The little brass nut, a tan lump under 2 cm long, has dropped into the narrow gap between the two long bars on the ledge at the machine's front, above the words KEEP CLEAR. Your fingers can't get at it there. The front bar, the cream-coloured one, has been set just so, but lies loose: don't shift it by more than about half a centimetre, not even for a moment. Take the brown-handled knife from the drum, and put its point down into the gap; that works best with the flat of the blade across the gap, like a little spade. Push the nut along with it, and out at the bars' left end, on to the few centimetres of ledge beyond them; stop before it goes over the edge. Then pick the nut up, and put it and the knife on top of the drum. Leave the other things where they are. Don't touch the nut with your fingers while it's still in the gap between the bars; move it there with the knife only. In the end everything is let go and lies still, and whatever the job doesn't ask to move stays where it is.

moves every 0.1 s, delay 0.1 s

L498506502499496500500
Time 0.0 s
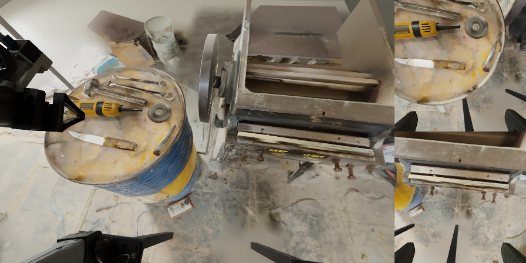C560 R599568286504587549599501490092 L424570304506588547599500486092

L496512505499491499500
L494519508498485498495
L493523508498481498495
L492525508497477498494
L490526508497475499500
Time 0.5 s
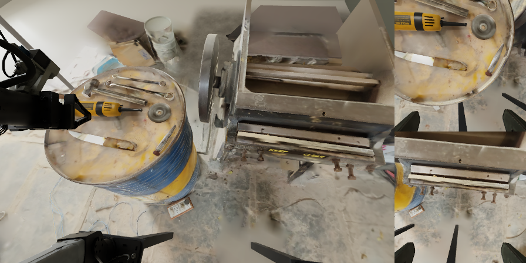C560 R599568286504587549599501490092 L423578307501589545600497503086

L489526509497474499494
L488528510497473499500
L488530511496473498495
L488530510496473498500
L488530510496473499495
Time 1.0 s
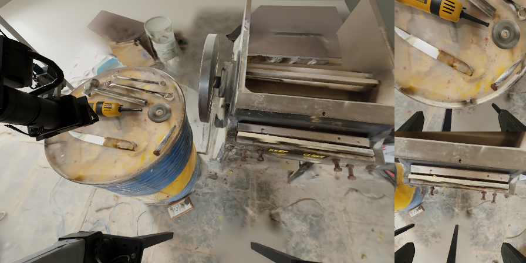C560 R599568286504587549599501490092 L419590312490592538594496535078

L489529510497473499500
L488529511497473499494
L488529511497472499500
L488530510497473499495
L489530510497473500500
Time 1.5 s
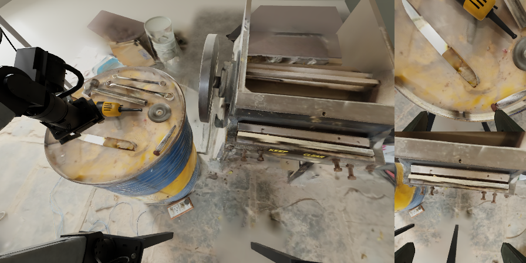C560 R599568286504587549599501490092 L416602316482594529579496561070

L489530510497473500495
L488530510497473500500
L488530510497473500494
L488529510497473500500
L488528512498473500495
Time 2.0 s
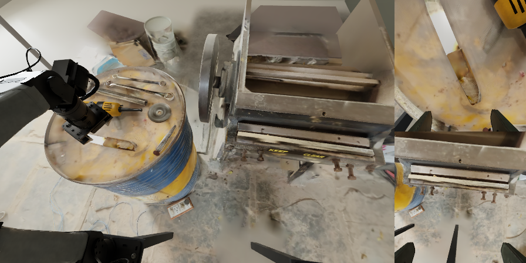C560 R599568286504587549599501490092 L412617320477596514553500585061

L487526514500473500500
L486523516501476501500
L485519515502480501500
L486513515503485502500
L487510512503490502500
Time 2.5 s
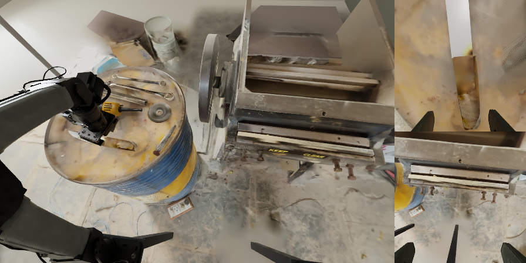C560 R599568286504587549599501490092 L410630322476597503529505596058

L489508511503493502500
L489507509503495503500
L490508506502497502500
L491508503500498502500
L491511499498498502500
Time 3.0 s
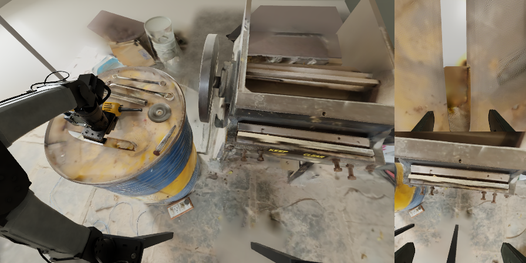C560 R599568286504587549599501490092 L408633325476597506524500597058

L492512499498498502500
L491512499499498502500
L492509498499498502500
L493506497498498502500
L494504498
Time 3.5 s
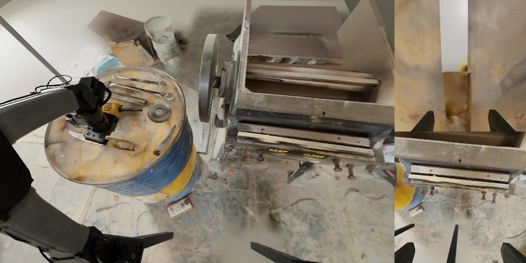C560 R599568286504587549599501490092 L407636325476597505523501597058

L494504499
L494503499
L494502499
L494501499
L496500500
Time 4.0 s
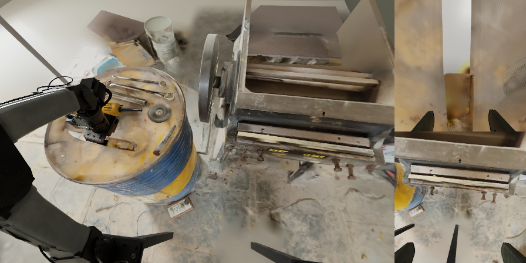C560 R599568286504587549599501490092 L407637325475597503522502597058

L498500500
hold
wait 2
L498504501
L495509501
L494515501
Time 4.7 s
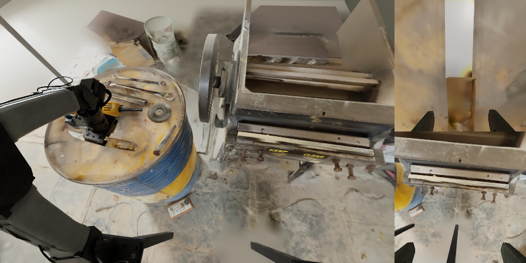C560 R599568286504587549599501490092 L405638325474597503522502598058

L494517498
L496517496
L497513496
L498511497
L498511497
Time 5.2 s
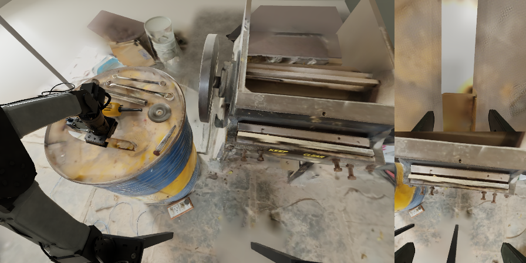C560 R599568286504587549599501490092 L403643326474596504520502598058

L498512497
L498512497
L499510497
L500507497
L501505497
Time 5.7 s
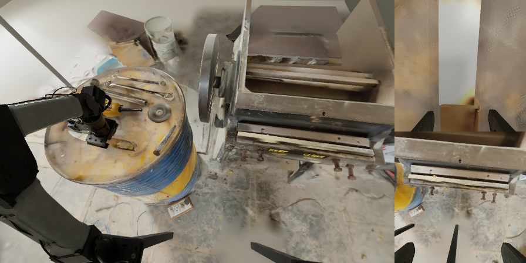C560 R599568286504587549599501490092 L402646326474596503520502598058

L501504497499502500460
L501504497499502500460
L501503498499501500462
L501503498499501500462
L501503498499501500462
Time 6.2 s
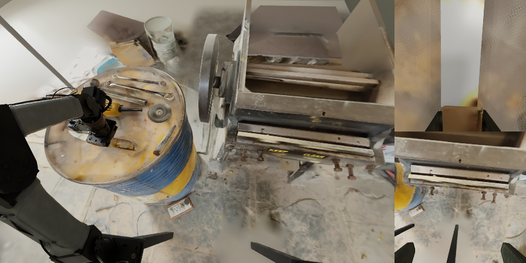C560 R599568286504587549599501490092 L402646326474596503520502598039

L501502498
L501502498
L501502498
L501502498
L501502498
L501502498
L501502498
L501502498
L501502498
L501502498
L501502498
L501502498
L501502498
R491503499502497497500 L501493498
R482507499505495494500 L501484498
R471509497509492490500 L502472498500501500490
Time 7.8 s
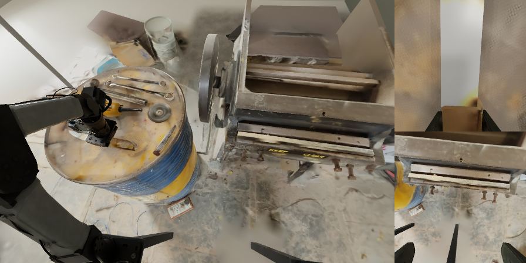C560 R597570286504587549600500492092 L402646325474596503521503598039

R465508494511491488500 L504459501501502500490
R477505494508495490500 L503459509505502500490
R480506496508497490494 L507454518510504500490
R476510499510496488494 L512450517510507500490
R478509497508496490500 L513454514509507500490
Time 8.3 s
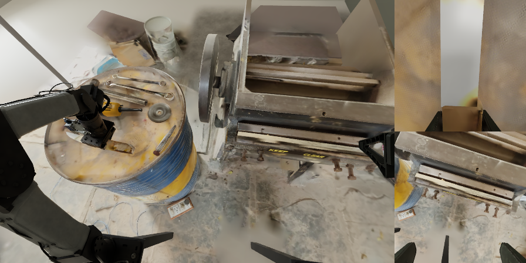C560 R582574285506580560599488507088 L403641320474597496524510597039

R479507496509497489500 L521456515510512500490
R476507498512496487500 L527458512509515500490
R480507498510497489500 L526462509508514500490
R482506498511499488494 L528463507507516499490
R478505500513498488494 L530465503505517499490
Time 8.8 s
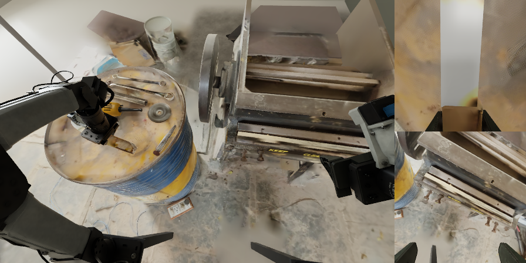C560 R568580283506572569594473520086 L410632321474597503539508592039

R481505500511498489500 L527468502505515499490
R482505500512498489500 L530467503506516498490
R477504500514497488500 L532466501506518498490
R480503500512497490500 L529469500505516498490
R480503500513498489494 L531469500505517498490
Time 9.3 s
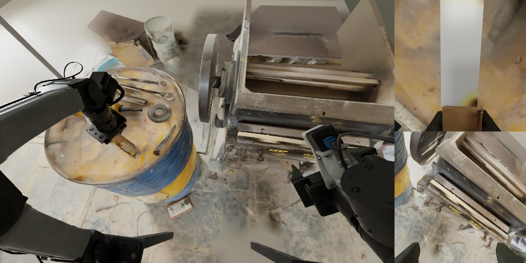C560 R555585282505561579586457527082 L420626320475596507558509581039

R475505501514496488494 L533469498504518498490
R478506500512497489500 L530470500505515497490
R478507500512496488500 L532469501506516497490
R474506500513494487500 L533469501506517496490
R478503499512495488500 L531470502506515496490
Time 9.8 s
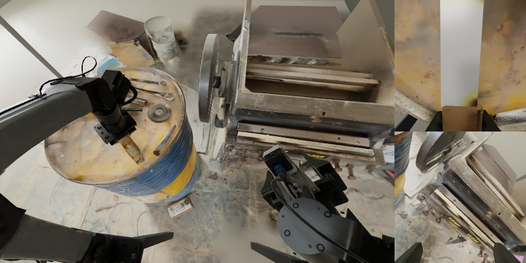C560 R542590281503549587577444529076 L431623317476597510574512566039

R477506499512494485494 L532471502507516496490
R472507499513493485494 L535473502507518496490
R477507498511494485500 L532473502507516496490
R477509497511494483500 L533475500505517496490
R473507498512492484500 L534477499505517496490
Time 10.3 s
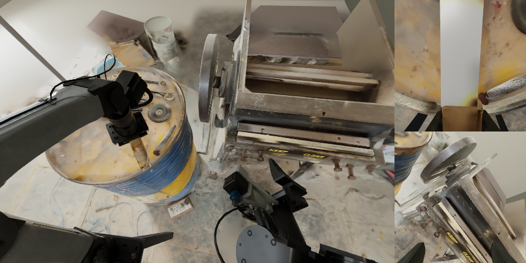C560 R529595280497536593566431529071 L441621315479597514587512548039

R477507497510493484500 L532477500505515495490
R477510496510493481494 L534477500505516495490
R471510496512492482494 L535477499505518495490
R476511496510493482500 L533477500505516494490
R477514495509493478500 L535477500505517494490
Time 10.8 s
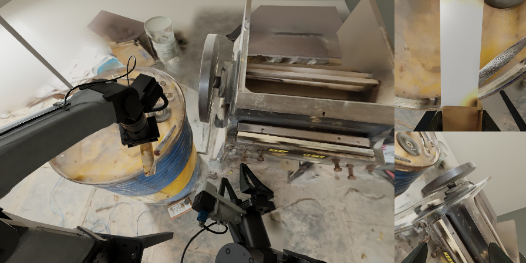C560 R514599279488522597553419525066 L453621312482597516596514525039

R471513496511492479500 L537477500505518494490
R474512496509493481500 L535476502505516494490
R474517495509492477495 L537477502504516494490
R470515495511491480495 L539479501504517494490
R473514495509492481500 L536482500503516494490
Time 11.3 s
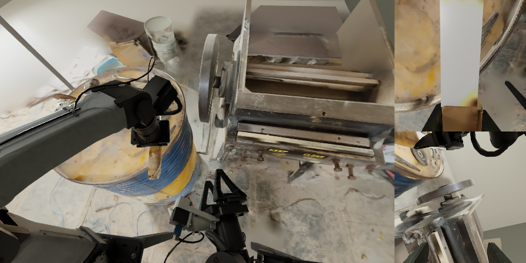C560 R502602278481511597541411519062 L462619311486597520599513506039

R471518494509491477500 L536485498502516495490
R468513494509490482500 L535485500502516495490
R466512494509489483500 L536484500502516495490
R472505495506492487500 L528484501502511494490
R473499496506493491494 L520484503502506494490
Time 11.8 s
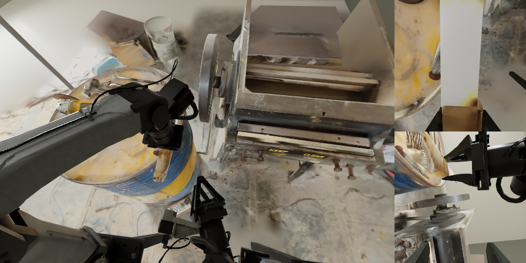C560 R493611277473506596519402511061 L471619309490597520598513486039

R473496496506493495494 L515484504503503494490
R474499496505493495500 L514484504503502494490
R476500495504493495500 L514484504503501494490
R478497496504494497500 L514484504503501494490
R479496496504495498500 L511487503502500495490
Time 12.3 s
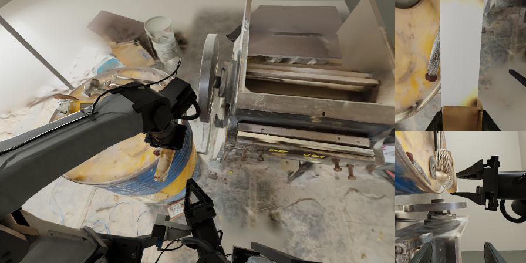C560 R488612276468504595509401507056 L474618309493597521598511482039

R480497496504495498500 L506491501501500497490
R480498496503495499500 L503495500
R481497496503495499500 L501497499
R484496496502496500500 L500498499
R486494497502497501500 L499498499
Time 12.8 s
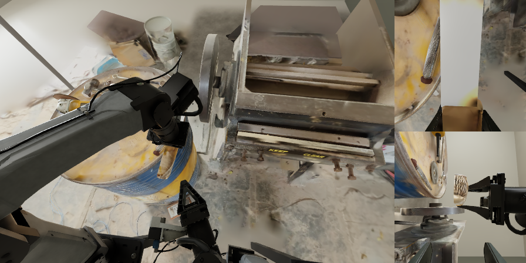C560 R484614276465502593504400504056 L476616310496597522598508481039

R488494497501497502500 L499498500
R489495497501498503500 L499498500
R489495497501498503500 L500498500
R489495497501498503500 L500498500
R492495498 L500498500
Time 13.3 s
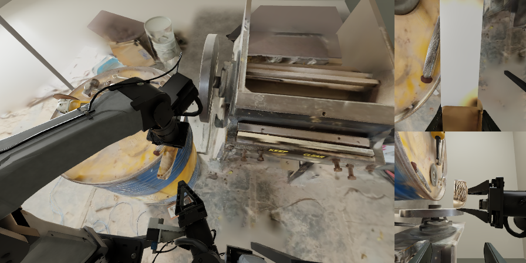C560 R482613275463501593504400503056 L476616309496597522598508482039

R495497499 L500498500
R498499499 L500498500
R499500499 L500498501
L500498500
hold
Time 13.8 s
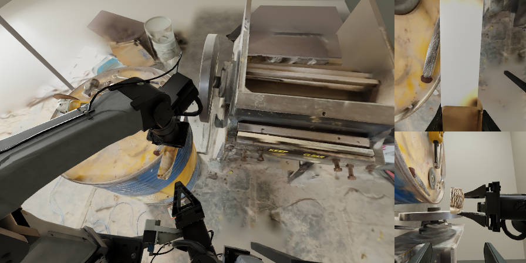C560 R481612275462500593506400503056 L476616309496597522598508482039

hold
hold
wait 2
R498500506
R496500511
R492500521
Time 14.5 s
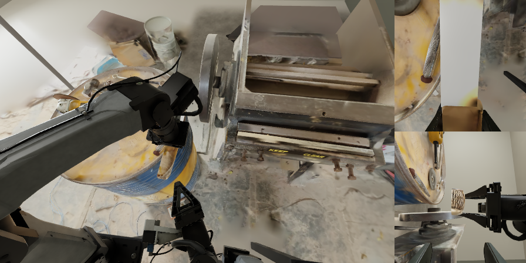C560 R480612275462500592506400503056 L476615309496597523598508482039

R491501529
R491502534
R491503532
R492502523
R494502520
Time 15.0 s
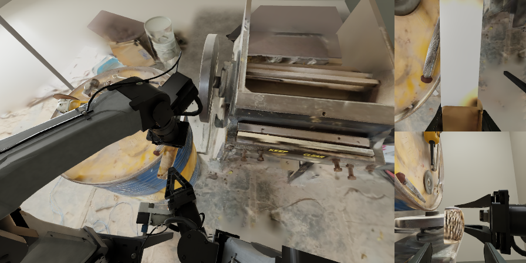C560 R476612285462500593507400502056 L476615309496597523598508482039

R495503518
R496503518
R498504516
R498503514
R499503514
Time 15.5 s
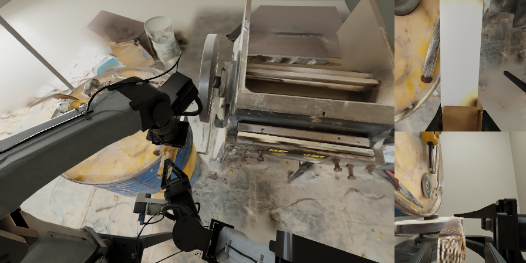C560 R473612290461499592507400502056 L476615309496597523598508482038

R499503514
R500503514
R500504513
R502504510
R503504507
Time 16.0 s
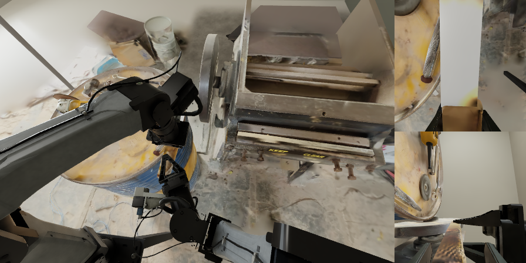C560 R471612293461499592507400502056 L476615309496597523598508482038

R503503506499501498460
R503503506499501498460
R503503506499501499466
R504499506500502500483
R504500505500502499484
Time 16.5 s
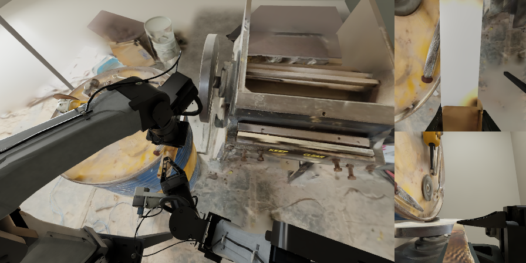C560 R471613294460501592507400504017 L476615310496597523598508482039

R504499505500502499484
R503499504500501499484
R503499504
R503499504
R503499503
R503499503
R503499503
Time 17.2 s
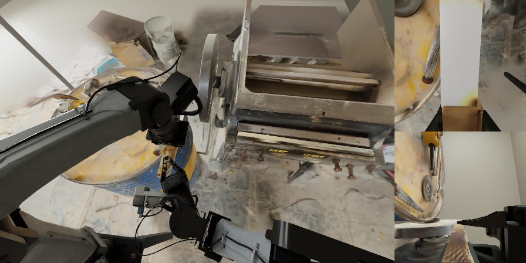C560 R471613294460501591507400504017 L476615310496597524598508482039

R503499502
R502499502
R502499501
R502498501
R502498501
R502499501
R502499501
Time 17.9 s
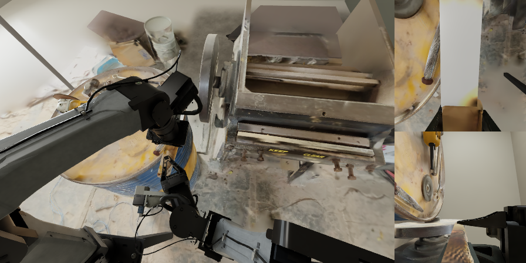C560 R471613294460501592506400504017 L476615310496597524598508482039

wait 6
L499501499500500500526
L499501499500500500526
L499501499499500500521
R493495491501498504490 L498501502
R489496486500496505490 L498501503
R490496488500496505490 L498500503
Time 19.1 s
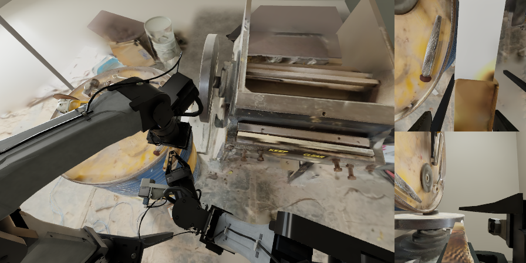C560 R474614298464502593502400503017 L476615309497597522598508481063

R493498491500497504490 L498500503
R496499496500498503490 L499500502
R498501498 L500492500
R498502499 L500484497
R498502499 L501470496
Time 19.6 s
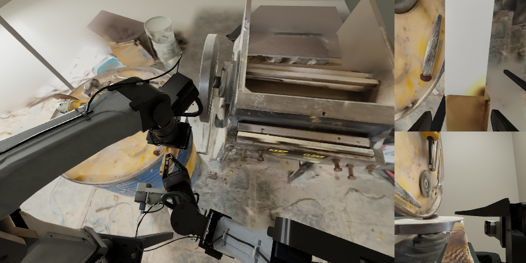C560 R472613296462501593505400503017 L475615307495598520598509481063

R499502499 L504459498504500498500
R506498497498503503490 L503456499506501496500
R514495495496506505490 L502459499507503495500
R525488492494510509490 L498467501507506494500
R537481492493514513490 L495474503507508493500
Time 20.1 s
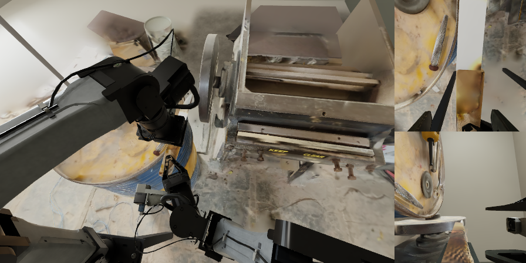C560 R473613294463502593508400505017 L475603306497597523598507481063

R544473492492518517490 L492482504508512492500
R547473491492520519490 L488488506509514491500
R549476491492521520490 L484496502507515493500
R550479492492522521490 L485499501506517494500
R552482497492523522490 L487500501506518494500
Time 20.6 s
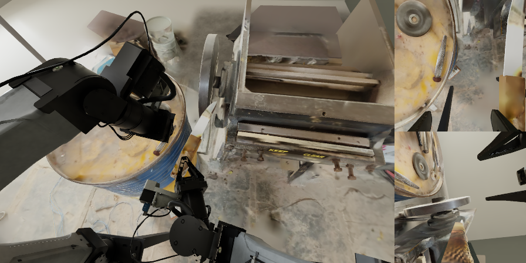C560 R486605290480509598525404514017 L471595308513593535596498471063

R552483499493523524490 L489501502506518493500
R552484504494523525490 L494504506507519492500
R551484509495523527490 L500507509507520492500
R548481513496524530490 L508513513507521492495
R546477515498524531490 L514517516507521491495
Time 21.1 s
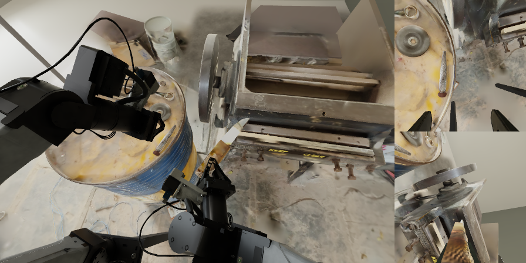C560 R505604289502524597541411521017 L466595313529585543589492454062

R543475518499524532490 L518520519507521491494
R542477520499523530490 L520524520506520491500
R539479524499522529490 L521529520504520491494
R537481527498520526490 L520530519504520492500
R526484521499515520490 L515524511502516494500
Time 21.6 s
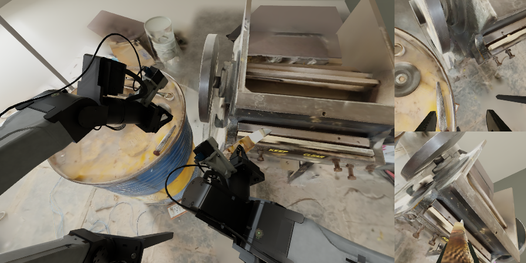C560 R523600297521536591568428512017 L473600324550573547576490436052

R525485522499514517490 L514522510502515494500
R528485525497514516490 L515521513504515493500
R526485525498512513490 L513522513503513494500
R527487527497513513490 L513526511502514494493
R529490528495512512490 L514524513504515493493
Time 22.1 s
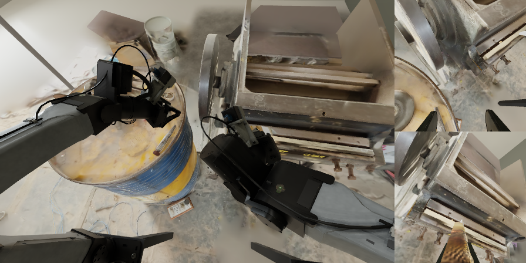C560 R533596307529546584583444502017 L478605332563564544564489424050

R526492526496512511490 L512522512503514493500
R526498528495511510490 L512523511502514493500
R526503530494511510490 L514519514504514492500
R526503530494511509490 L514516515505513492500
R528503531494511509490 L514513516506513492492
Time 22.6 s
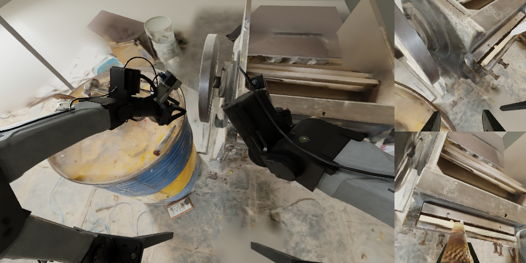C560 R544594318533556576590458491017 L483613338573556538552489416045

R527503532493511510490 L514508519508514492492
R528504533493511510490 L514507521508514491500
R518503522496508507490 L514509521508514491500
R509503511498504504490 L514510520508514491500
R504501503 L513510518508513491500
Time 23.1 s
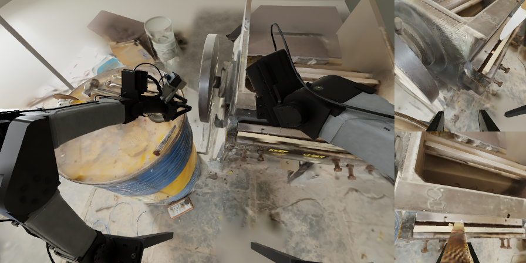C560 R553595329535566566593470482017 L488618347584545531538492408037

R504500502 L509506511506510494500
R505499502 L507505509504509495492
R506499502499502498490 L506503510505508495492
R505500502 L506505511505508495500
R504500501 L504508509504507495500
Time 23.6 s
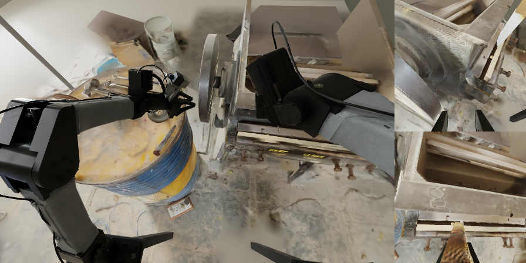C560 R553595330534567566594470482017 L491620351589538526530495405030

R504500501 L504507509504507495500
R504499501 L503506509504506496500
R504498501 L504506509504506496500
R503499500 L503505508504505496500
L501505506503504497500
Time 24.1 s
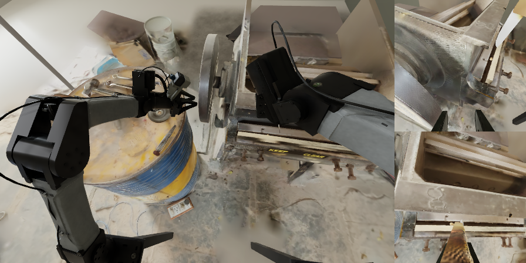C560 R553595330535567565593469481017 L493622353591534523525497403030

L500504504502504498500
L499503504502503498500
L499503504501503499500
L499505503
L499505502
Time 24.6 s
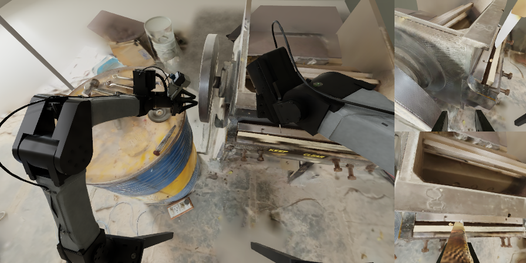C560 R554595330536567565593469481017 L493622354592532521523498403030

L500503500
hold
hold
hold
hold
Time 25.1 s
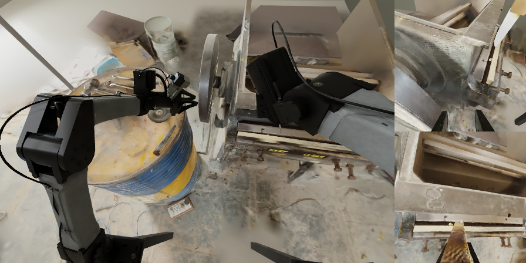C560 R554595330536567565593469481017 L493623354593531520521499402030

hold
R500501501
R501503502
R502505504499500501490
R502508505499500502490
R501508506
R499508506499499503490
R498510506499499503490
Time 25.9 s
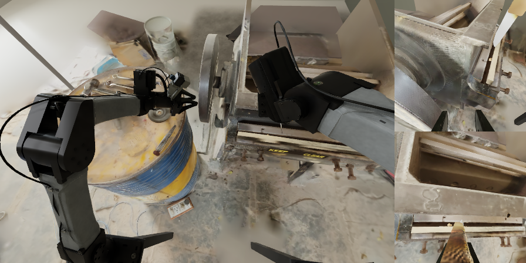C560 R555596331536567564593469480017 L493623354593532520521498402030

R498510507499499504490
R498509505499499503490
R497507503499499503490
R496504502
R496504502
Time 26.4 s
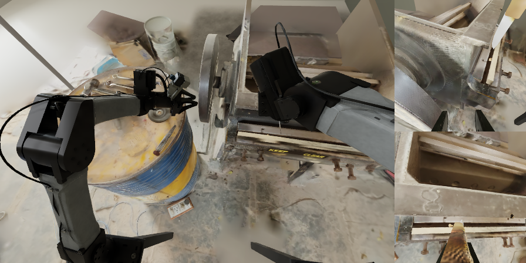C560 R556598332536568564593470479017 L493623354593532520521498402030

R497504502
R497504502
R497504502
R498503501
R499502500
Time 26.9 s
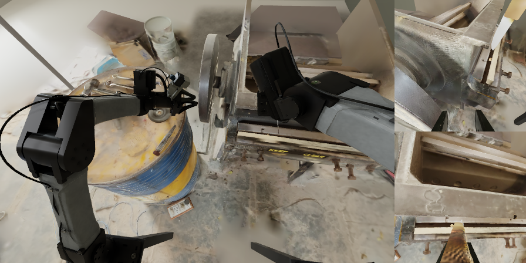C560 R555599333534569564594472480017 L493623354593532520521498402030

hold
hold
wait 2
R501502500
R501504500
R501507499
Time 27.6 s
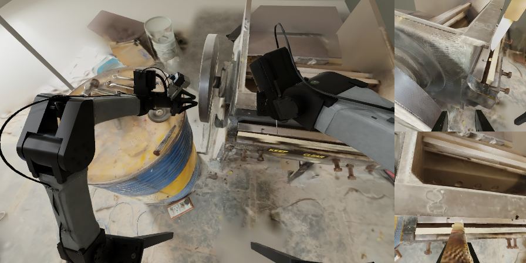C560 R555599333533569564594473480017 L493623354593532520521498402030

R501511498
R502515496
R502516496498500498490
R502516496497500498490
R502516496497500498490
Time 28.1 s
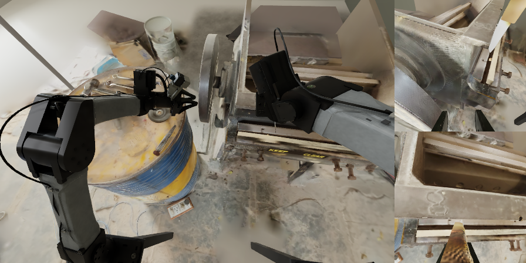C560 R554601334533568565594474480017 L493623354593532520521498402030

R502516496
R502517496498500498490
R502517496498500498490
R503517496497500498490
R503515496497500498490
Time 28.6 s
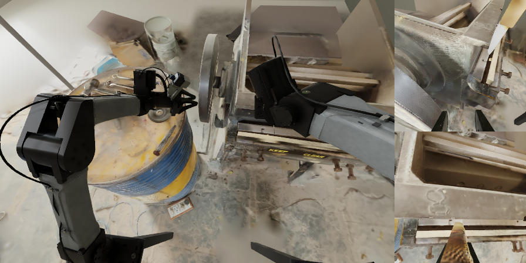C560 R554603334533568566594474479017 L493623354593532520521498402030

R503515495496500498490
R502515495496499498490
R502515495496499498490
R503515495496500498490
R503515494496500498490
R503514494496500498490
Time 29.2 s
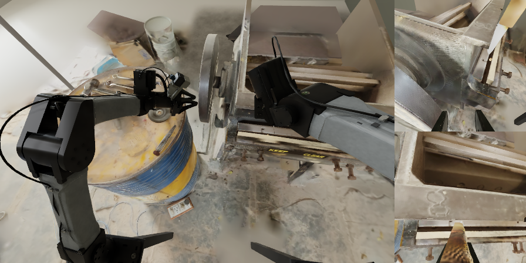C560 R554603334533567566594474479017 L493623354593532520522498402030

R502514494496500498490
R502514494496500498490
R503514494496500498490
R503514495496500498490
R503514495496500499490
R503514495496500499490
R502506498498500499490
R500499500500500500490
R500498500
R500498499
R501499498
R501499497499500500490
R502500496498500499490
R503501495
R502501495
R502501495
R502501495
R502501495
R502501495
R502501495
R502501496
R502500497
R501500497
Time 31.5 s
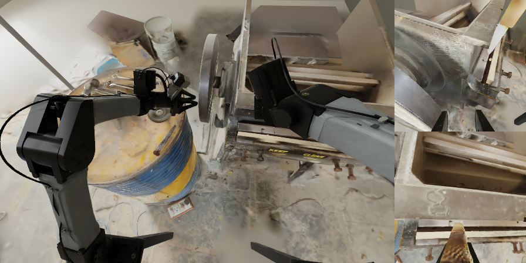C560 R554604334533567566594474479017 L493623354593532520522498402030

hold
R499494503
R498494503
R498494503
R499497503501500501490
R499500502
hold
R499502502
R499504503500500500490
R499505503
R499507503
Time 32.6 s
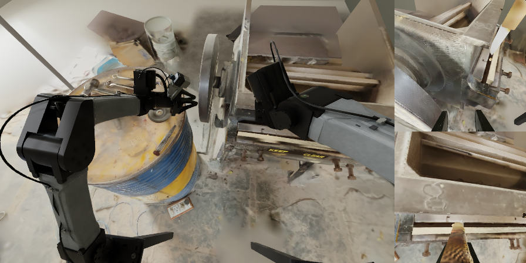C560 R555606332534569564594472480017 L493623354593532520522498402030

R499506503
R499506503
R499506503
R499505503
R499505503
R499506503
R499505503
R500506501
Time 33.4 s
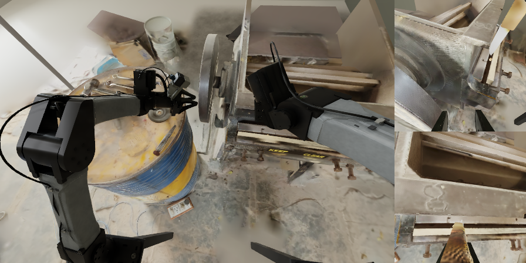C560 R555606333534568565594472480017 L493623354593532520522498402030

R500506501
R500505501
R500505500
R500505500
R500505500
R500505500
R500505500
R500505500
R500505500
R500505500
R496504500
R492503501
R486502503
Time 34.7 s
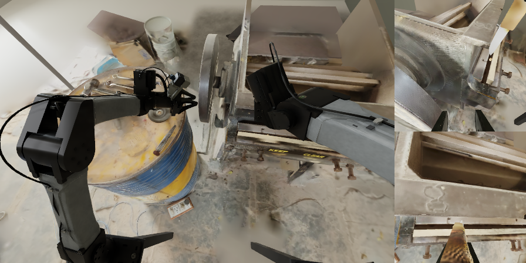C560 R554606333535567565594471480017 L493623354593532520522498402030

R482500504499500502490
R477498505499500504490
R474496505500500506490
R470495505501500507490
R466493505502499509490
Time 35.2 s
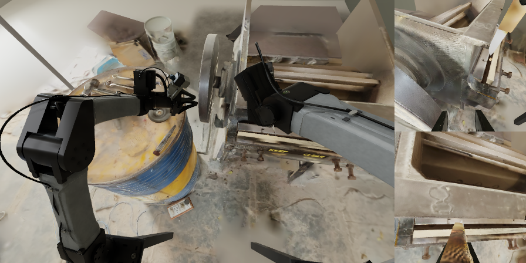C560 R551607335539567563592466479017 L493623354593532520522498402030

R461492505503499511490
R457490506503498513490
R453489506503498514490
R453488506504498515490
R460488504504498515490
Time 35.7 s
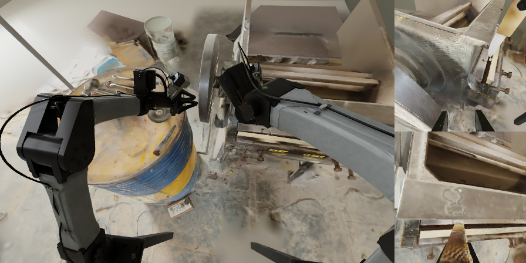C560 R544608337541567562591463479017 L493623354593532520522498402030

R463487503504498515490
R463487504504498515490
R460487504504498516490
R462487502504498515490
R466487502504498515490
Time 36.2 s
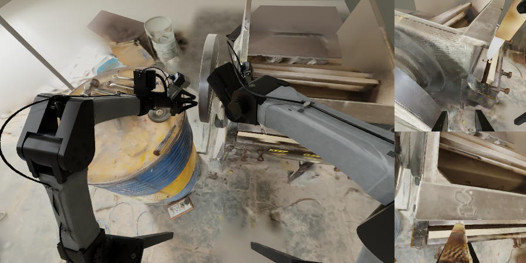C560 R539608338541567562591465478017 L493623354593532520522498402030

R467488502503498515490
R467488502503498515490
R465488502503498515490
R465488501504498515490
R467488501504497515490
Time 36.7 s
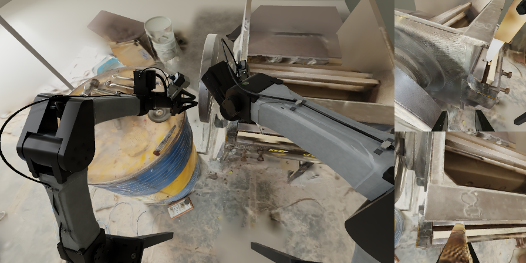C560 R536608339540567562591465478017 L493623354593532520522498402030

R471488500503497514490
R473489500503498514490
R473489500503498514490
R473489500503498514490
R476491500502497512490
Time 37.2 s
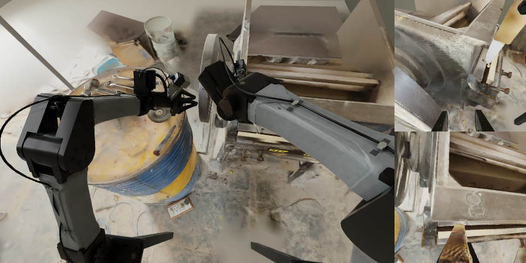C560 R532606339537567564593471477017 L493623354593532520522498402030

R485495499500498508490
R493497499499498505490
R498499498
R501500498
R501500498
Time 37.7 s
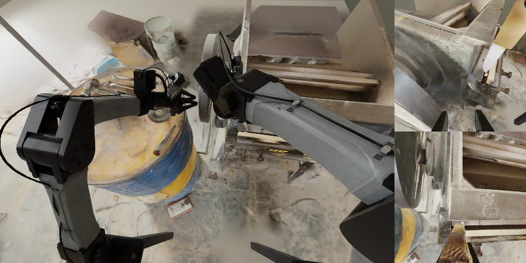C560 R528605340531569565595478478017 L493623354593532520522498402030

R501500498
R501500498
R501500498
R501500498
hold
R501501498
R501501498
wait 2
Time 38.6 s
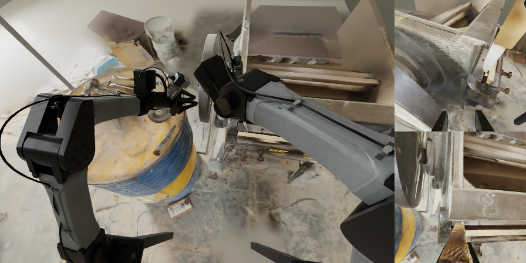C560 R528605340530570565595478479017 L493623354593532520522498402030

R501501498
R502501499
R502501499
R502502499
R502502500
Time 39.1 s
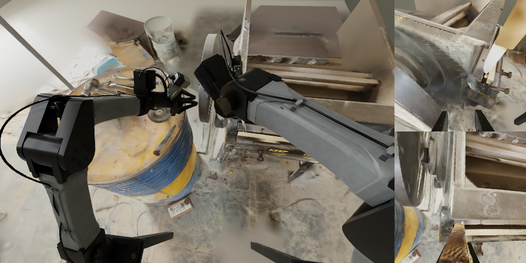C560 R528604339529570565596479480017 L493623354593532520522498402030

R502502500
R500502500
R499502501
R495502501
R492502502
R488501504
R485501506
R483502506
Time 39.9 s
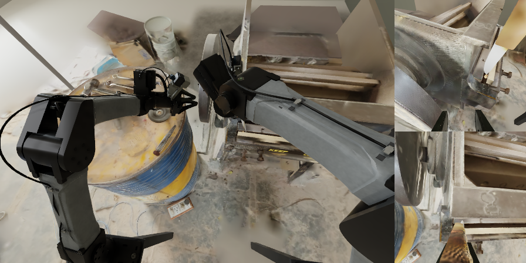C560 R527604339530571564595478479017 L493623354593532520522498402030

R481501506
R481501506
R481501507
R482501507
R483501508
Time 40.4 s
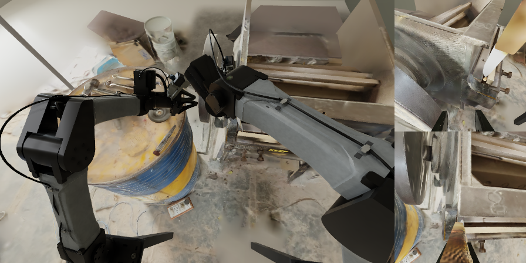C560 R523605339530571564595478480017 L493623354593532520522498402030

R486501507
R486501507503501500490
R485500508503501500490
R486501507
R489501507503500500490
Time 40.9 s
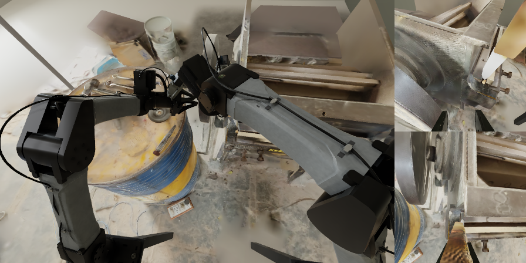C560 R520605340530571563595478480017 L493623354593532520522498402030

R492501506
R493501506
R493501506
R493501506
R494501506
R497501506
R500501505
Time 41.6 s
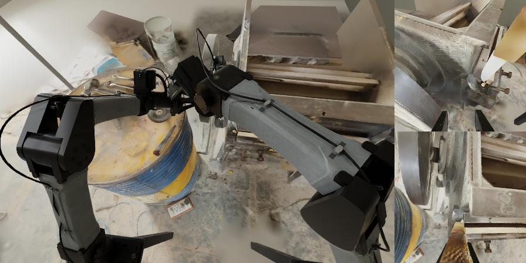C560 R517605341529570565596478480017 L493623354593532520522498402030

R502501504
R503501503
R503501502
R503501502
R503502502
R503501502
R503501501
R502502501
R502502500
R501502500
R501502500
R501502500
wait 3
R500502499
hold
hold
R500502499
R498502498
R497502498
R497502498500499499490
R496502497
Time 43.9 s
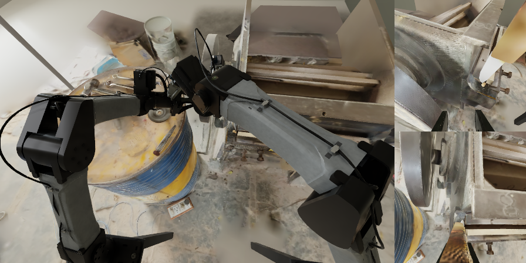C560 R516605341529570565596479480017 L493623354593532520522498402030

R496501497
R496501497
R497501497
R497501497
R498501498
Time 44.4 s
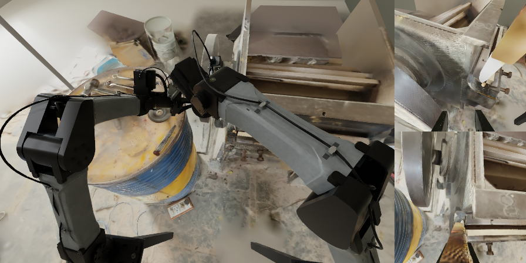C560 R516605341530569566595478480017 L493623354593532520522498402030

R498501498
R498501498
R498500498
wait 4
R501499500
R502498501
R503497501
R503496501
R503496501500500501490
R502494500
R503493500
R503492500
R503493500
R503493501
R503493501
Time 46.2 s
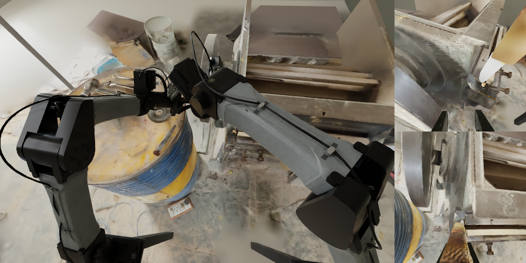C560 R515605341530569566595478480017 L493623354593532520522498402030

R502492501
R501493500
R501493500
R501494501
R501494500
R501494500
R501494500
R501494500
R501494500
R501495500
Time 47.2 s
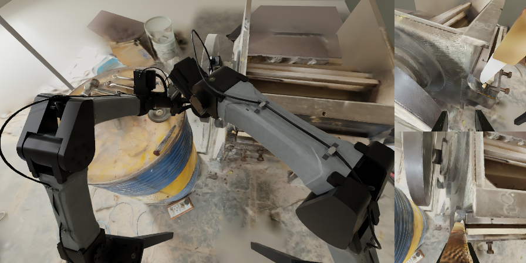C560 R515605341529570565596478480017 L493623354593532520522498402030

R501495500
R501495500
R501495500
R501495500
R501495500
R501495500
R501496500
R500496500
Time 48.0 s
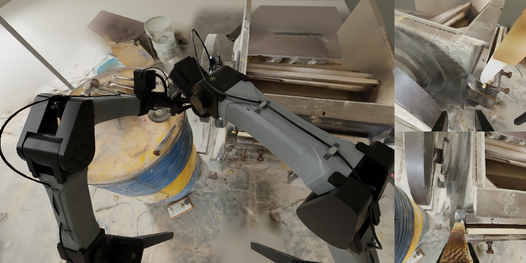C560 R515605340529570565596478482017 L493623354593532520522498402030

R501496500
R501497500
R501497500
R501497500
R502497501
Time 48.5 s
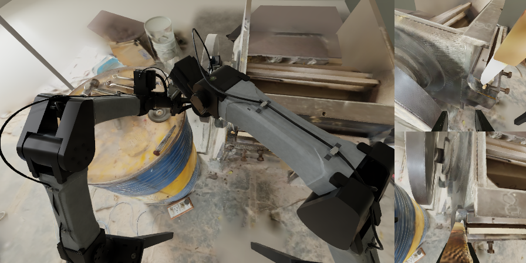C560 R515604340528571565596479482017 L493623354593532520522498402030

R502498501
R502497501
R502498501
R502498501
R503496501502501500490
R504494502
R506489502503501501490
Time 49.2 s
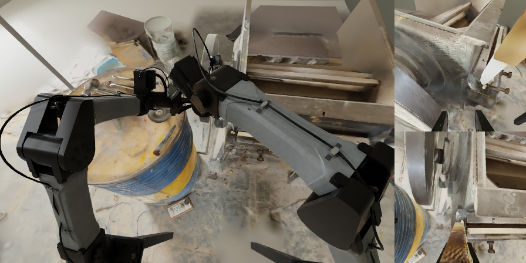C560 R515603340527570566596480481017 L493623354593532520522498402030

R508486502503501501490
R506486498
R503488494501500498490
R499488486501498495490
R497485480503496493490
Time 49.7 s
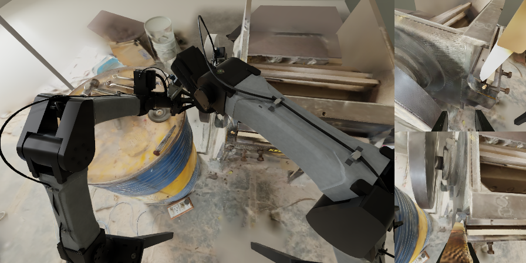C560 R517597340527569568596482480017 L493623354593532520522498402030

R496483468504494491490 L504505497501500503500
R496485460505492490490 L509509494502501506500
R498491464504493489490 L510511493502501507500
R503499463504492487490 L515514490505502510500
R506505463504492485490 L520517487506503512500
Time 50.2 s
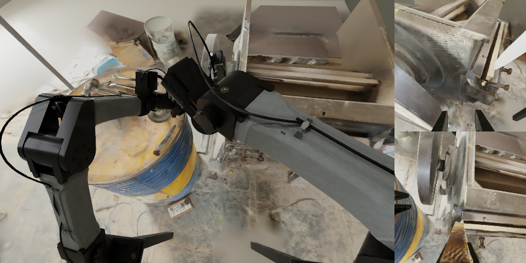C560 R515589325525561575597478486017 L495626353591537519521498402030

R508508462503491484490 L520517487507503513500
R509509462505490483490 L521519486507503515500
R511511461506489482490 L521520486507503516500
R512512464505490482490 L519518488508502515500
R513513464505490481490 L520518489509502515500
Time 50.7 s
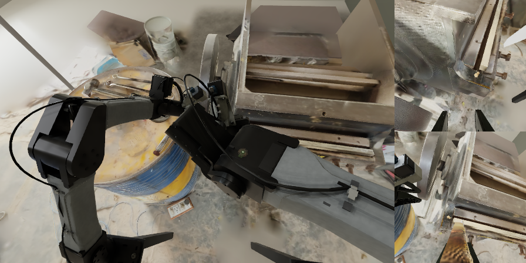C560 R518590310523553582594467495017 L503634346585551516516504401030

R514515463505490480490 L519520489508502517500
R513515465505491481490 L517521489507502516500
R513514465506491481490 L519520491507502515500
R514514464506491481490 L519521493507502515500
R513514465506491481490 L518522494506502514500
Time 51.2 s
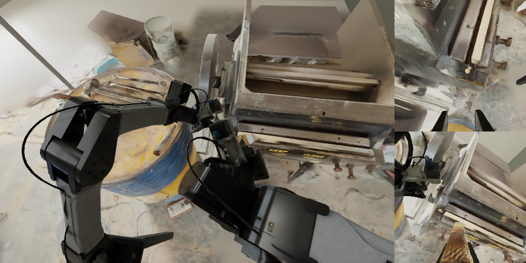C560 R522593295518542589588453504017 L511641340574565516510512401030

R512513467506491482490 L517521497506502512500
R512513471506492483490 L515518500505501509500
R511512474506494484490 L513515502505500507500
R509511478505495485490 L512513502504500506500
R507510485504497488490 L510509502503500504500
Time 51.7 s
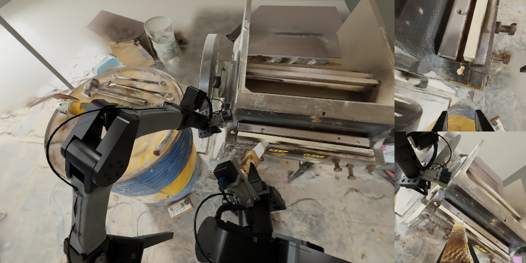C560 R525596282512533594580441511017 L516649337566573517506517402030

R507509492503499490490 L510508504503501503500
R505508496502500492490 L510508504
R504508498501500493490 L511508504
R504509498501500493490 L511509502
R504509498501500493490 L511507502
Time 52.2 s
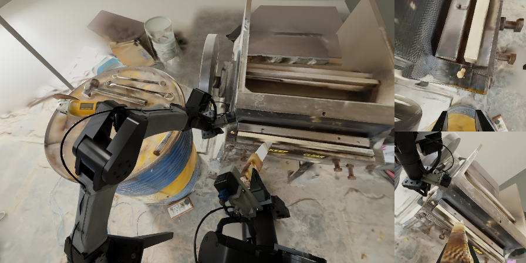C560 R526596279511530595577438511017 L519653338564575517505518402030

R503509498500500493490 L511507502
R501507498500500494490 L511506503
R501506499500500495490 L510504503
R500506500500500497490 L508501503
R500504500 L507499503
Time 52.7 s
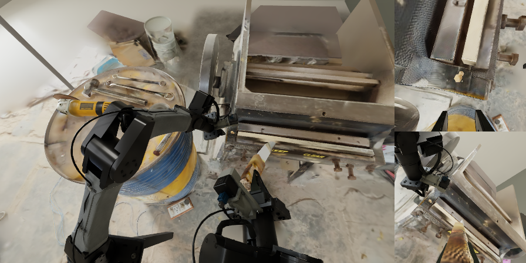C560 R527597279513529595574434510017 L521655338563575517504518402030

R499502500 L506499503
L506499502
L506499502
L505500501
L503501500
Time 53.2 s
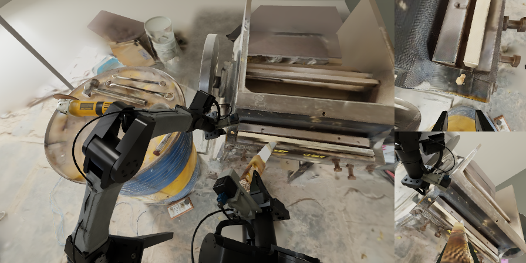C560 R527598279513529595573433510017 L522655339564575518504520402030

hold
hold
hold
hold
L504503501
L508506502
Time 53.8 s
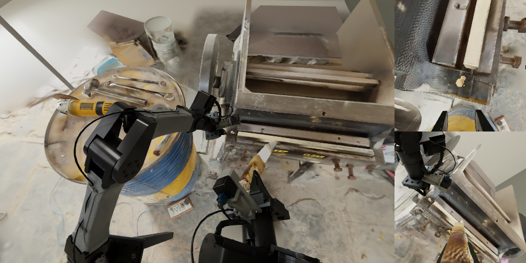C560 R527598279513529595573433510017 L522655339564575518504520402030

L512511502
L514514502
L510510501
L509509501
L508507503
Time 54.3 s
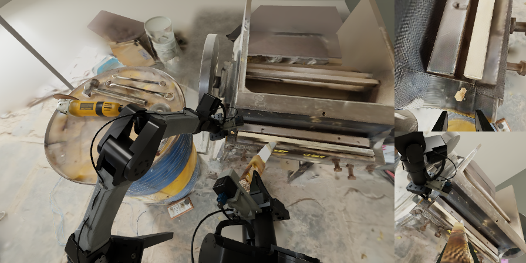C560 R527598279513529595573433510017 L527660340564575518504520402030

L507506503
L506507501
L505507501
L505506501
L505506501
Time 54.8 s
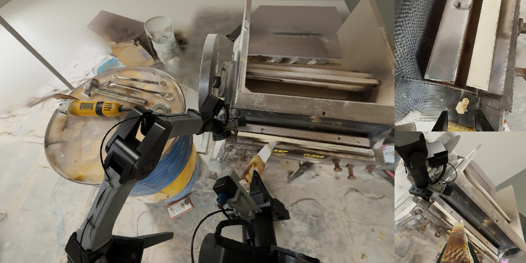C560 R527598279513529595573433510017 L530663341564575518504520402030

L505506501
L505506501
L504504500
L502504499
L501505497499500501486
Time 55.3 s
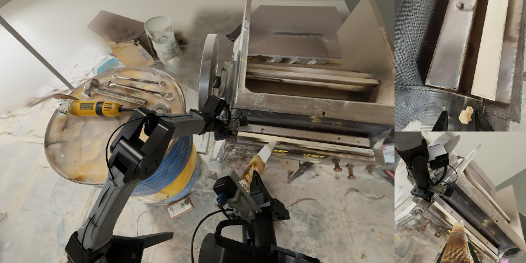C560 R527598279513529595573433510017 L531664342564574519505521402030

L500505497499500501486
L500504497499500501493
L500503498
L499503498
L500503498
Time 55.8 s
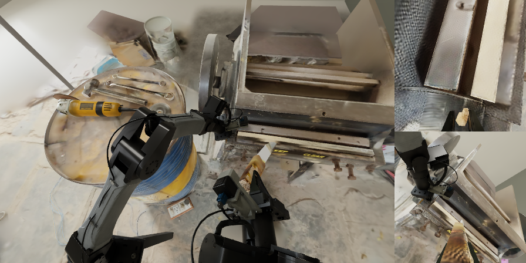C560 R527598279513529595573433510017 L532664342564575519505521402016

L500503497499500501491
L500503497499500500491
L499503498499500500495
L499503497
L499503497
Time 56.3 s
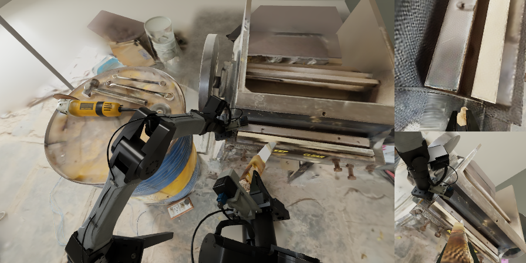C560 R527598279513529595573433510017 L532664342564575519505521402010

L499503498
L499503497499501501490
L499503498
L499503498
L499502498
L499502498
L499503498
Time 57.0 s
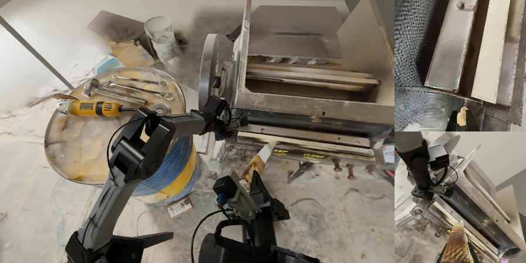C560 R527598279513529595573433510017 L532664342564575519505520402010

L500502498
L500502498
L499502499
L500502499
L500502499
L500502499
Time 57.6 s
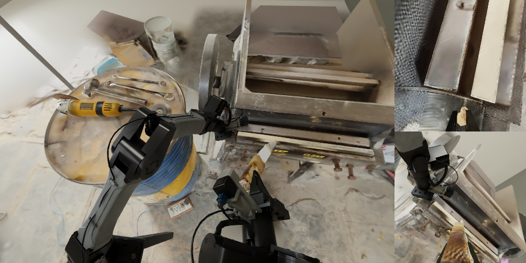C560 R527598279513529595573433510017 L532664342563575519505520402010

L500502498
L500502498
L500502499
L500502499
L500502499
L500502499
L495498497
L491493495
L482486491
L474479488
L465468489
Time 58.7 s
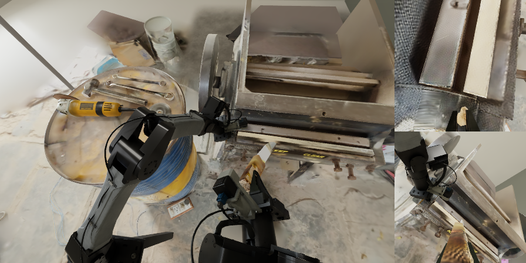C560 R527598279513529595574433510017 L530664339564575517503519402010

L461458492
L455447500503495498491
L453435508506493496491
L471436515508494494491
L472433519508491495491
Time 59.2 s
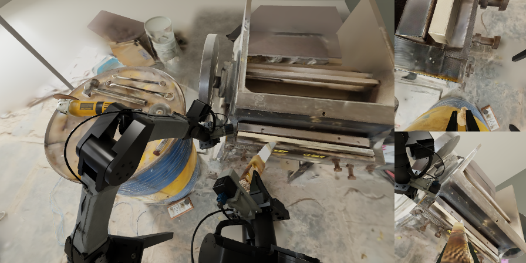C560 R527598279513529595574433510017 L514660330559580512504512401010

L466435517505487497491
L455434519502481499491
L466441524505483497491
L464442527506480498491
L459451520503478500491
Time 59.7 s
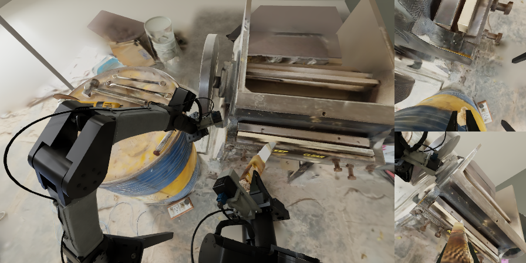C560 R527598279513529595574433510017 L502646332557581517516509402010

L452453518502476501491
L457454520504478501491
L456460517504478501491
L452465513504477501491
L454469511504479501491
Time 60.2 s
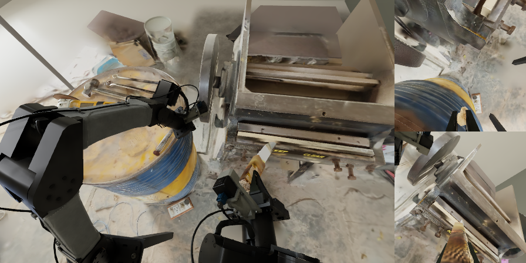C560 R527598279513529595574433510017 L488640334549584523537504407010

L452469512504478502491
L450470511504478502491
L453471509504479502491
L450472509504478502491
L449474509504478503491
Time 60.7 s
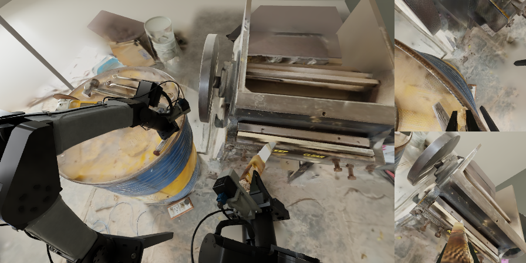C560 R527598279513529595574433510017 L473639333539588527556501417010

L454475509505480503491
L456479509505481503491
L459483507505483502491
L466482507506486502491
L472486508507489501491
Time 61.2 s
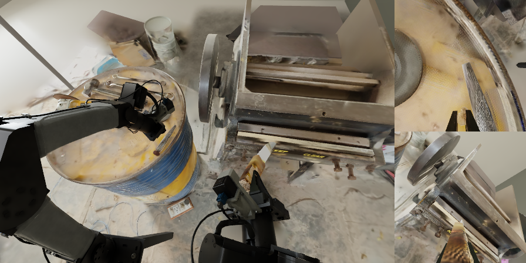C560 R527598279513529595574433510017 L459641333531591529570499428010

L478487509508492501491
L480487509509493501491
L482488510508494501491
L484490510508494501491
L485490510508495501491
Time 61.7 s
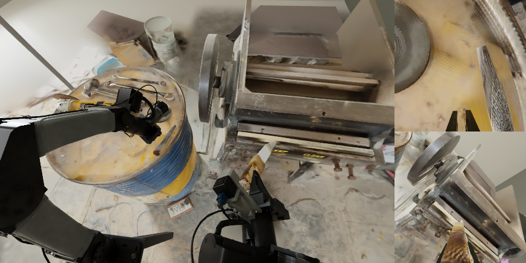C560 R527598279513529595574433510017 L455644332529590531573500432010

L486492508507495501491
L486493508506495501491
L487494508506496501491
L487496508505496502491
L488496507505496502491
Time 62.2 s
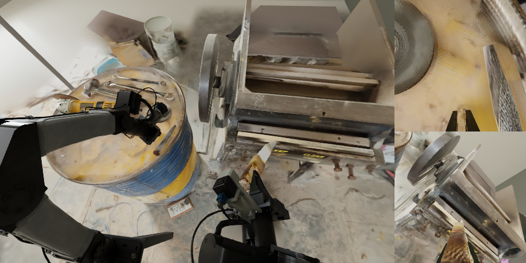C560 R527598279513529595574433510017 L454645333529590533573501432010

L488495507505496502491
L488495506504496502491
L487495505503496502491
L487495505504496502491
L487495505504496502491
L487495505503496502491
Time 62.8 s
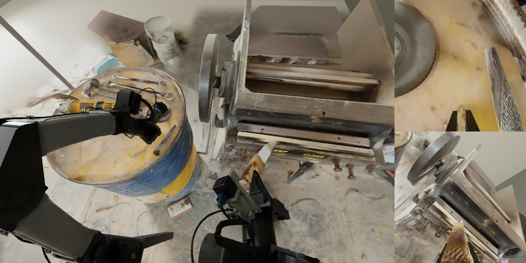C560 R527598279513529595574433510017 L454646333530589534573502432010

L488495503503496502491
L490495503503497502491
L491495502502497502491
L493496502501498502491
L496495501
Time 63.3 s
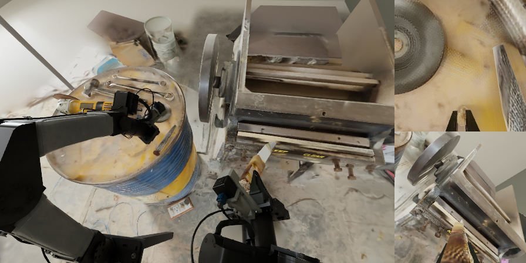C560 R527598279513529595574433510017 L452646334528589536575503434010

L499495501
L500495501
L501495501
L502496501
L503495501
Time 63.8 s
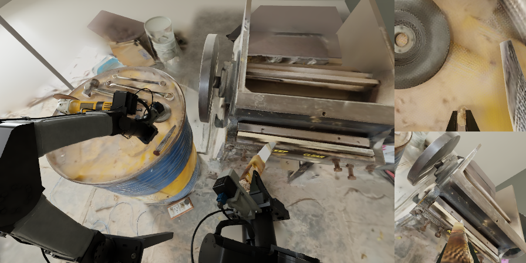C560 R527598279513529595574433510017 L450646334526589536576504435010

L503496501
L503496502
L503496502
L503497501
L503497501
L503498501
L503499501
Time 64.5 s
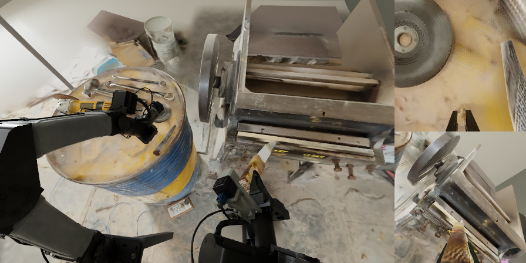C560 R527598279513529595574433510017 L450645334526589537576505435010

L503499501
L502499501
L502499501
hold
hold
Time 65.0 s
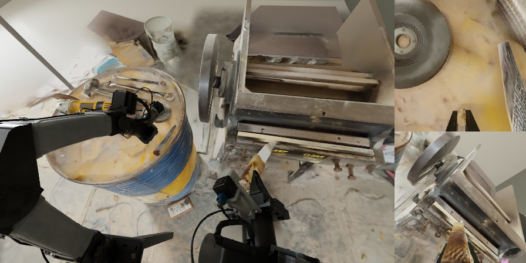C560 R527598279513529595574433510017 L451645334527589537575504435010

hold
L500500501501500500517
L500499501501500500517
L500500501500500500512
hold
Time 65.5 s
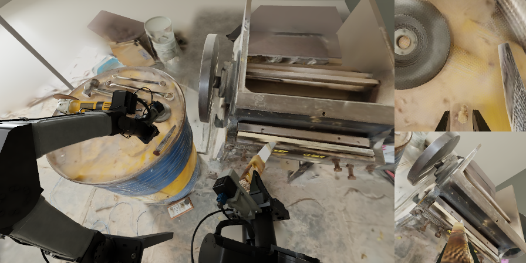C560 R527598279513529595574433510017 L451645334527589537575504435025

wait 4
L499492498
L497484496
R492502501502497497490 L496472497501498501500
R485504502503494494490 L495461500502496501500
R478509501505491485490 L496455504501492502508
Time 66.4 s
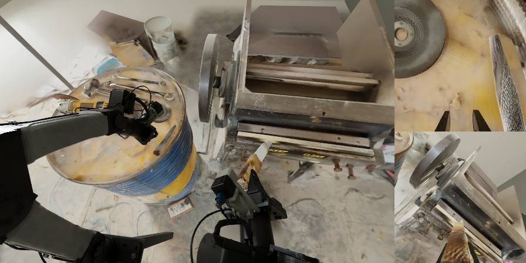C560 R524597279510528596577436510017 L450641331527590534575502434025

R478516501506489477490 L496452507499487503508
R477521500507488470490 L497452510497482505513
R477522501507487465490 L498452511496478506509
R489520499504491467490 L499467511499483505500
R488522499504491466490 L498468511499481506509
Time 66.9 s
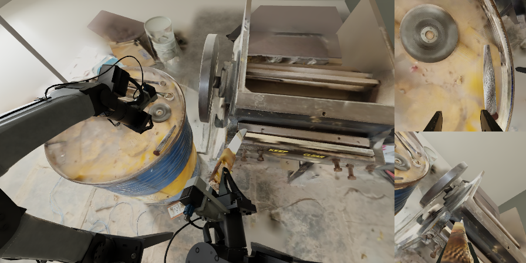C560 R509598281498515599570430512017 L450622332519593531584500447041

R480520500506489470490 L496468506495479507509
R485520499504491474490 L499474510497483506505
R482525501503489469490 L500477512497482506509
R473523505505487472490 L499480505492480508508
R464524510506484472490 L505480502494481508508
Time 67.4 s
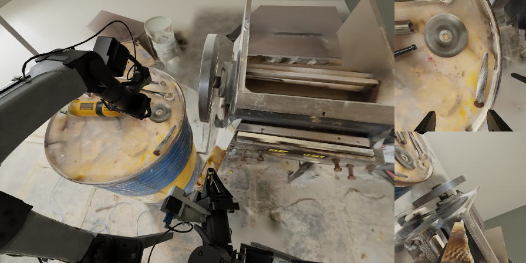C560 R499601282490506599551415510017 L450607332507597525594502466058

R461524515506484471490 L509482501498483507505
R467514514505486477490 L507491499498487506500
R466509517506486481490 L510499494498490505500
R463509520507485483490 L514505488498492505500
R465510520506486484490 L515506486499494504500
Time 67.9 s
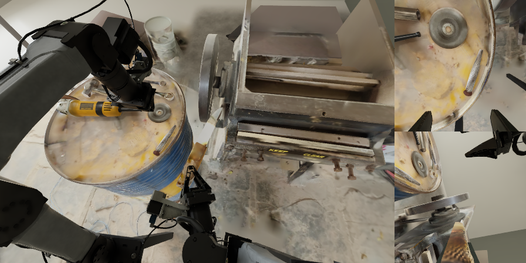C560 R487608286478503598528404509017 L455600330502597523597504478062

R463512519506485483490 L516506481499495504500
R460510520507485485490 L515506475499495504500
R463509518506485487490 L514503476500496504500
R476507511504489490490 L516502473501496504500
R487503504502492494490 L516503473501496504500
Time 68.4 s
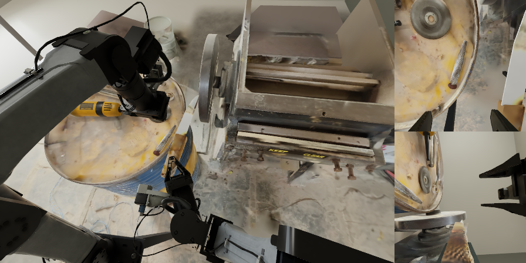C560 R474612294465501594509400504017 L465600321501598522598504479062

R493501502501494497490 L512504477501496504500
R495503502501495498490 L510504481501496504500
R496503502500496498490 L507505483501496505500
R497503503500497498490 L507506484501496505500
R498502502 L505506485501497505500
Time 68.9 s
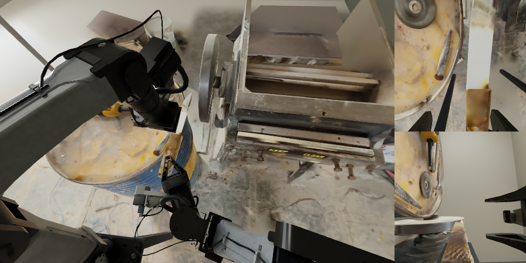C560 R472612294462500592506400503017 L473601313501598522598504479062

R499502501 L500505491501496504500
R499502500 L498506493501497504500
R500502500 L498507493501497504500
R501502500 L499508493501498505500
R501502500 L500508494502498504500
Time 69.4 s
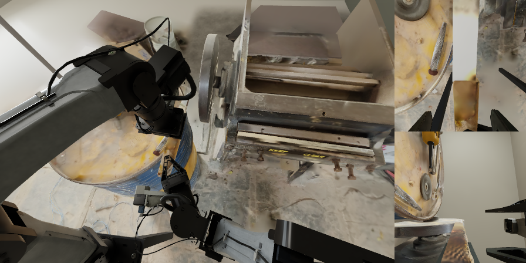C560 R471612294460501592506400503017 L475602309500598521598504480062

L500508495502498504500
L500508494502498504500
L499506496502498504500
L497504498503498504500
L495503500503498504500
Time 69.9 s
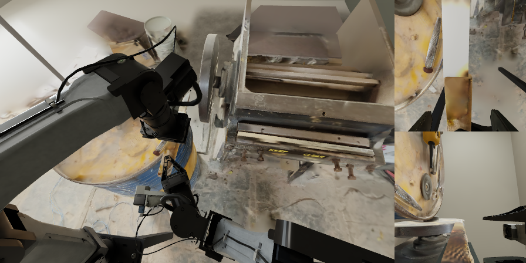C560 R471612294460501592505400503017 L477604307500598520598504481062

L494503500502499504500
L495503500502499504500
L495503500502499504500
L496503500502499503500
L497501500
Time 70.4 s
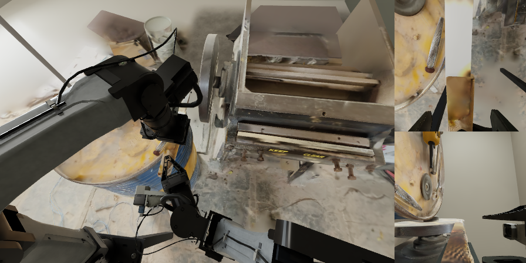C560 R471612294460501592505400503017 L477604307497598522598507481062

L498500501
hold
hold
hold
hold
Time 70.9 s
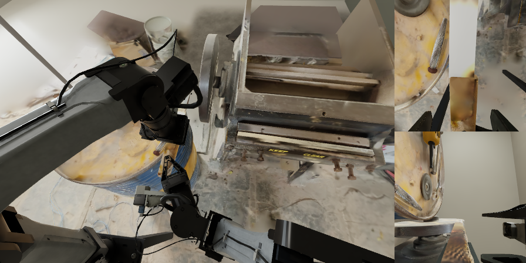C560 R471612294460501592505400503017 L476604307496597523598508482062

L501506501
L501512503
L500517504
L500517504
L499516504
L499516503498501501500
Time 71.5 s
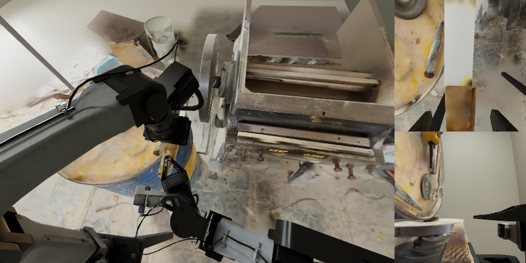C560 R471612294460501592505400503017 L477608309498597525598507482062

L498516502497502502500
L498516502497502502500
L499516503497502502500
L498517503497501502500
L498517503496501502500
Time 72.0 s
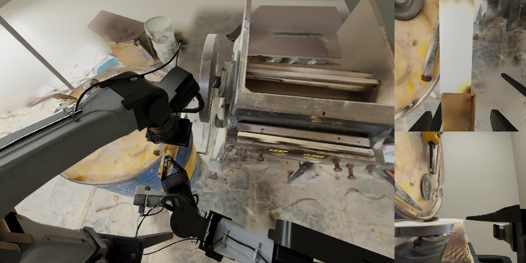C560 R471612294460501592505400503017 L478611309499597526598506482062

L497516502496501502500
L497514502496501502500
L497513501496501502460
L497512501496501502460
L498512501496501502460
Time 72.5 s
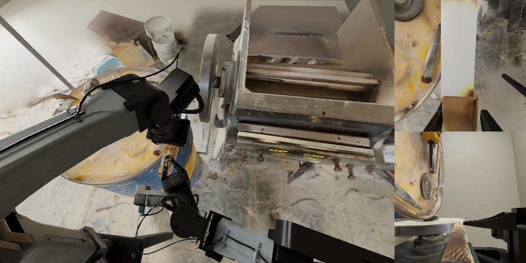C560 R472614295461502592504400504017 L477612310498596526598507482024

R499496500 L498512500496501502476
R500495500 L498511500496501502494
R500494500 L498509500497501501500
R500493500 L498507500
R500492500 L498506500
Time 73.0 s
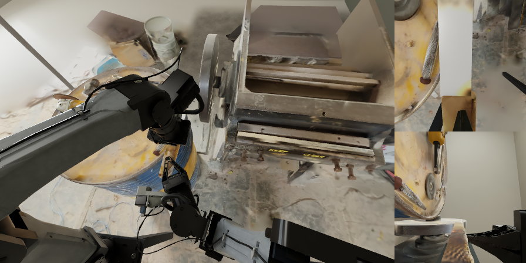C560 R471615294460503591503400504017 L477613310498597524598507480000

R500492500 L498505500
R500492500 L498505500
R500492500 L498504500
R500492501 L498504500
R500492501 L498504500
R500492500 L498504500
R500492500 L498504500
R500493500 L498504500
R500493501 L498504500
R500493501 L498504500
R500493501 L498504500
R500493500 L498504500
R500493500 L498504500
R500494500 L498504500
R500494501 L498504500
R500494501 L498504500
R500494500 L498504499
R500494500 L498504499
R500494500 L498504499
R500495501 L498504499
R500495501 L498504499
R500495500 L498504499
R500495500 L498504499
R500495501 L498504499
R500495501 L498504499
R500495500 L497504499
R500495500 L497504499
R500496500 L497504499
R500496500 L497504499
R500496500 L497504499
R500496500 L497505499
R500496500 L497505499
R500496501 L497505499
R500497501 L497505499
R500497500 L497505499
R500497500 L497505499
R500497500 L497505499
R500497500 L497505499
R500497500 L497505499
R500497500 L497505499498499502540
R500497500 L497505499498499502540
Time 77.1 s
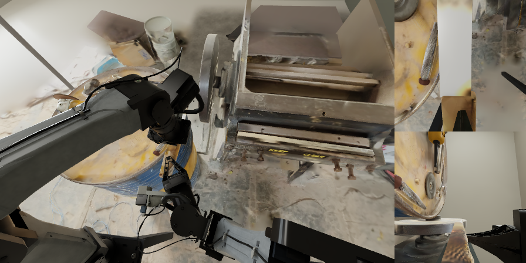C560 R472615295461503592503400504017 L477613310498597525598507480009

R497497499 L499505497498499501540
R493498497500496501490 L503507493497501501521
R491499496500495501490 L504509491496501500511
R490499495500494501490 L505509491495501500500
R490499495500494501490 L506510490495501500500
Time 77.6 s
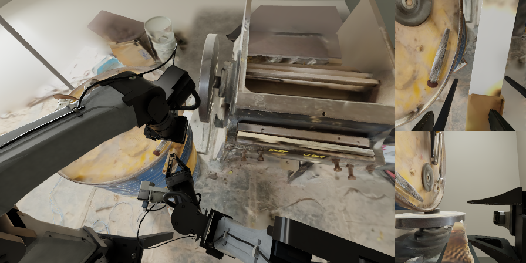C560 R475614297466502594504400504017 L475612313496596527598509483058

R490499495500494501490 L506510490495501500500
R490500495500494500490 L506510490495502500500
R491500495500495500490 L507511490495502500500
R492500495500495500490 L507513489495502499500
R493500495500496500490 L508514489494502499500
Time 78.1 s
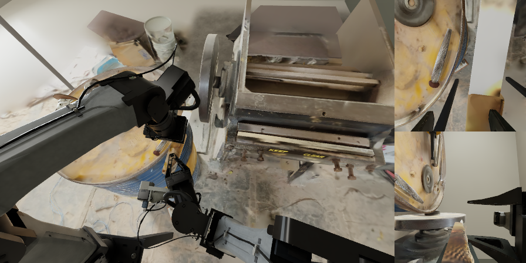C560 R474614297465502594504400504017 L474612313495596528598510483058

R493500495500497500490 L508515489494502499500
R495500496 L509515489494502499500
R496500497 L510515489494502499500
R497500497 L510515489494502498500
R497500497 L510515489494502498500
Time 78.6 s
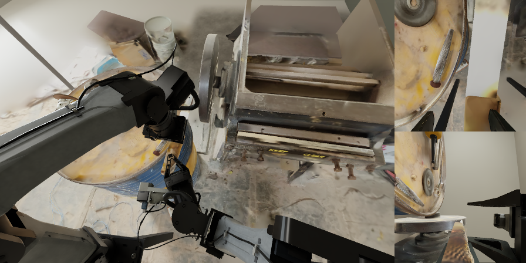C560 R473614296462502593505400504017 L474612313494596528598511484058

R498500498 L510515489494502498500
R498500498 L510515489494502498500
R498500498 L510515489494502498500
L511515489494502498500
L511515489494502498500
L510514489494502498500
L510514490494502498500
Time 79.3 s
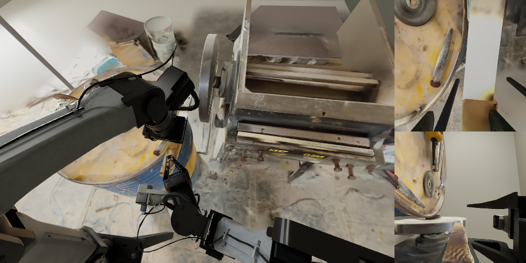C560 R473614295461502592505400504017 L474612313494596528598511484059

L510514490494502498500
L511514490494502498500
R501499502 L510514490494502498500
R501499502 L510510489494502498500
R501499502 L511507488494502498500
R501499502 L511499488494502498510
R501499502 L511492487494502498510
R503500504 L514490488495502497508
R508510506498503498490 L515489491497502496500
R520556511492507488490 L515483498503501494500
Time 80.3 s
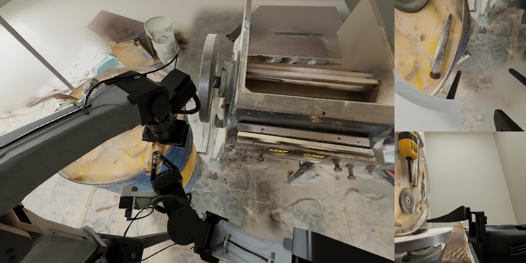C560 R467598292456490589516401497017 L473613309491598520598512482071

R520560511492507488490 L514488500503501494500
R518559509492507488490 L513493500503501495500
R514553508493506489490 L512496501504501495500
R510540505495504492490 L510498500503501496500
R507522502497503497490 L508498498502501497500
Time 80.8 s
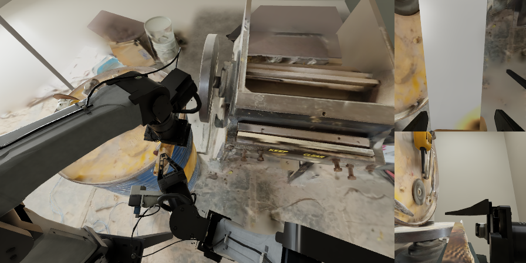C560 R470609294458498591507400501017 L474615310494598521598510482071

R503508501 L508497499502501497500
R501502500 L508498499502501497500
L508498500502501497500
L508496499502501497500
L508493499503501496500
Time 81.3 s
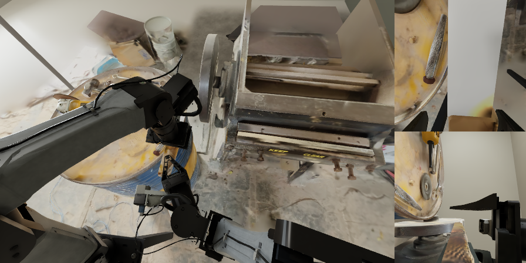C560 R472612295461501592506400503017 L474618310493598520598510481071

L508491499503501496500
L507489499503501496500
L508488499503501496500
L508488499503501497500
L507488500503501497500
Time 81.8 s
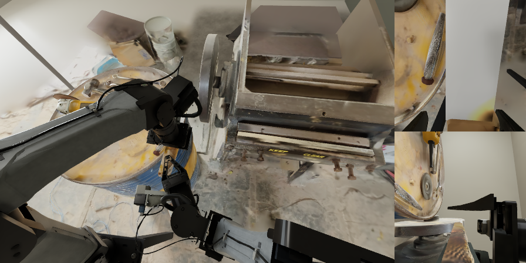C560 R472613295461501592506400503017 L475619310494598520598510481071

L506488500503500497500
L504488501503500497500
L503489502503499497500
L503492502502499498500
L502495502
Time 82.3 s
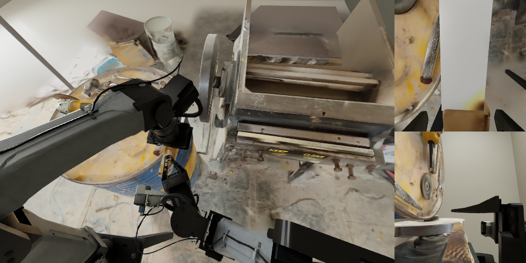C560 R472613295461501592506400503017 L476617309496598522598508481071

L502497502
L501498502
hold
hold
hold
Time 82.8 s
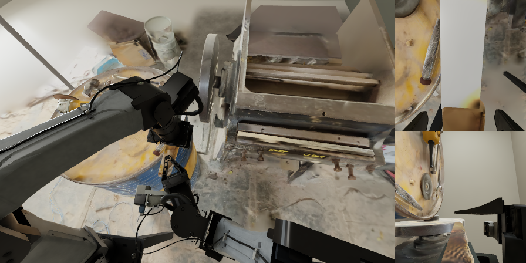C560 R472613295461501592506400503017 L477616310497597523598508481071

hold
L499503500500500500484
L499504499500500500484
L499504499499500501492
L499504499
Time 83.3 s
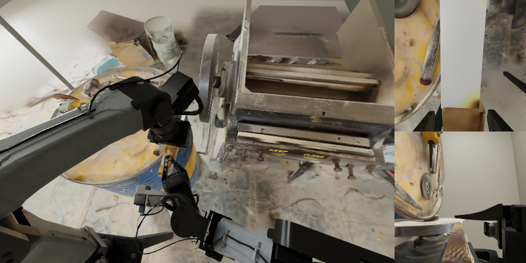C560 R472613295461501592506400503017 L477616310497597523598508481056

L499504499500500500460
L499504499500500501460
L499504499499500501462
L499504499500500501462
L499504499500500501462
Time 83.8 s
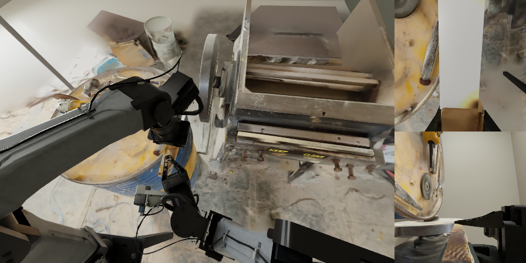C560 R472613295460501592506400503017 L477616310497597523598507481039

L498504499
L498504499
L499503499
L499502499
L499502499
L498502499
L498502499
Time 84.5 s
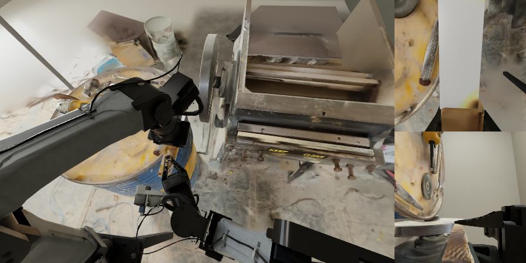C560 R472613295460501592506400504017 L477616310497597523598507481039

R500498500 L499501499
R500497500
R500497500
R500498500
R500498500
R500498500
R500498500500500500539
R500498500500500500539
R500498500500500500527
R500498500 L499498503
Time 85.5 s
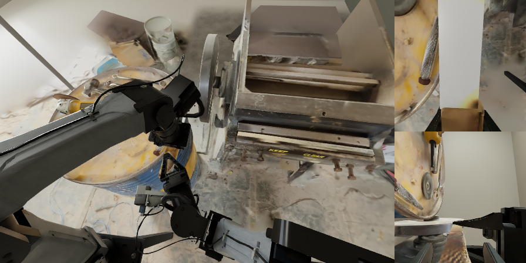C560 R472613295460501592504400503054 L477617309496597523598508481039

R500498500 L499498503
R500498500 L499498503
R500498500 L500498502
R500498500 L501498502
L501498501
R504498491 L501498501
R508499481 L501498501
R515502469 L501498501
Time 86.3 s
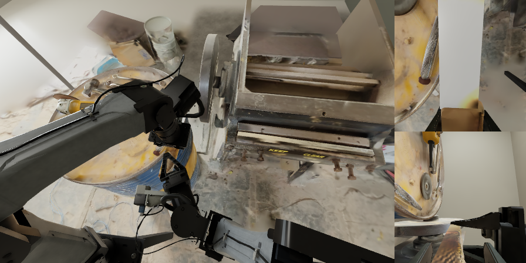C560 R472612294460500592506400503055 L477617309496597523598509481039

R518506459 L501498501
R516508468 L501498501
R518507469 L495499503500497499490
R522507468 L490499504500493499490
R520506469 L488499504500491499490
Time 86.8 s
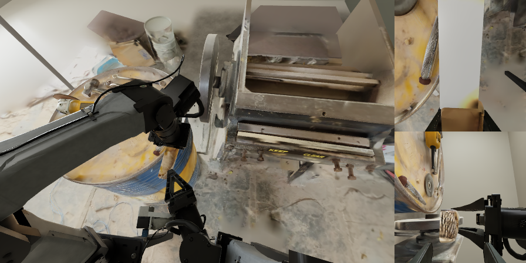C560 R476611281459500591507400503055 L476617310496597523598509481039

R514506481 L481500505501486499490
R511506493500502498500 L474500505501481499490
R509507498 L466501506502476499490
R507507498 L461502505502474499490
R506507498 L459502504502473499490
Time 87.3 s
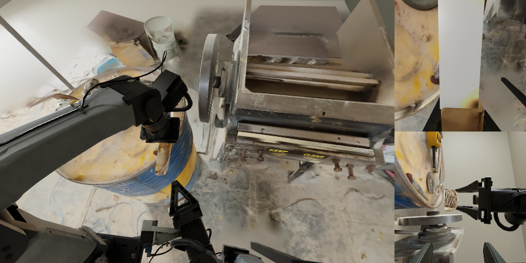C560 R479611275459499591507400503055 L468617313493597521600508500039

R506507498 L460502505502472500490
R505506498 L460502505503472500490
R503504498 L460503504503472500490
R501503498 L460503504502472500490
R500502499 L460502505503472500490
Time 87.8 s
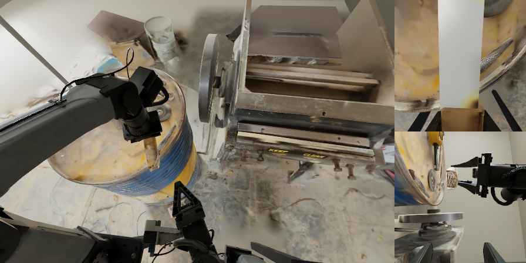C560 R481612275460500592506400503055 L453618316487597519594507533039

L461503504503473501490
L460505504502473501490
L459508504502473501490
L457512504501472501490
L457517504501473501490
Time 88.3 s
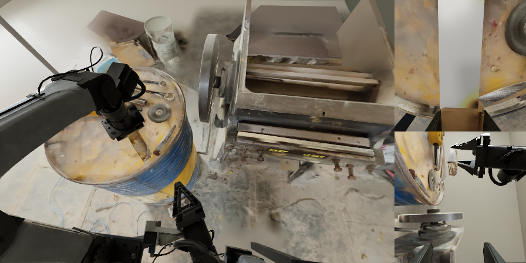C560 R481612275460500592505400503055 L435618321481597517576503565039

L456522504500473501490
L469522500498480501490
L469523500497481501490
L467524502498480501490
L471521501498483501490
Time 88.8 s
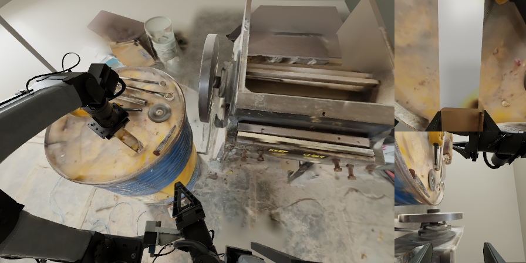C560 R481612275460500592505400503055 L423622323478597513558502582039

L469521501499481501490
L467520504500480501490
L471518503499482501490
L472520503499482501490
L472520507501483501490
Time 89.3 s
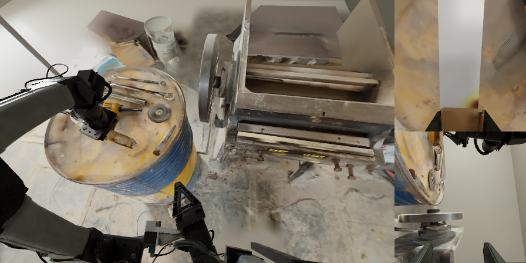C560 R481612275460500592505400503055 L410630324476597505537504593039

L474524509502484502490
L479526506501487502490
L488521502500491502490
L493520498499494501490
L494521496499495501490
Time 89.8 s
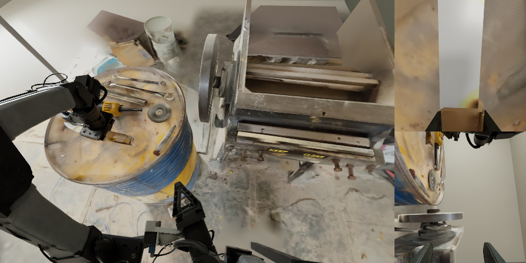C560 R481612275460500592505400503055 L403636328475597506524500597039

L495524493498496501490
L497525489496497501490
L497523489496497501490
L497521490496497501490
L497521490496497501490
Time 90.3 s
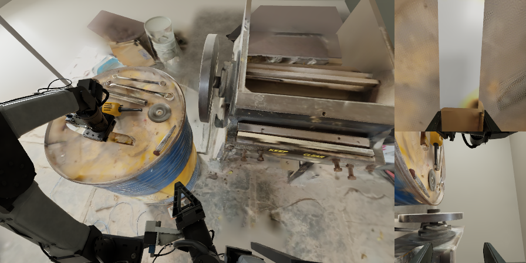C560 R481612275460500592505400503055 L403641329475597507524499597039

L497521490496497501490
L497520490496497501490
L497517490497497501490
L497514490497497501490
L497512489497497501490
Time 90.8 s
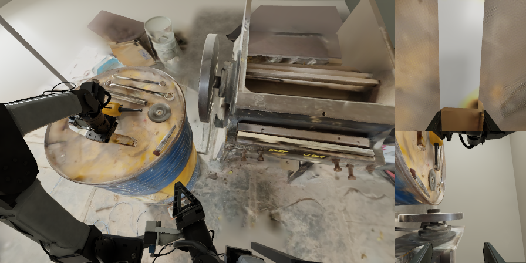C560 R481612275460500592505400503055 L403643329475597507524499597039

L497512490497497501490
L497512490497497501490
L497511490497497501490
L497509492497497501490
L498506495
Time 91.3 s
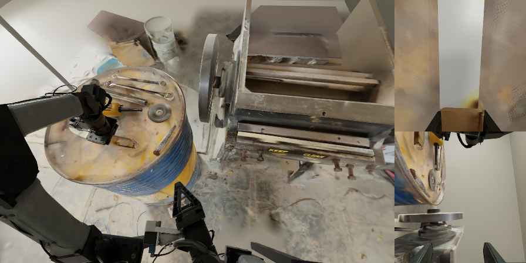C560 R481612275460500592505400503055 L403646327475597504522501598039

L499503498
hold
hold
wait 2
L500500500500501500516
L500500500500501500516
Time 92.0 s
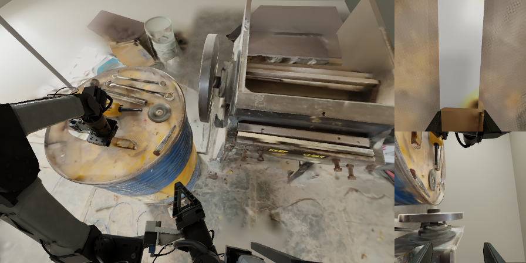C560 R481612275460500592505400503055 L402646326474597503521502598039

L500500500500501500514
hold
hold
hold
hold
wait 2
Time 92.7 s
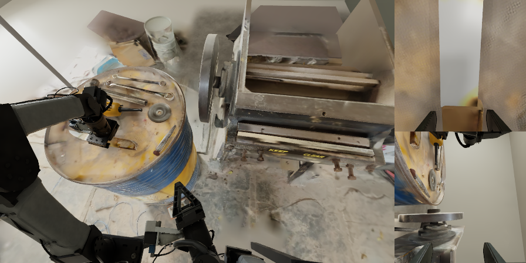C560 R481612275460500592505400503055 L402646326474596503521502598053

hold
L501494500
L501489500
L503478500
L505466501
L509451506504500500500
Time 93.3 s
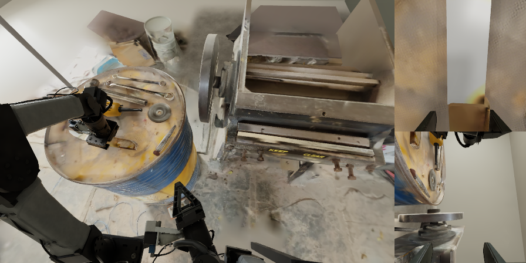C560 R481612275460500592505400503055 L403645322475597497521508597053

L512437512507500501500
L516428514509499501500
L521426513510499501500
L516446512509498501500
L509465512509498501500
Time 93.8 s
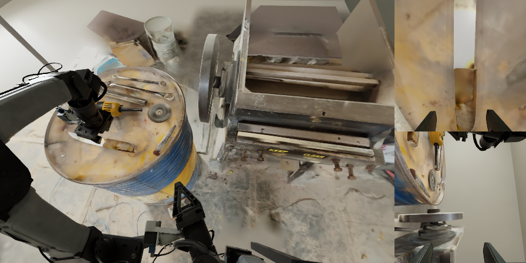C560 R481612275460500592505400503055 L408625323474597499523507597053

L504481509506498500500
L504485506505498500500
L503485506505498500500
L503485507505498500500
L503486506505499500500
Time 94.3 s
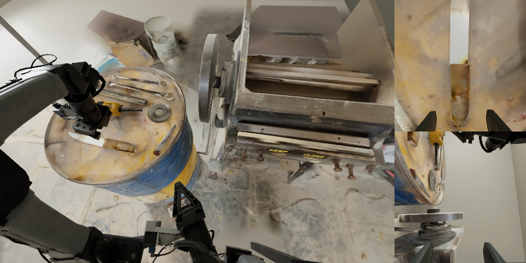C560 R481612275460500592505400503055 L408623324474597500521506598053

L503489504504500500500
L502493502
L501497501
hold
hold
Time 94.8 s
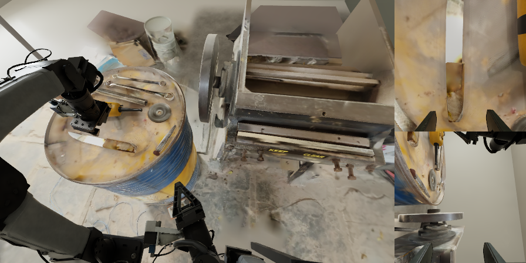C560 R481612275460500592505400503055 L408620325474597504520502598053

hold
hold
hold
hold
hold
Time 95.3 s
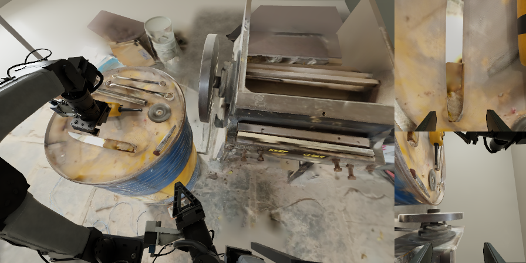C560 R481612275460500592505400503055 L408620325474597504520502598053

hold
hold
hold
hold
hold
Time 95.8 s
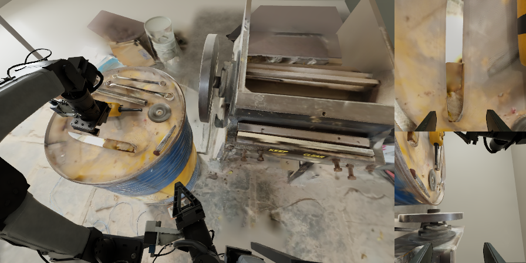C560 R481612275460500592505400503055 L408620325474597504520502598053

done
